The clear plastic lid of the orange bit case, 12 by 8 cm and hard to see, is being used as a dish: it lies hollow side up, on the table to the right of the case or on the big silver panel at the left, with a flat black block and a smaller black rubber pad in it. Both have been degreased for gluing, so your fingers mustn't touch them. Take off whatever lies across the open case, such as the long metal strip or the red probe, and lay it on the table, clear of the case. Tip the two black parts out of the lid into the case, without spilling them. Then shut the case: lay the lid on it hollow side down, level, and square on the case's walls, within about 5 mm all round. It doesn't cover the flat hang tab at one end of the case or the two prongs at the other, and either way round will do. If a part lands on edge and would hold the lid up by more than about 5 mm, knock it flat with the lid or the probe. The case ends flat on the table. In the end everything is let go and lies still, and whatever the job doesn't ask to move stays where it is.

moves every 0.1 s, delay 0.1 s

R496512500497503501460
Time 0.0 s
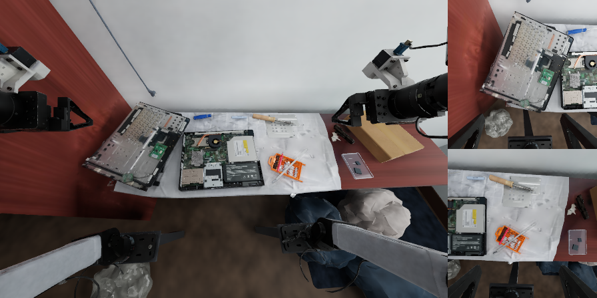C561 R587567308497590544600500507094 L412566301501590544600498503094

R492524500494506501460
R487536499491509502460
R485540500490512502473
R487536501492513501481
R488537502492514501495
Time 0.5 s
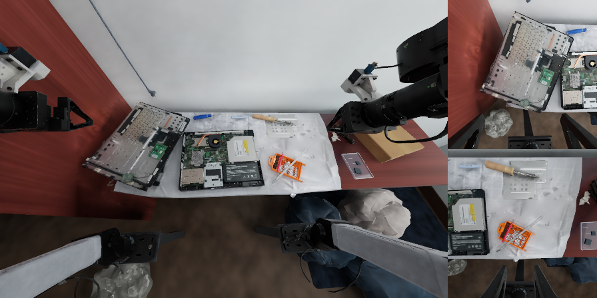C561 R581580307498594533600503499029 L412566301501590544600498503094

R488539503491515501500
R489539502491515501500
R488540502491515501500
R487541501491515501500
R487539501491514501500
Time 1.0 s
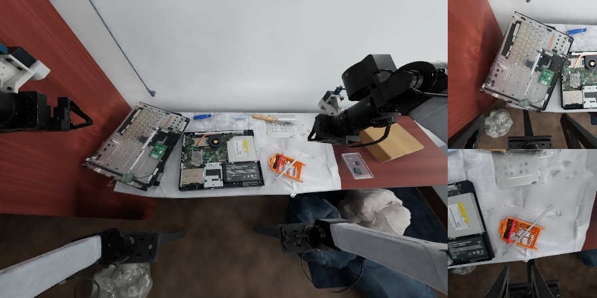C561 R576595307500598521599504484029 L412566301501590544600498503094

R487540501490514501500
R487541501490514500500
R487540500490514500500
R487540499490513500500
R489536498491512500500
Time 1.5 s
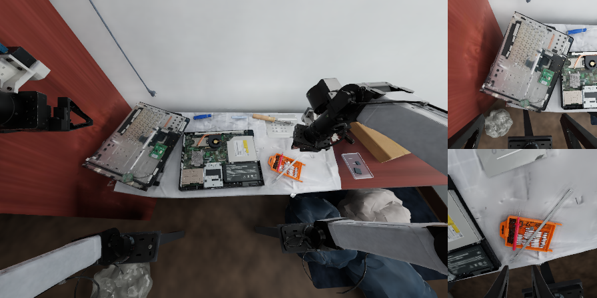C561 R570612308500600508595502469029 L412566301501590544600498503094

R491532498492511501500
R492527497493509501500
R493519496494507501500
R494516495496504501500
R495515494497503500500
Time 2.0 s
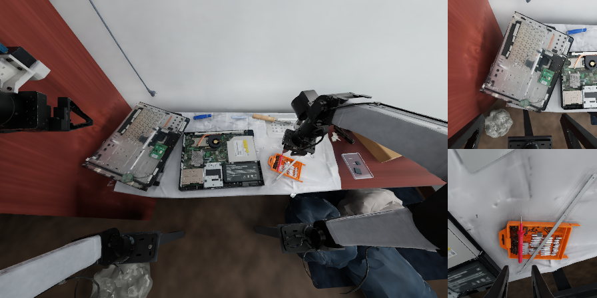C561 R568621309500600503591501459029 L412566301501590544600498503094

R497515493497501500500
R497515493496501500500
R497514494497500500500
R497514494496500500500
R497513493496500499500
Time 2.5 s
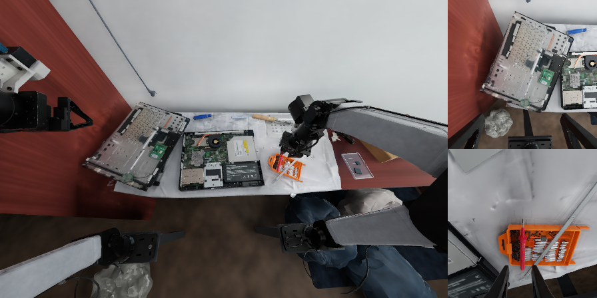C561 R567625309500600503591501458029 L412566301501590544600498503094

R497511493496500499500
R498508492497500499500
R499505492497500499500
R500504492496500499500
R500503492496500499500
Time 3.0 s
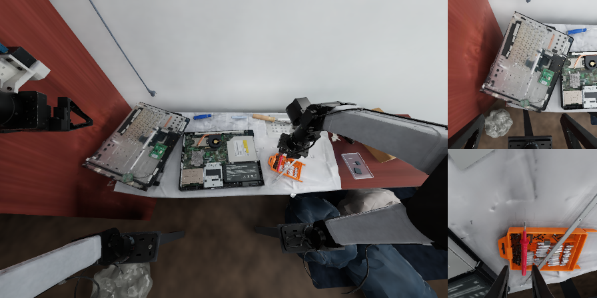C561 R567627309500600503591502458029 L412566301501590544600498503094

R500503492496500499500
R500503492496500499500
R500503493497500499500
R501502494
R501501496
R501500498
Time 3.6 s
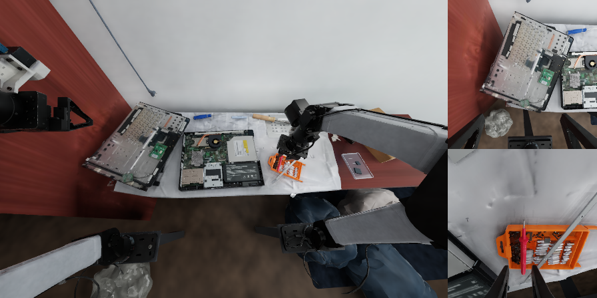C561 R566628308500600500591500458029 L412566301501590544600498503094

hold
hold
hold
R501506497
R500511495500499500500
R500510496
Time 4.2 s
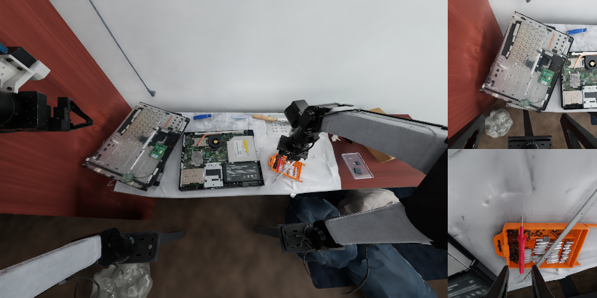C561 R567630305501600497591498458029 L412566301501590544600498503094

R499508503
R498508508504499501500
R498509508504499501500
R499510507503499501500
R499509507
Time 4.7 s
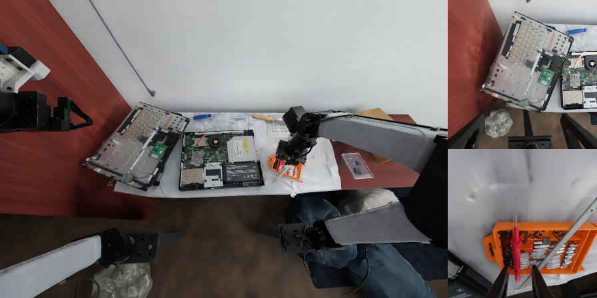C561 R567633304501600497591498458029 L412566301501590544600498503094

R499508507
R499507507
R499506506
R499504506
R499502506
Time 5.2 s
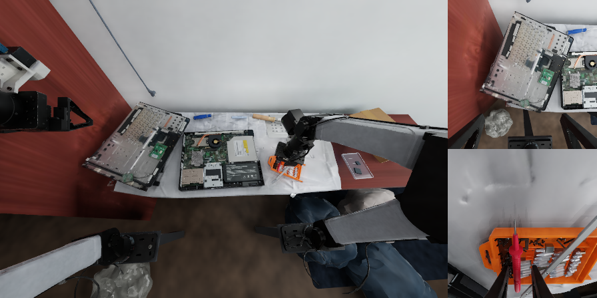C561 R567636304501600498591498458029 L412566301501590544600498503094

R499501506
R499501506
R499500505
R499500505
R499500504
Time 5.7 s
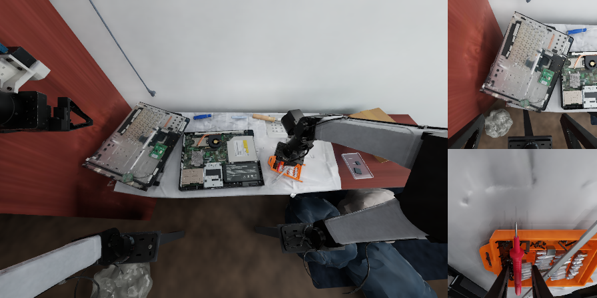C561 R567636305500600499591499458028 L412566301501590544600498503094

R499500503
R499500502
hold
hold
hold
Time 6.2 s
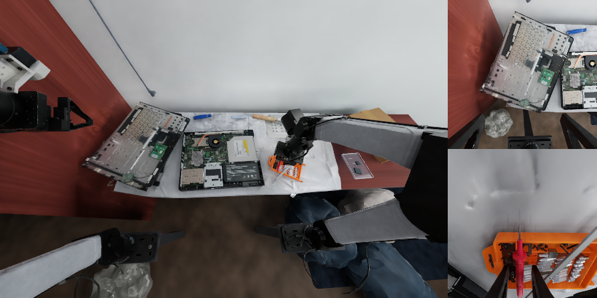C561 R566636306500600500591500459028 L412566301501590544600498503094

hold
R500500500500500500495
R500500500500500500495
R500500500500500500490
R500500500500500500490
R500500500500500500490
R500500500500500500492
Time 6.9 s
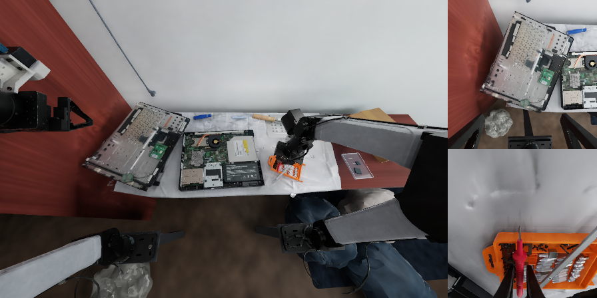C561 R566636306500600500591500459014 L412566301501590544600498503094

R500500500500500500493
R500500500500500500495
R500500500500500500495
R500500500500500500495
R500500500500500500495
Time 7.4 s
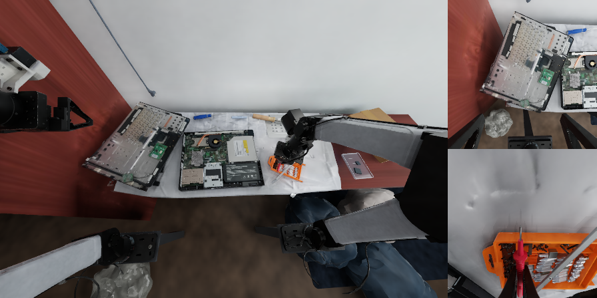C561 R566636306500600500591500459008 L412566301501590544600498503094

R500500500500500500505
hold
R500494500
R500489500
R504475505500505500500
R507462511500510500500
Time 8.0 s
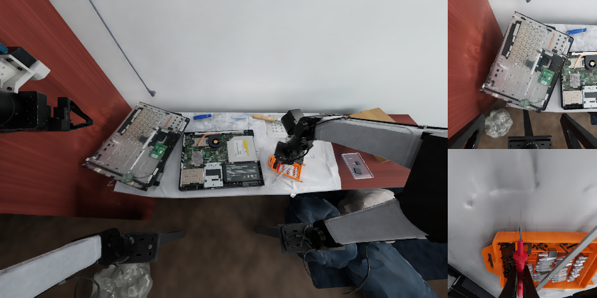C561 R567636305500600498591499459008 L412566301501590544600498503094

R515462524501516500500
R523471529501521500500
R522484520498518500500
R523495518496518500500
R523497521496519500500
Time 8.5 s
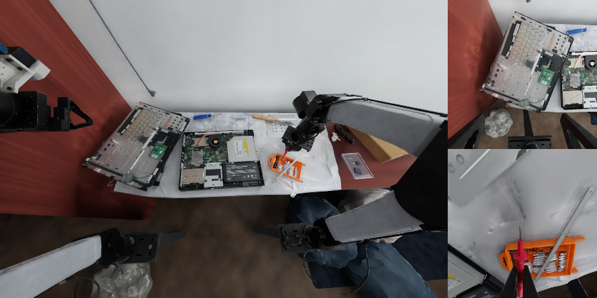C561 R574626317500600501581501442008 L412566301501590544600498503094

R519496522498517500500
R521499527500519500500
R522502526500520500500
R519502523499517500500
R514509517499515500500
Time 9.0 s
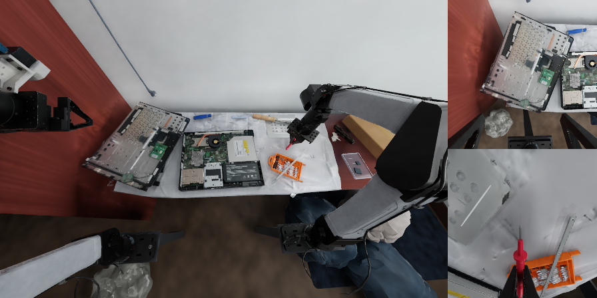C561 R582628328500600500567500426008 L412566301501590544600498503094

R509513509499513500500
R506516506500511500500
R505514507501510500500
R503513506502507500500
R503513503501505500500
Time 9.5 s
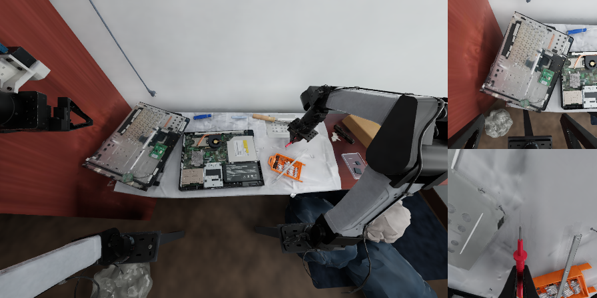C561 R584633331500600499559499420008 L412566301501590544600498503094

R503513501500504500500
R503512501500503500500
R503510501500503500500
R502509500
R502510500
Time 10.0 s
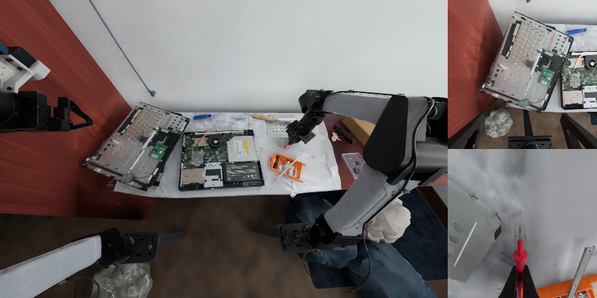C561 R584637331500600499559500419008 L412566301501590544600498503094

R502508499
R502506500
R502503500
R502502500
R502501499
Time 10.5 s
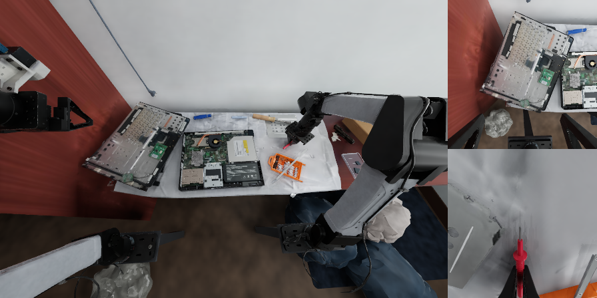C561 R584639331500600500559500419008 L412566301501590544600498503094

R502501499
R502501499
R501501499
hold
hold
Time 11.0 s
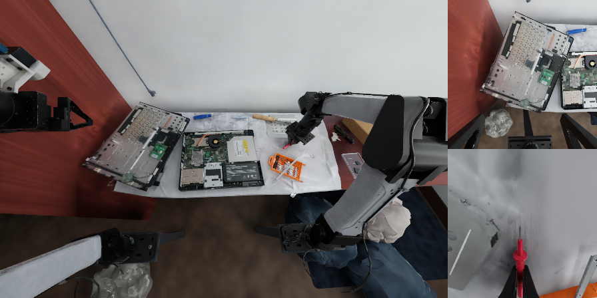C561 R585639331500600499557500418008 L412566301501590544600498503094

hold
hold
R500500499500500500520
R500499499500500500520
R500485499500500500513
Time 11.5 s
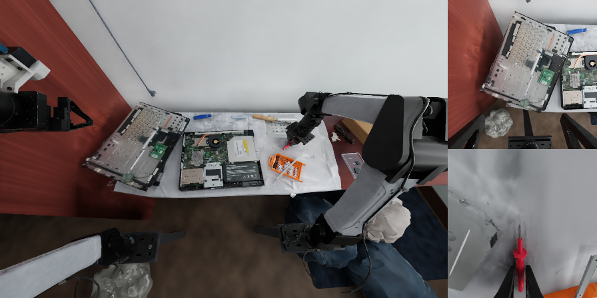C561 R585639331500600499557499418027 L412566301501590544600498503094

R500470500
R502451493500498500500
R504434488502495500500
R508444474503494500500
R509461466503493500500
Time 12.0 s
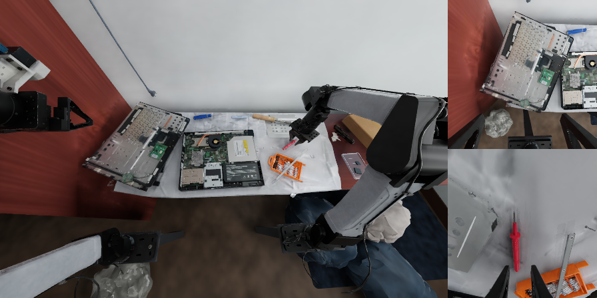C561 R586627328500600499558499418027 L412566301501590544600498503094

R509482462500493500500
R506495466499494500500
R504495478500494500500
R503496489503495499500
R503497497505495499500
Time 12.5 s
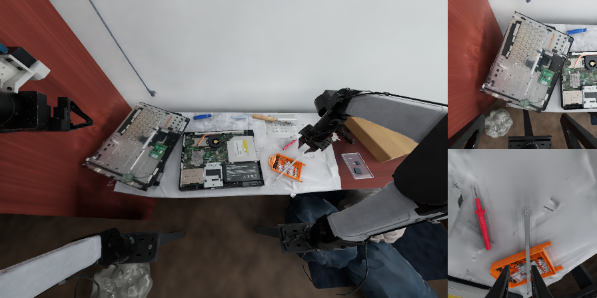C561 R588626315499600495561497421027 L412566301501590544600498503094

R502499498505496499500
R503499499505497499500
R503498501505497499500
R503497502505497499500
R503497502505497499500
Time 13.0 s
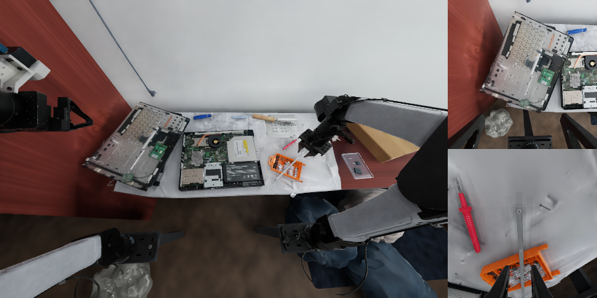C561 R589630312499600495562497422027 L412566301501590544600498503094

R503496502505497499500
R502494503505498499500
R502491505505498499500
R501490506505498499500
R501490505505498499500
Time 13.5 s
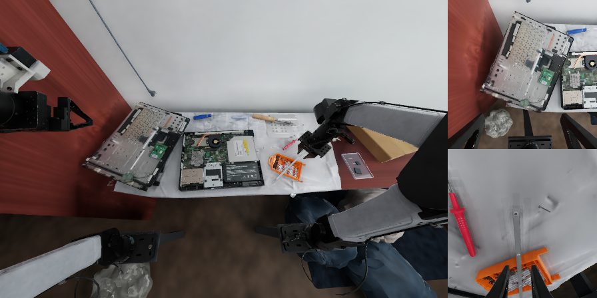C561 R589631312499600495562497422027 L412566301501590544600498503094

R501490505505498499500
R501491504504498499500
R501495502
hold
hold
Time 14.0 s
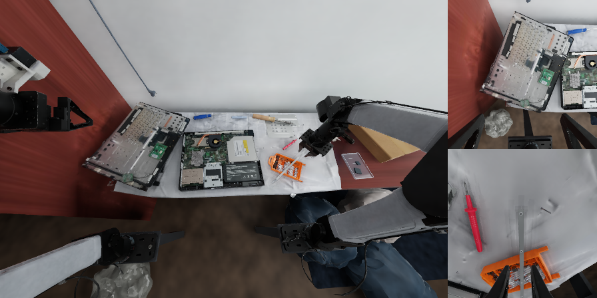C561 R589629313500600499564500423027 L412566301501590544600498503094

hold
R500507499
R500512499500499500500
R500512498
R500513499
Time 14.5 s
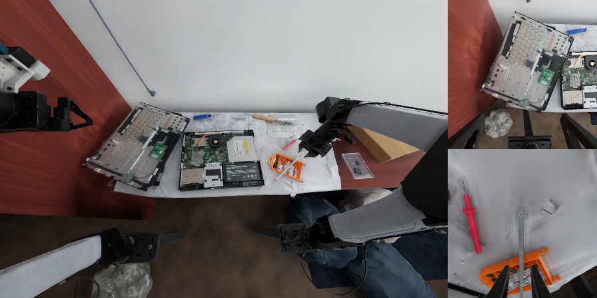C561 R589630312500600499565500424027 L412566301501590544600498503094

R500514501
R500515500
R500516500
R500516499
R500516499
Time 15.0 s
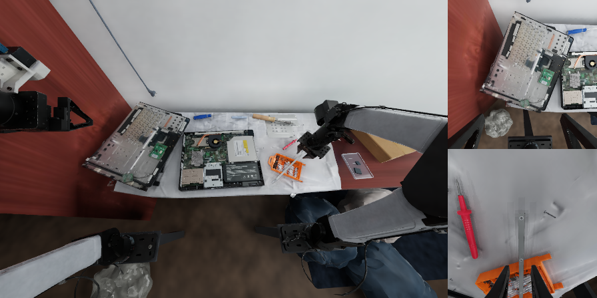C561 R589633313500600502565501424027 L412566301501590544600498503094

R500516498
R500515498
R500513498
R500511498
R500510498
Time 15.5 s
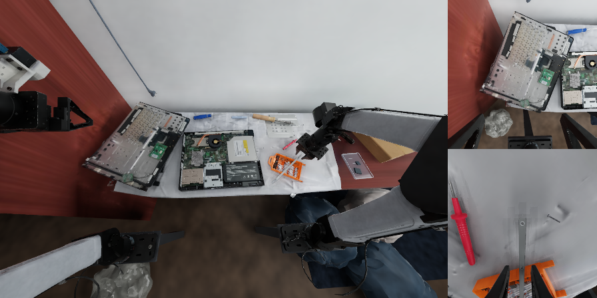C561 R589635313500600502565502424027 L412566301501590544600498503094

R499509497497500500500
R499509496497500500500
R500508496
R500505497
R500502500
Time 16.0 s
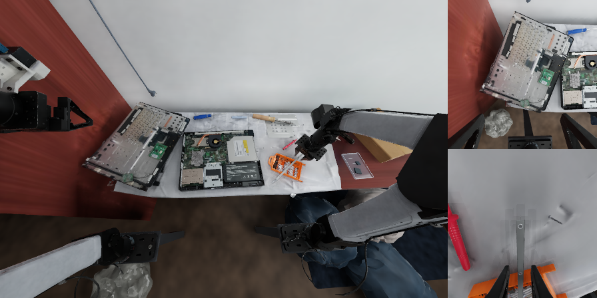C561 R589637313500600500565500424027 L412566301501590544600498503094

hold
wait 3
R501499500500501500495
R500499500500501500495
R500499500500500500490
R500499500500500500490
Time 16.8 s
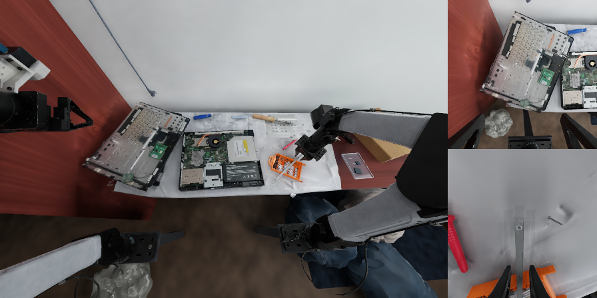C561 R589638313500600500565500424020 L412566301501590544600498503094

R500499500500500500490
R500499500500500500492
R500499500500500500494
R500499500500500500495
R500499500500500500495
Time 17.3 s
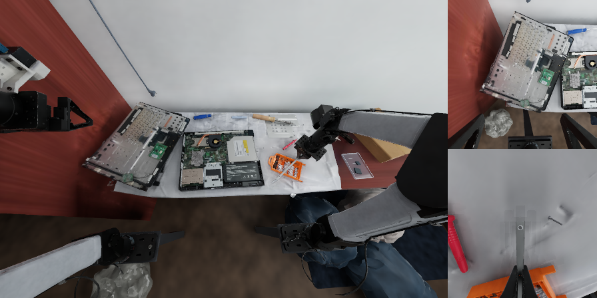C561 R589638313500600500565500424006 L412566301501590544600498503094

R500499500500500500495
R500499500500500500495
R500499500500500500505
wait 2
R500493501 L513505502498502496500
R500487501 L526510503496505492500
R505478504500497500500 L538516505493507488500
R511472507501494500500 L544521505491507486500
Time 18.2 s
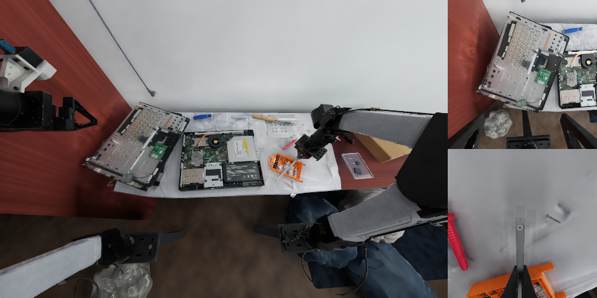C561 R589636313500600498565499424006 L417568302506590543600494498094

R514467508501491500500 L546523505490507484500
R511475504501492500500 L533516502493504488500
R516483505500488500500 L533514502493504487500
R524490508499485500500 L536514504493504486500
R532491515500482500500 L545517505492506484500
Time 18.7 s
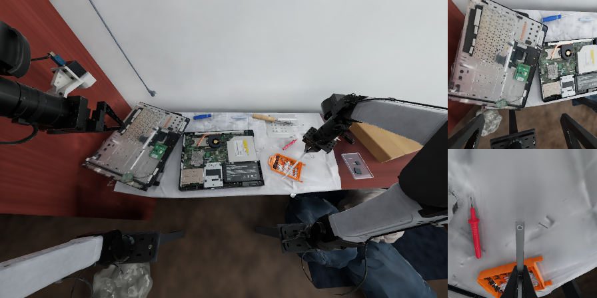C561 R596627316500600500572500430006 L431574303522592533598480491094

R525496512500485500500 L534515505493504487500
R523501510499483501500 L534514505494504487500
R524502511498482501500 L537513506494505486500
R531501518499480501500 L544516506493507485500
R523501513500485501500 L536513505494505488500
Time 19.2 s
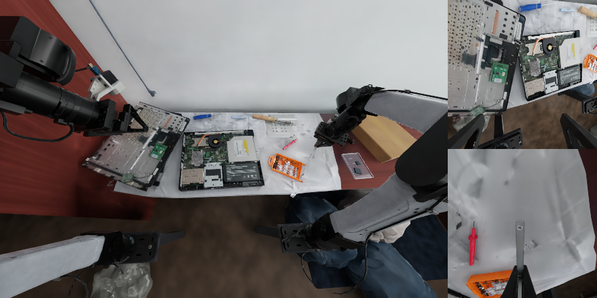C561 R608626323501600500582500443006 L445580305537590522593466485094

R522502512499483501500 L535512505494505487500
R523504512499482501500 L538512505493505486500
R530505518499480501500 L545516505492507484500
R523505512499485501500 L536513503493505487500
R516512507499487501500 L535512504493505487500
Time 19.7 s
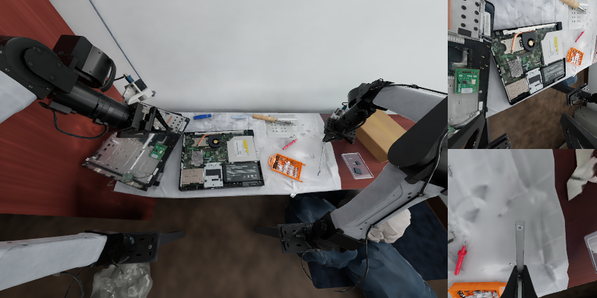C561 R620627329501600500590499457006 L459586307550586511586452481094

R508520504499488501500 L538511505493505485500
R507527506499487502500 L545515505491507484500
R507523507500490501500 L536512502493506487500
R505520506501494501500 L536511502493506487500
R503515506503496500500 L535508502493505486500
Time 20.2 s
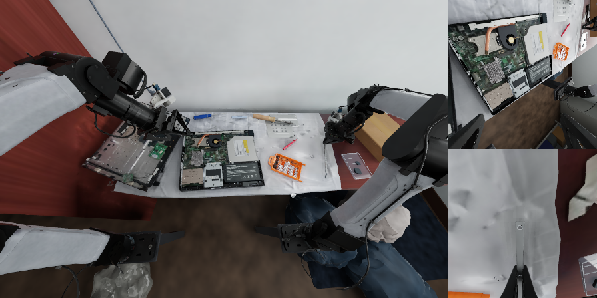C561 R623634329500600497595499468006 L471591308561579502578441480094

R502514506503497500500 L536510503493506486500
R500516503 L534511502492505487500
R500514502 L525506501494504489500
R499514501 L521503500495503491500
R499513500 L519503500495503492500
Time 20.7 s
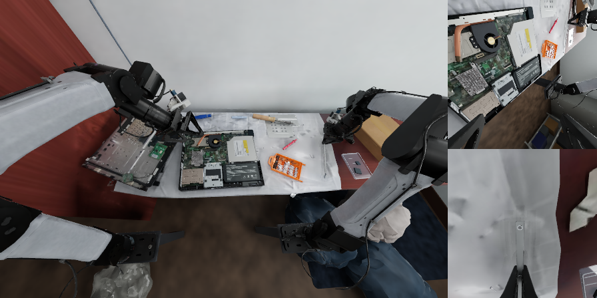C561 R624636331501600500595499469006 L481595310569572494570431480094

R499512500 L518503499495503492500
R499512499 L517503499495503493500
R499511499 L515501500496502493500
R498511499 L515501500497502494500
R498511499 L514501500497502494500
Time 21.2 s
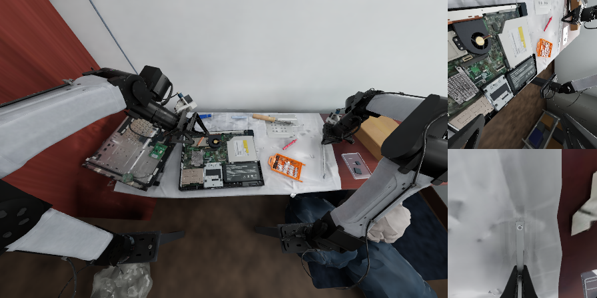C561 R624637331501600500595499469006 L485597310572568490566427480094

R498511499 L513501500496502494500
R498511499 L510500499496502495500
R498510499 L508499499497502496500
R498509499 L506497499498501496500
R498507499 L506496499498501496500
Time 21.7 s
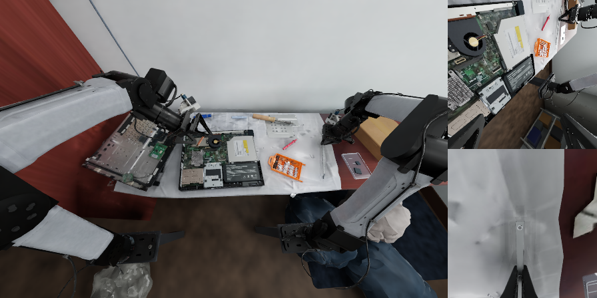C561 R624639331501600500595499469006 L487598310574567488564426481094

R499504500 L505496499498501496500
L505497499498501497500
L504498499498501497500
L503498499
L502498499
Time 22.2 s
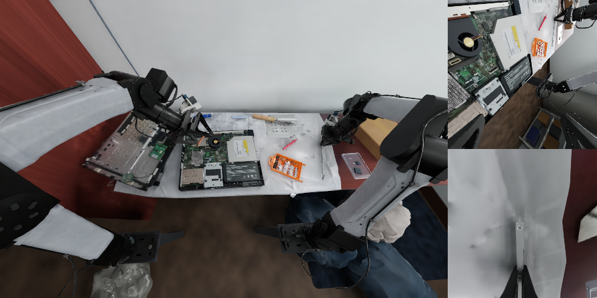C561 R624640331501600500595499470006 L488598310575564486562424481094

hold
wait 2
L499502499
hold
hold
R499499499500500500540 L506504501499501499500
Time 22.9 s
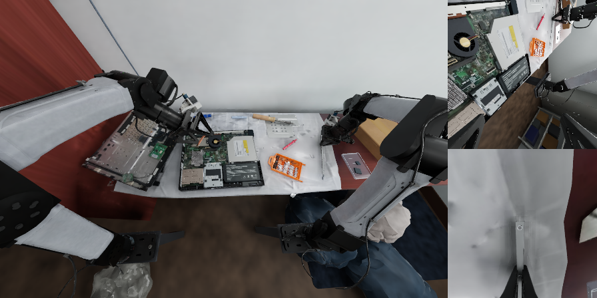C561 R624640331500600500595500470006 L489597310576563486561423481094

R500498499500501500540 L513506502498502497500
R500484499500500500540 L524510503496504493500
R499470500500500500540 L532510505496506490500
R504457497502498500540 L533508507496506489500
R510447496505496499523 L531505508497505488500
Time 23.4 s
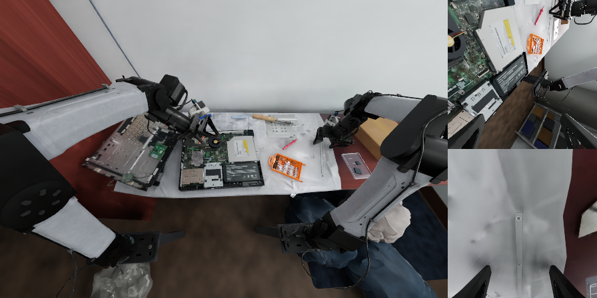C561 R623638330499600497595500470087 L497603310578558477556418484094

R513442492507494499508 L527502507498504489500
R522450485509491498500 L525501506499504489500
R528463480510488498500 L525502506499504490500
R532476475511486498500 L525503506498504490500
R523485482508488498500 L518501505499503492500
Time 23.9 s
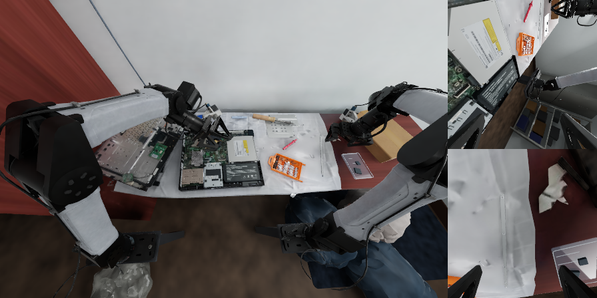C561 R633626322499600504597502477094 L507606312582548470546412486094

R523488486510486497500 L518501505499503492500
R526488489512484496500 L519501505499503491500
R530488483514483496500 L523503506498504490500
R527486488513487496500 L518503504498503492500
R528487490513487495500 L518503504498503492500
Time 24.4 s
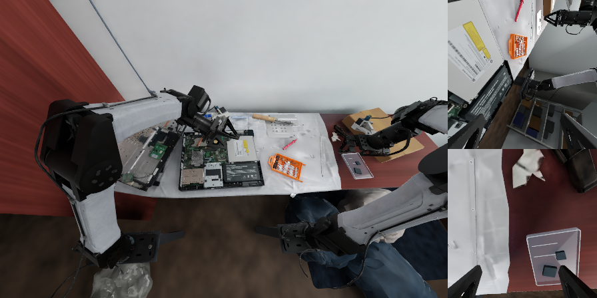C561 R644628310496599511599505489094 L514609313585540464538408488094

R525488493513486495500 L517501504499503492500
R524489491513486495500 L518500505499503492500
R523488491512487495500 L517502504499503493500
R518486495510489495500 L513501503499502494500
R512489501508491495500 L510500503499502494500
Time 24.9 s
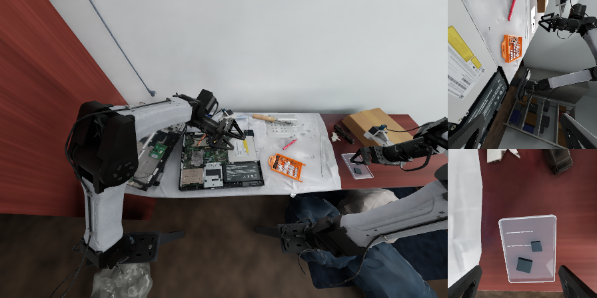C561 R653629304496598519600504501094 L520611313586533460532406490094

R507493504507493496500 L509499503500501495500
R505496504506496497500 L508499504500501495500
R505498503505497498500 L508499503500501496500
R506498503504498498500 L507500503500502496500
R506499503504498498500 L507501503500502496500
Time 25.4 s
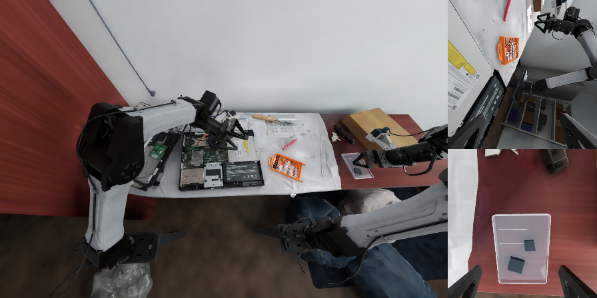C561 R654630303496597522600502507094 L523611314586529459528405491094

R505502502503499498500 L506501502500501496500
R504503502503499499500 L505501500500501497500
R503502502 L503500500
R502500503 L502501499
R501499503
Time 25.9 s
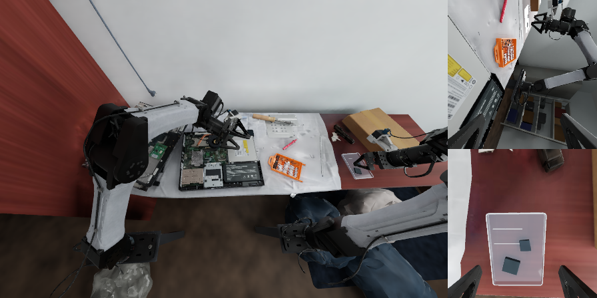C561 R655632303498597524600501507094 L525611314587527458526404491094

R500498503 L501502500
R500498504 L501502500
R500498503 L500503500
R500498503 L500503500
R500498502 L499503499
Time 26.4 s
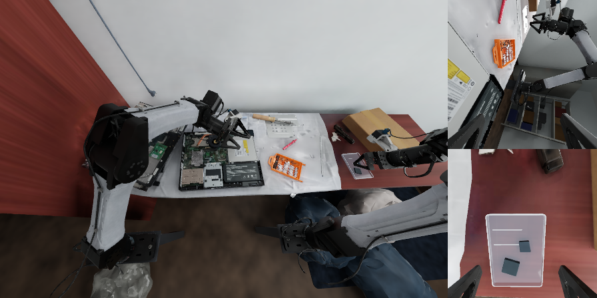C561 R655632304497597525600501508094 L525611315587526458525404490094

L499503499
L499502499
hold
hold
hold
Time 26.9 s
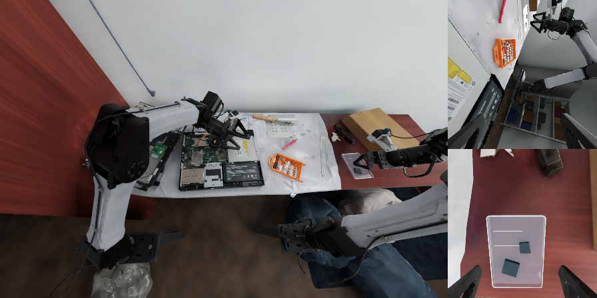C561 R655631304497597525600501508094 L525612315587526458525404491094

R497504500
R494508500500499500500
R494512500
R498510501
R501508503
R502508503
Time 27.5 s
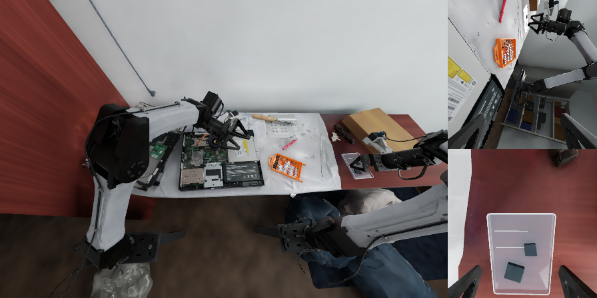C561 R654635303497597525600501508094 L525612314587526458525404491094

R501510503
R500511502
R499512501
R499511501
R499508501
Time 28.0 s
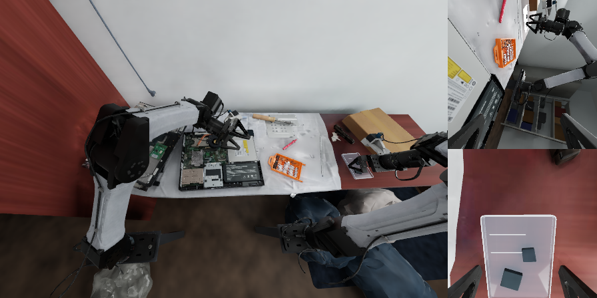C561 R654638303497597526600501508094 L525612314587526458525404491094

R499506502
R499504501
R499504501
R498504501
R498504501
R498503501
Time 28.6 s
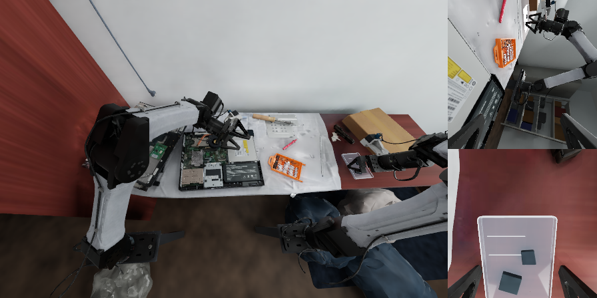C561 R654639303497597526600501508094 L525612314587526458525404491094

R499502501
hold
hold
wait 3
R500500500500500499495 L500499500500500500495
R500500500500500499495 L500500500500500500495
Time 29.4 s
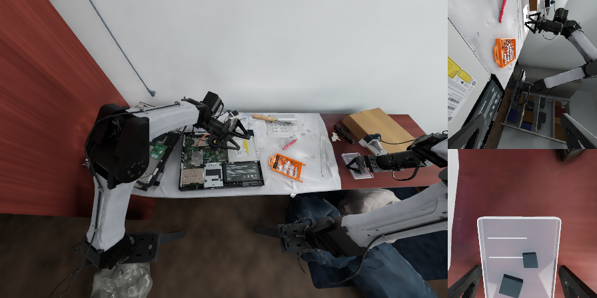C561 R654639303497597525600501508092 L525612314587526458525404491093

R500499500500500500494 L500500500500500500494
R500499499500500500494 L500499500500500500494
R500499499500500500494 L500499500500500500494
R500499499500500500494 L500499500500500500494
R500499499500500500494 L500500500500500500494
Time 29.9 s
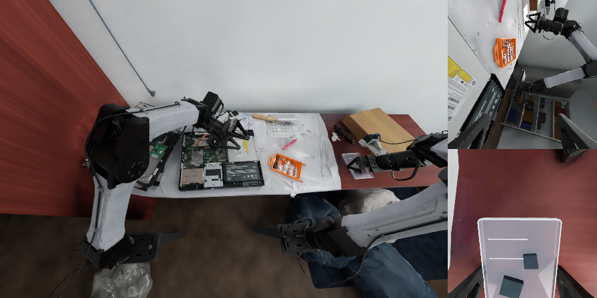C561 R654639304497597526600501508082 L525612314587526458525404491083

R500499499500500500494 L500499500500500500494
R500499499500500500495 L500499500500500500494
R500499499500500500495 L500499501501500500494
R500499499500500500507 L500500501501500500494
L501499501501500500494
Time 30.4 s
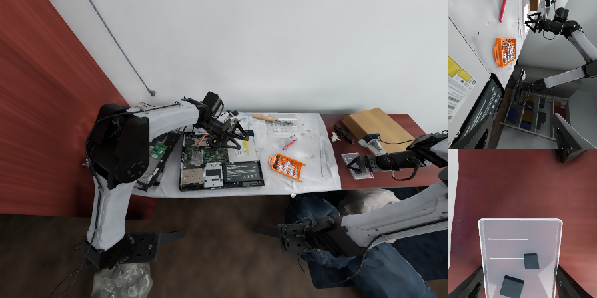C561 R654639304497597526600501508082 L525612314587526458525404491072

L501499501501500500494
L501499501500500500494
L500499501500500500494
L501499501501500500494
L501499501501500500494
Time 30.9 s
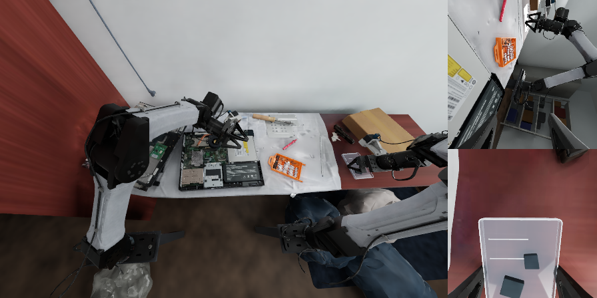C561 R654639304497597526600501509082 L525612314587527458525404492062

L501499501501500500494
L501499502501500499494
L501499501501500500494
L500500501500500500494
L500501501500500500494
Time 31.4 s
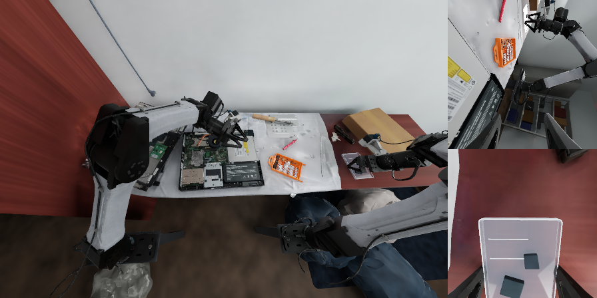C561 R654639304497597526600501509082 L525611314587526458525404491052

L500501500500500500494
L500502500500500500494
L500502499
L500502499
L500502500
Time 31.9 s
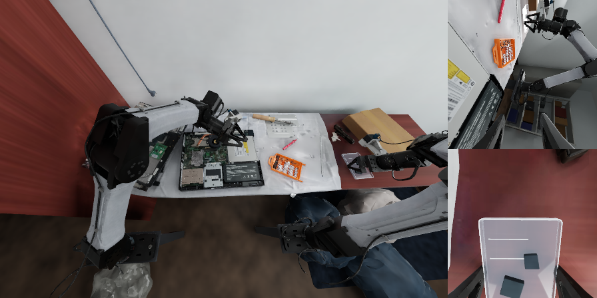C561 R654639304497597526600501509082 L525611315587526458525404490045

L500502500
L500502499
L500502499
L499502499
R500493499 L503503499498500500500
R500486500 L506503499498500499500
R494473500 L511504500497500497500
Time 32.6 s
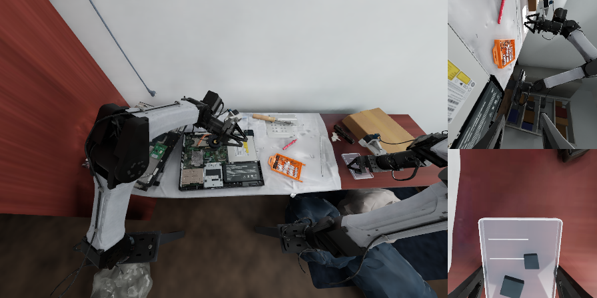C561 R653639303496597525600502509082 L525611315587526458524404490045

R491460502 L514504499496500496500
R494459503502500497500 L513502499496500496500
R485463504502495497500 L514500500497500495500
R475471504501491498500 L514497502497500494500
R471478503500490499500 L513497502498500495500
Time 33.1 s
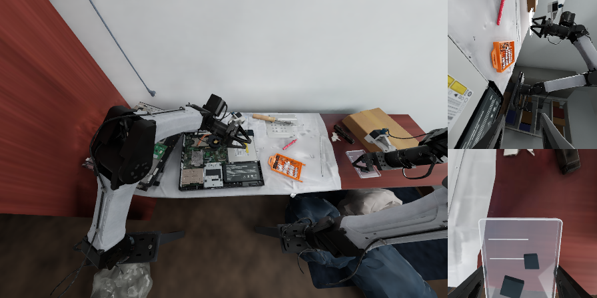C561 R648627302496597525599501512082 L530614315588522458521403493045

R464485500500487500500 L514498502497501495500
R461490498500485500500 L515498501497501494500
R464493498500485500500 L513498500497501495500
R463493500501483499500 L514498500498501494500
R462492502502483499500 L514496501498501494500
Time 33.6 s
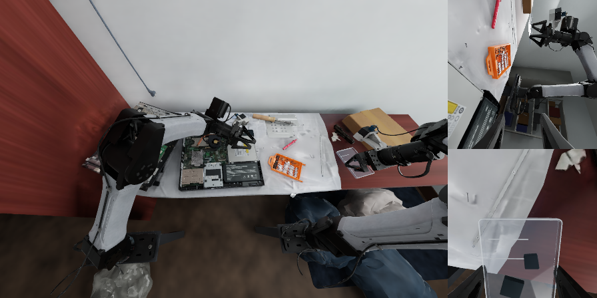C561 R633622300491597523596502529082 L535615315589517458517402496045

R464494502502484499500 L513496501499501494500
R462493501502483500500 L513497501498501495500
R461494501502483500500 L514497501498500494500
R464495501501484500500 L513496501499500495500
R462494501501484500500 L514497500499500494500
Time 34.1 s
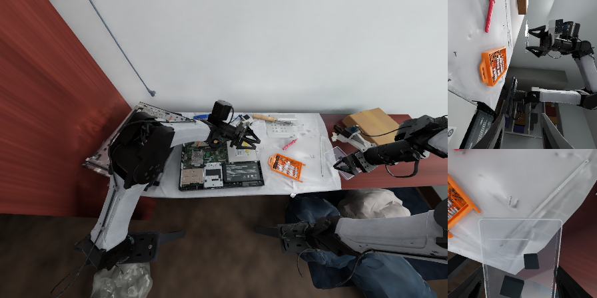C561 R616620299487597521587501549082 L540616315590511457512401499045

R461494500502484500500 L514495501499500494500
R463495499501485500500 L513494502500500494500
R461494499501485501500 L513494501499500494500
R461494500501484501500 L515493502500500494500
R464496500501485501500 L514490503501500494500
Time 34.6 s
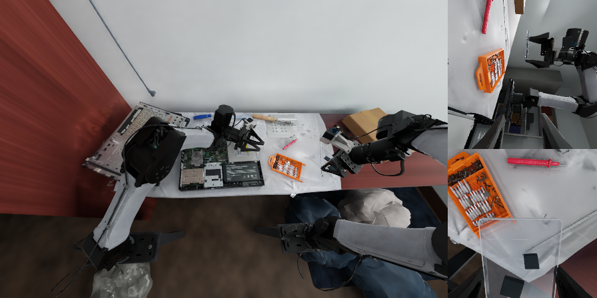C561 R601618298483597518575500566082 L544619314590506457508400503045

R461495498501485501500 L516488503502500494500
R460495498501485501500 L516486503502499494500
R462495499500486501500 L515487504502499494500
R465495499500487501500 L515489503502498496500
R469496500500489501500 L514491503502498497500
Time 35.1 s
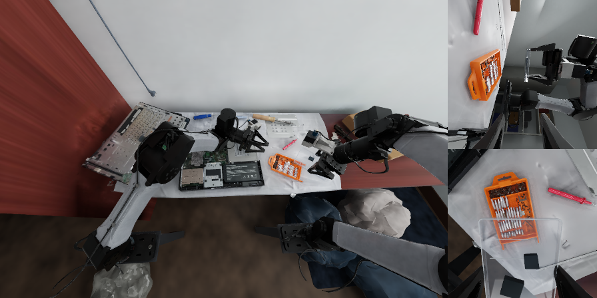C561 R586616297480597514558500581082 L549619313589502454504400504045

R471496499500491501500 L513490504503497497500
R475497500500493501500 L512490505503497497500
R482498500500496501500 L510492506502496498500
R486498501500497500500 L509493506502496498500
R488498501500498500500 L508493506502496498500
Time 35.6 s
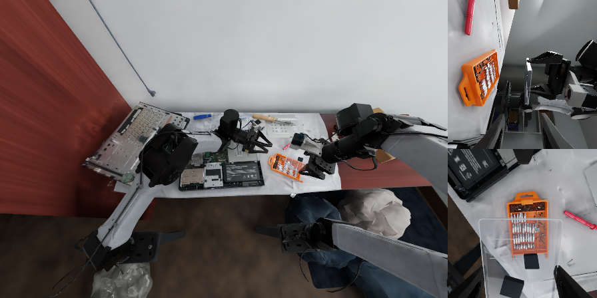C561 R577615296478597512548500588082 L551618312589501454504400504045

R488498502500498500500 L508494505502497498500
R489498502501498500500 L508494505502497498500
R490498503501498500500 L508494505502497498500
R490498503501498500500 L508493505502497498500
R491498503 L508493505502497498500
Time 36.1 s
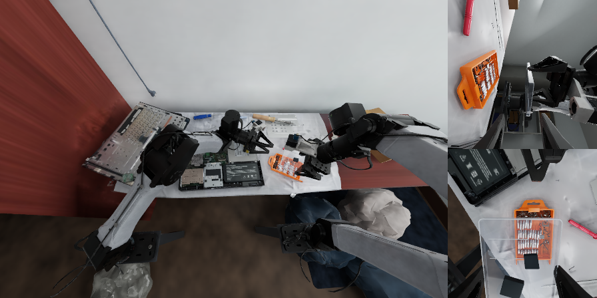C561 R572615295477597510543501590082 L552618312589501454503400503045

R494499503 L507493506501497498500
R497499504 L506493506501497498500
R498499504 L505494506501496498500
R499499504 L505493506502496498500
R499499504 L505492506503497498500
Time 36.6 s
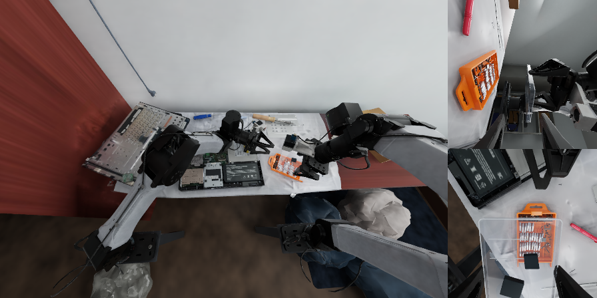C561 R571615295477597510543501590082 L553618312589501454503400504045

R499499504 L504493505502497498500
R499499504 L503494504502498498500
R499499504 L502497502
R500499504 L501498501
R500499504
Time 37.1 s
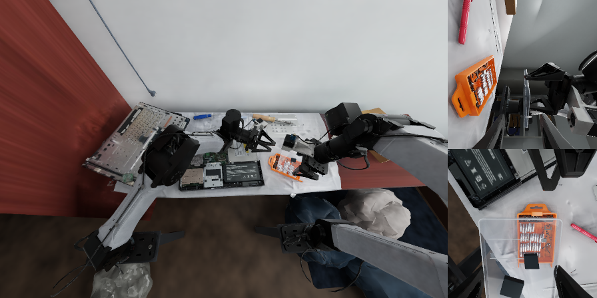C561 R571615295477597510543501590082 L554616313590501457501400502045

R501499504
R501499503
R501499503
R501499502
R501499502
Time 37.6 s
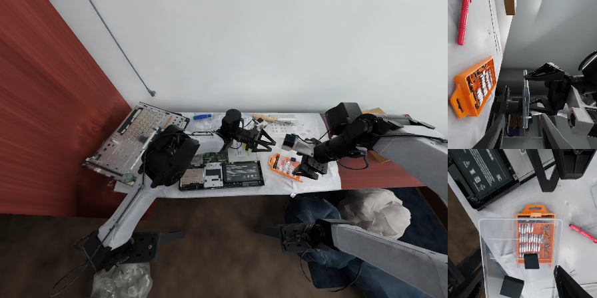C561 R571615295477597511544500590082 L554616314590500457501400502045

hold
hold
hold
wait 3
L508497497
L515494495500501500500
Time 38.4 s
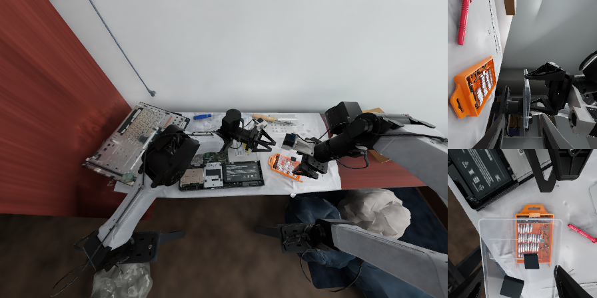C561 R571614296477597511544500590082 L554616314590500457501400502045

L517494494
L517497494
L513501496497499503500
L511504498497499503500
L510504499497499503500
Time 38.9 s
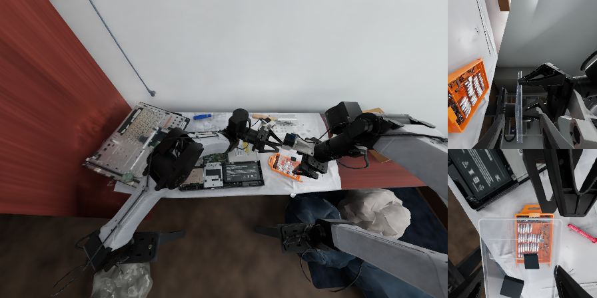C561 R571614296477597511544500590082 L561613310589500454500400500045

L509504499498499502500
L507504499498499502500
L507504499498498502500
L507503499498498502500
L507503499498498502500
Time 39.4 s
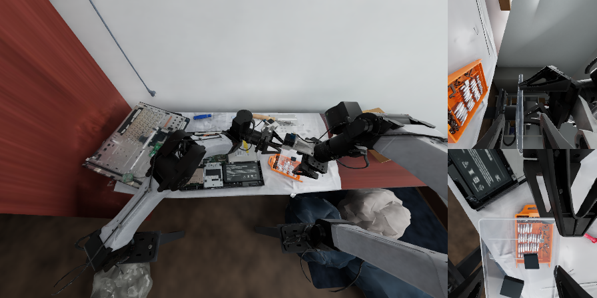C561 R571614296477597511544500590082 L564614309589500455500400501045

L505502500
L503503501
L501503502
L501503502
L501503502
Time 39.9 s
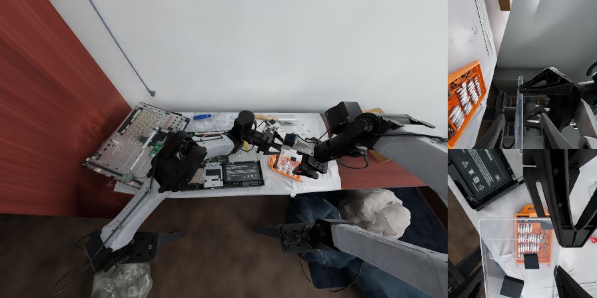C561 R571615296477597511543500590082 L565613309589500455500400501045

L501503502
L500503502
L500502501
hold
hold
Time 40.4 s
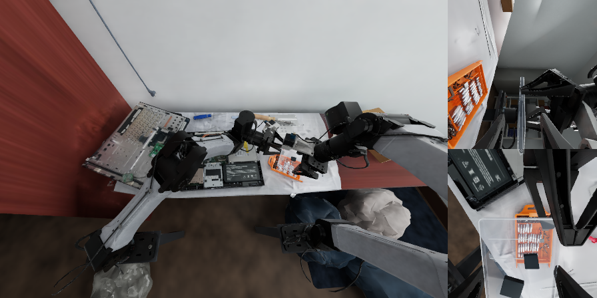C561 R571615296477597511543500590082 L565614309590501456502400502045

hold
hold
L500500500501501500495
L500500500501501500495
L499500500501501500490
L499500500501500500490
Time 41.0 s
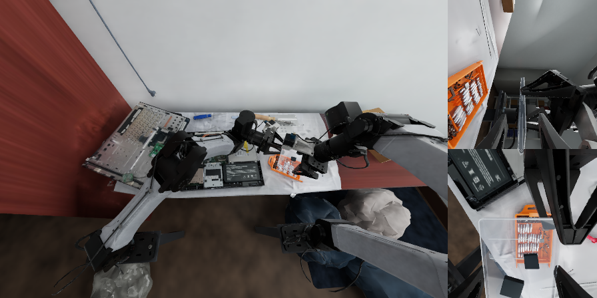C561 R571615296477597511543500590082 L565614309590501456502400502037

L499500500501500500490
L499500500500500500490
L499500500500500500490
L500499500500500500490
L500499499500500500490
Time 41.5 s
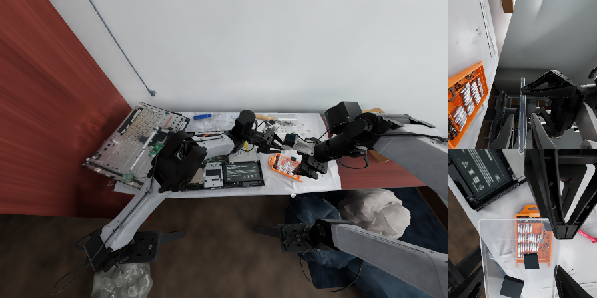C561 R571615296477597511543500590082 L565614309590501456502400502019

L500499500500500500490
L500499500500500500492
L499499500500500500494
L500499499500500499495
L500499500500500500495
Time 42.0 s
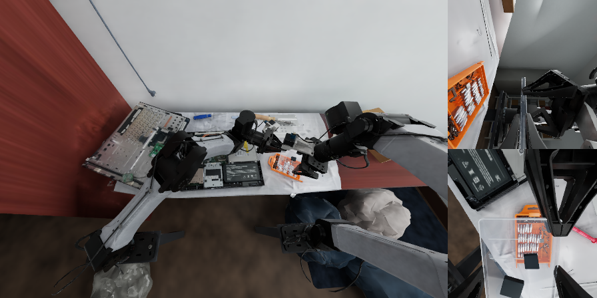C561 R571614296477597511543500590082 L565615309590501456502400502009

L500499499500500500495
L499499500499500500505
hold
hold
hold
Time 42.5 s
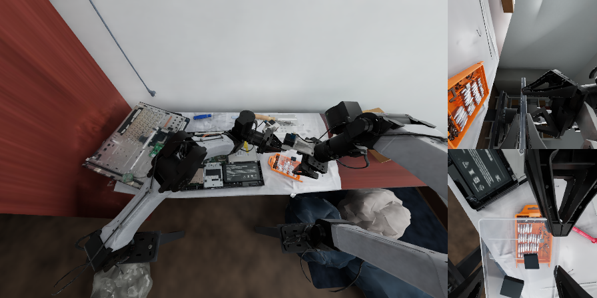C561 R571614296477597511543500590082 L565615309590501456502400501009

R500500500500499500514
R500500500500499500513
R500500500500499500509
hold
hold
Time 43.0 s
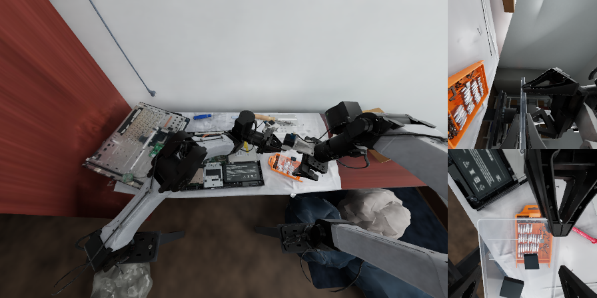C561 R571614296477597511543500590094 L565615309590501456503400503009

hold
R500498500
R500497500
R500494500 L500499500510500495500
R499492499 L500499500518500491500
R499490498 L500499500523500489500
R500490497 L500499500526500488500
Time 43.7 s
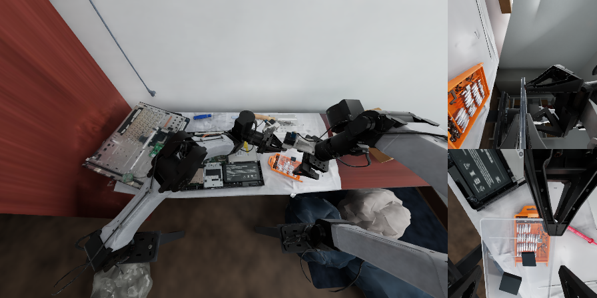C561 R571612297477597512542499591094 L565614309590501456497400492009

R500490497 L500500500524500489500
R501490496 L500500500522500489500
R501490497 L500500500520500491500
R502491497 L500500500518500491500
R503491497 L500501500517500492500
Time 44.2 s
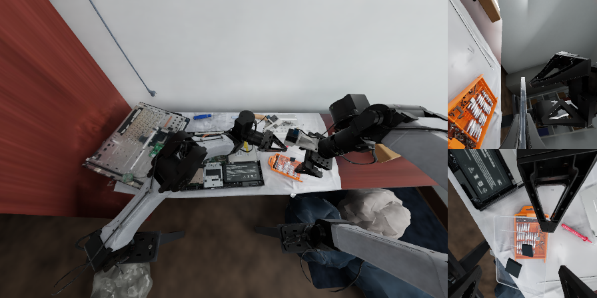C561 R571609297477597512542499591094 L565614309590501456485407467009

R504492497 L500500500515500493500
R505493497 L500501500514500494500
R506493498 L500501500513500494500
R506494498 L500501500513500494500
R506495499498500500500 L501501500512500494500
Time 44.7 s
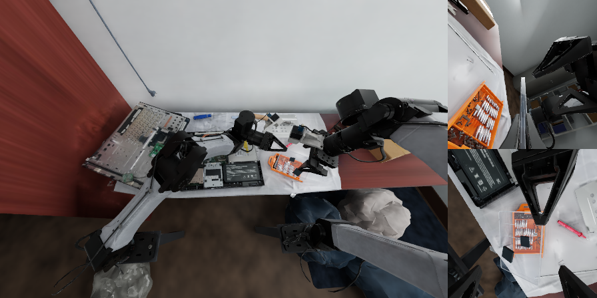C561 R573606297477597512543499590094 L565614309590501456478415453009

R507496498 L500501500513500494500
R507496498 L500501500513500494500
R508497498 L500501501518500492500
R507497499 L500501500521500490500
R507497499 L501501500530500486500
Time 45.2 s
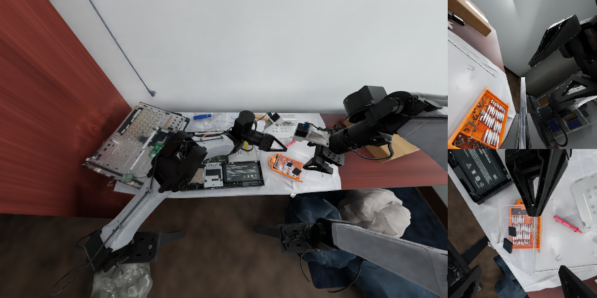C561 R577604298478597512543499590094 L565614309590501456471426439009

R507497499 L501501500536500483500
R507498499499500500500 L500501500543500480500
R507498499 L500501501546500479500
R507499499 L500501501546500479500
R508498500 L501501500543500480500
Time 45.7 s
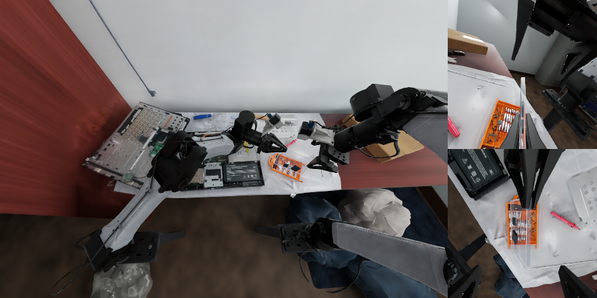C561 R580604299478597512544499590094 L565614309590501456459470414009

R508499500 L501501500538500483500
R507499499 L501501501533500485500
R506499499 L499501497530500486500
R505499498 L497501493528500487500
R500499499 L495501490528500487500
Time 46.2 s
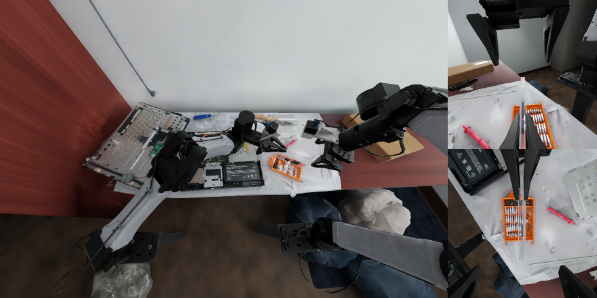C561 R583603300479597512544499590094 L565615308590502457457514411009

R496500499 L495494489529500486500
R491501501 L496489489529500486500
R488501503 L497488489529500486500
R485502504 L497486490529499486500
R486502506 L498484491529499485500
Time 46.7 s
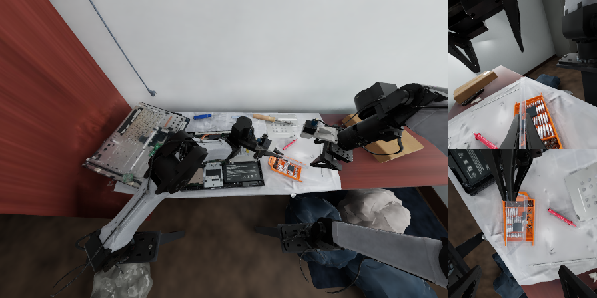C561 R581604300478597510542500591094 L562618303590503456460547421009

R487502507 L498482492530499484500
R488502508 L499481493529499484500
R491502506 L500481495523499488500
R492501506 L502481497527499486500
R492501506 L503481499533499483500
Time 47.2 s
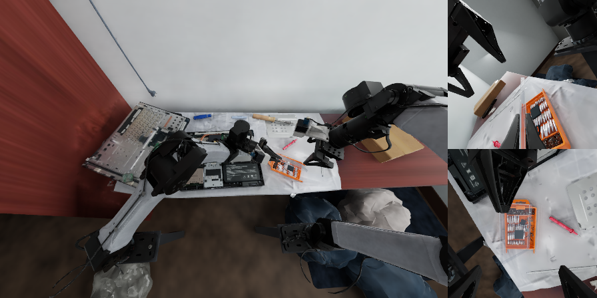C561 R577605302478597510542500591094 L560618300590502456469573440009

R491501506 L503482500538500481500
R492501506 L503484500547500477500
R492501506 L503484500555500473500
R495500505 L503484500543499479500
R496500504 L502484500528499486500
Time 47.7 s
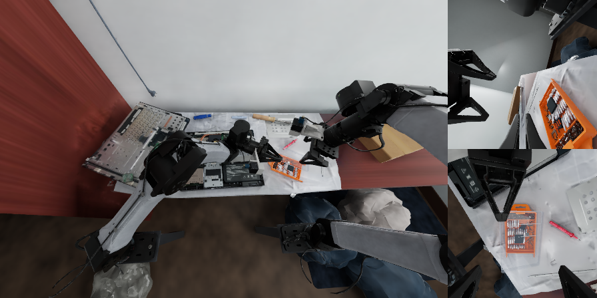C561 R574605303477597510542501591094 L560618300590502457491599486009

R498499503 L502484500515500492500
R499499503 L502484500508500496500
R499499503 L503484500504500497500
R499500502 L503484500502499498500
R498500502 L502486501
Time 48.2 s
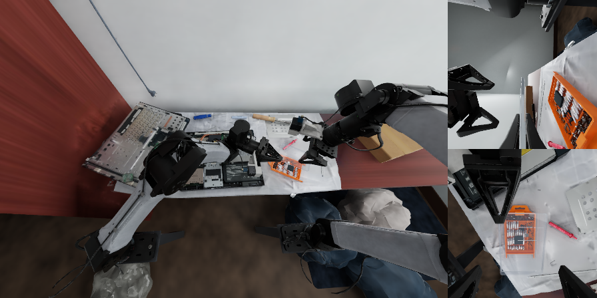C561 R574605304478597510543500590094 L560616300590501457498600498009

L502490500
L501496501
L501502501
L500504501
L500504500
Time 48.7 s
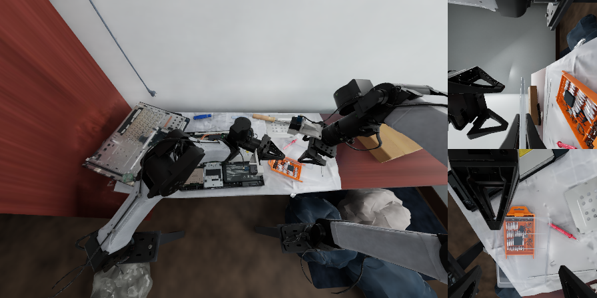C561 R574605304478597511544500590094 L561613300590500457499600499009

L500504500
L500503500
L500503500
L500503500
L500503500
L500503500
L500502500
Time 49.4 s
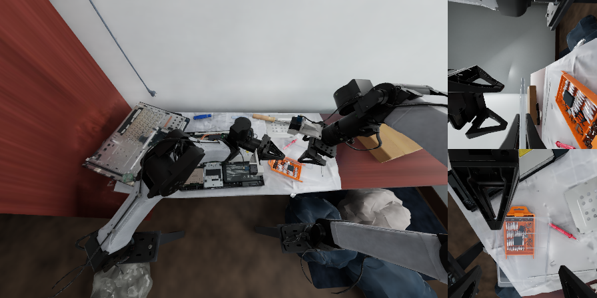C561 R574605304478597511544500590094 L561613300590501457499600498009

R500506501499500500500 L500502500
R500511502 L500502500
R500511502 L500502500
R500513499 L500502500
R500515497 L500502500
R500516496 L500502500
R500515497 L500502500
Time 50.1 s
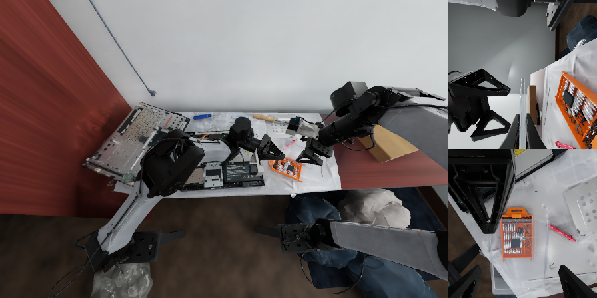C561 R574609305478597511544500590094 L561613300590501457499600498009

R500514497 L500502500
R500514497 L500502500
R500513496 L500502500
R500512496
R500510496
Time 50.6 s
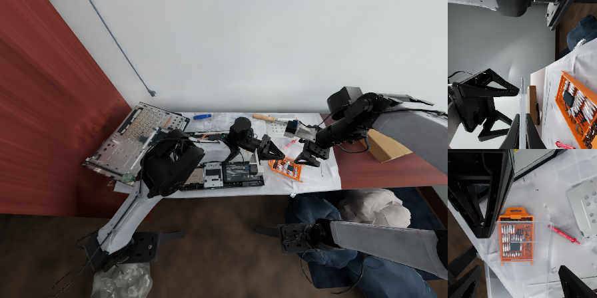C561 R574612306478597511544499590094 L561613300590501457499600498009

R500508496
R500506496
R500506495
R500506495
R500506495
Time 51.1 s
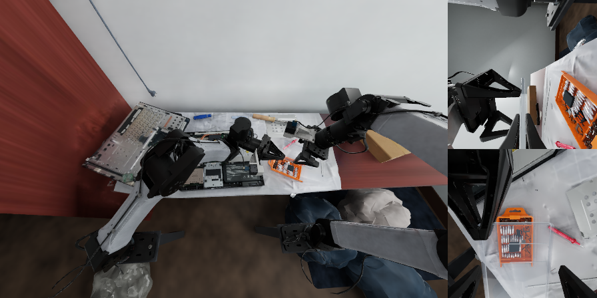C561 R574612306478597512544499590094 L561613300590501457499600498009

R500505495
R500503497
R500501498
hold
hold
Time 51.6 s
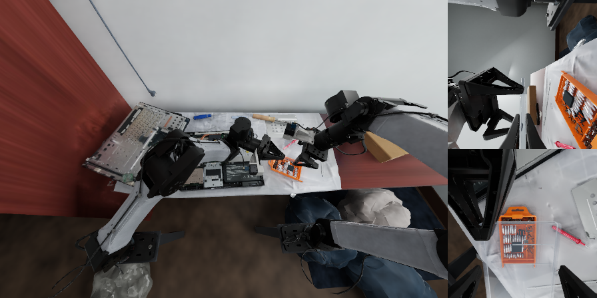C561 R574614305478597510544501590094 L561613300590501457498600498009

hold
hold
hold
R500500500500500500495
R500500500500500500495
R500500500500500500492
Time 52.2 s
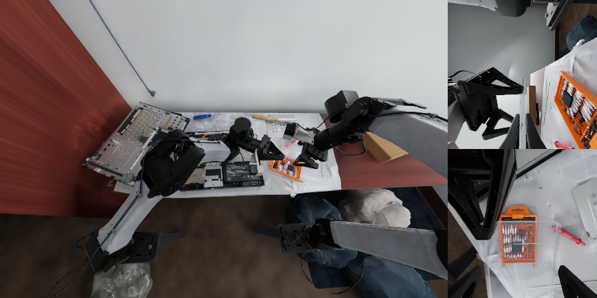C561 R574614305478597510544501590090 L561614300590501457498600498009

R500500500500500500492
R500500500500500500492
R500500500500500500492
R500500500500500500492
R500500500500500500495
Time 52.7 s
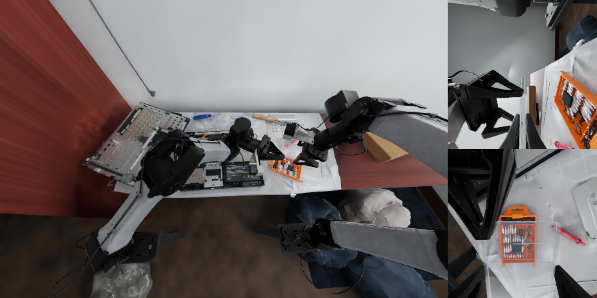C561 R574614305478597510544501590082 L561614300590501457498600498009

R500500500500500500495
R500500500500500500506
hold
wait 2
L500499500501500500540
L500500500501500500540
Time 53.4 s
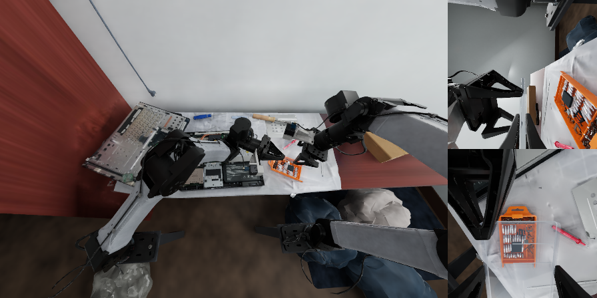C561 R574614305478597510544501590082 L561613300590501457498600498023

L500500500500500500526
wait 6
L495500502
L490500505
L476499509
L463497512
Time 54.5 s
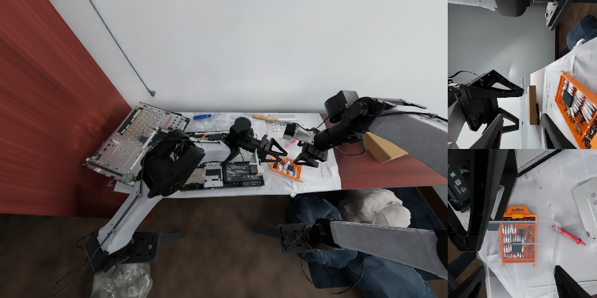C561 R574614305478597510544501590082 L560614301591501458498600498049

L460494512
R502507499 L458479510503501498500
R505514498 L459467504505503496500
R506518498 L459464499506504495500
R506514500 L467469498506504495500
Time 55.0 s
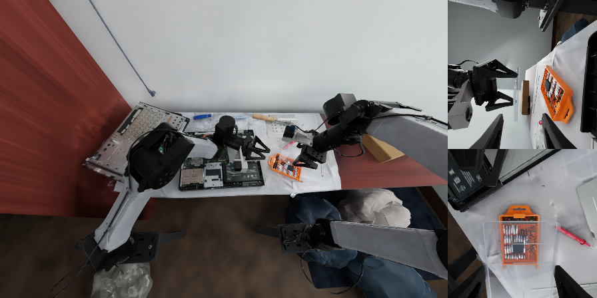C561 R574617303478597508544502590082 L545615306591502459495600494049

R504516503 L472477498505503496500
R502518503 L476481497504503497500
R501520501502498500500 L478482495503503498500
R501517502 L480480496504502497500
R501513504 L482480497504502497500
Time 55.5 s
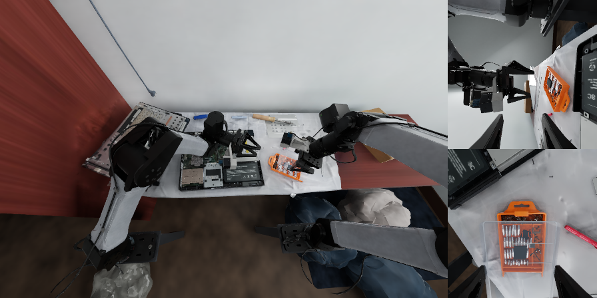C561 R575624302478597508543502590082 L537613306591502459496600495049

R501510505 L485481497504502497500
R500509504 L489484497503502498500
R500509503 L492485497503502498500
R500510502 L493485497503501498500
R499510501 L494486497503501498500
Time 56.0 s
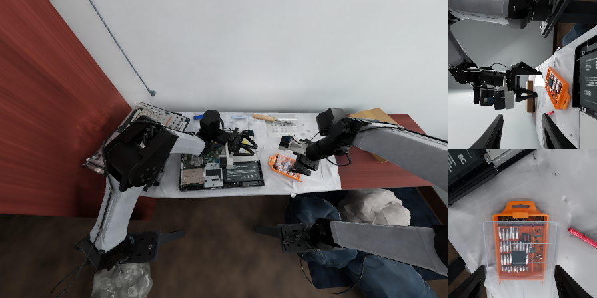C561 R575628302478597509543501590082 L534612307591501458497600496049

R499507502 L494486497503501498500
R500503502 L495487498503501498500
R500501503 L497491499
R500501502 L498498499
L499502500
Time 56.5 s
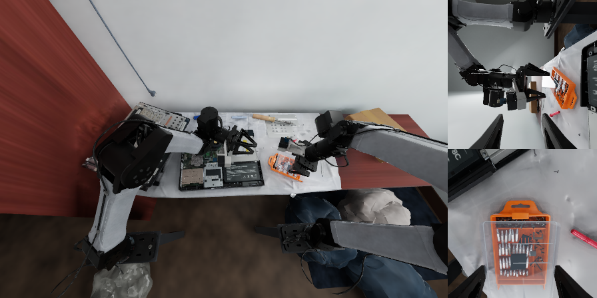C561 R575629302478597510543500590082 L533607306590500457499600499049

L500503500
L500502500
L500502501
L500502501
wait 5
R499504499
R498507499500500499500
R498510499
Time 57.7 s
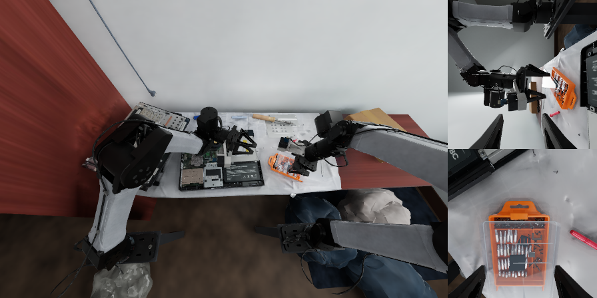C561 R575630302478597510543500590082 L533608306590501457499600499049

R497510499
R498509500
R499508501
R499508501
R500507501
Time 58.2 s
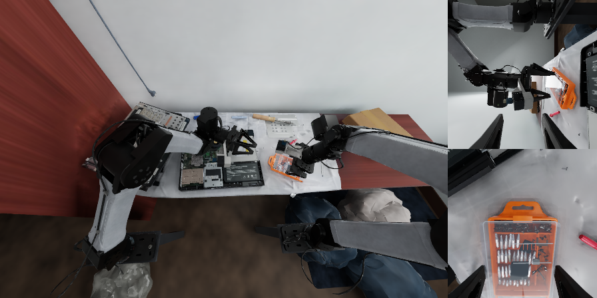C561 R574634302478597510542500591082 L533608306590500457499600499049

R500506500
R500503501
hold
hold
hold
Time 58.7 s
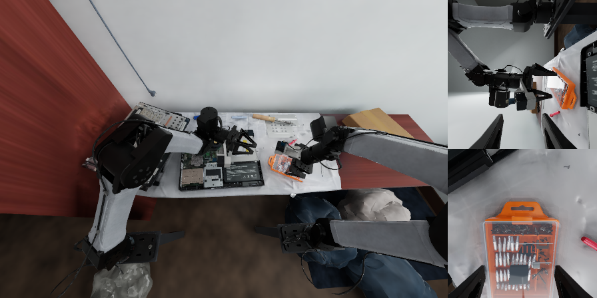C561 R574634302478597510542500591082 L533608306590501457499600499049

hold
hold
hold
hold
hold
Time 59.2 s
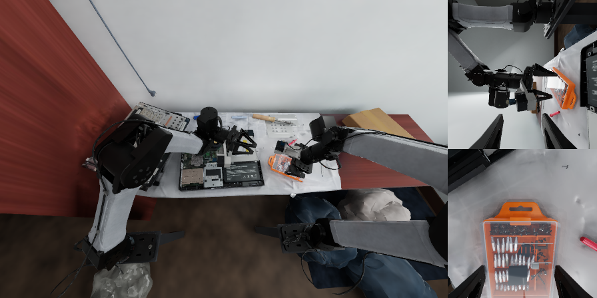C561 R574635302479597511543499590082 L533608306590501457499600499049

hold
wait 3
R500501498500500500514
R500501498500500500513
R500500499500499500509
R500497503
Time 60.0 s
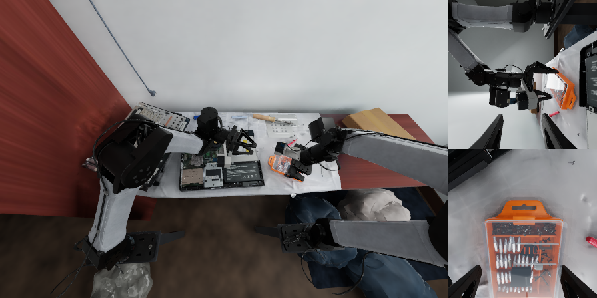C561 R574636301479597509543501590094 L533608306590501457499600499049

R500497503
R500497503
R500491504
R500486503
R502470502
R504456500
R506449497
R508450493
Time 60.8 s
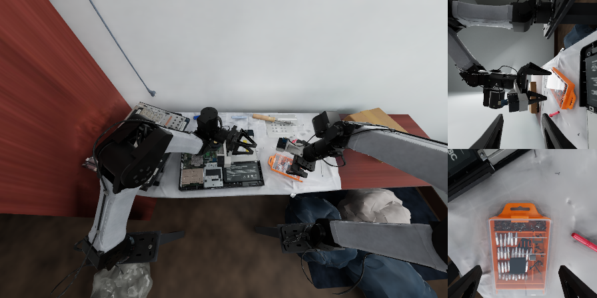C561 R574625304479597512542498591094 L533608306590501457499600499049

R507469488
R504484487497500500500
R501494488497499500500
R501495493
R502495495
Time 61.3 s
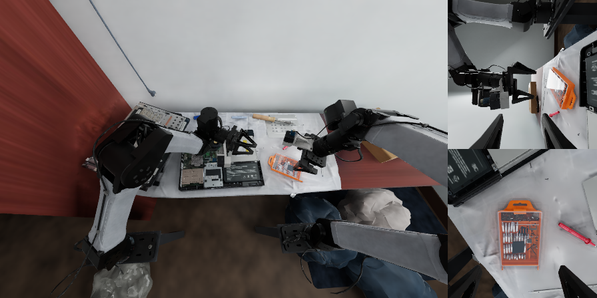C561 R575619302479597510542500591094 L533608306590501457499600499049

R502494497
R501495498
R501496500
R501498501
hold
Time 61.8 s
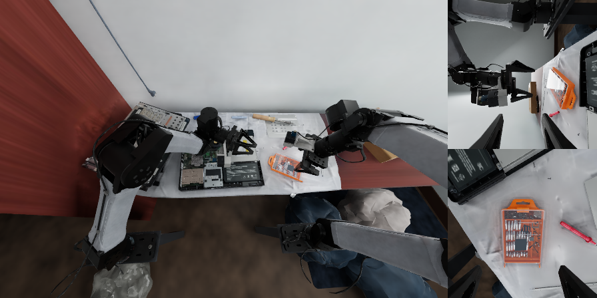C561 R576618301479597510542500591094 L533608306590501457499600499049

R500499502
hold
hold
hold
hold
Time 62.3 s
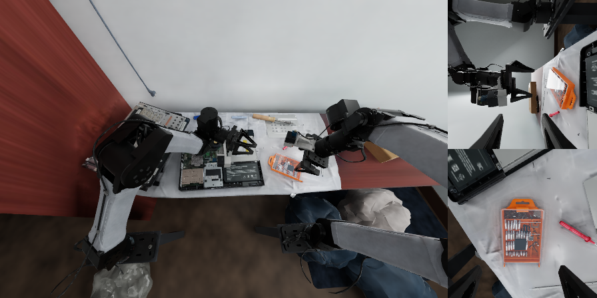C561 R576617301479597510542499591094 L533608306590501457499600499049

hold
hold
hold
hold
hold
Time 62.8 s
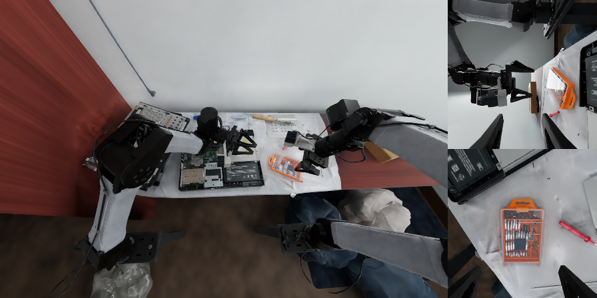C561 R576617301479597510542499591094 L533608306590501457499600499049

hold
hold
hold
hold
hold
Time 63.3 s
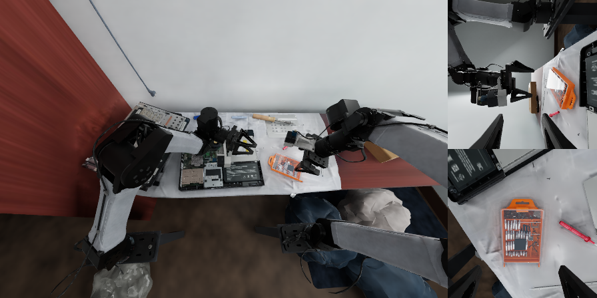C561 R576617301479597510542499591094 L533608306590501457499600499049

done
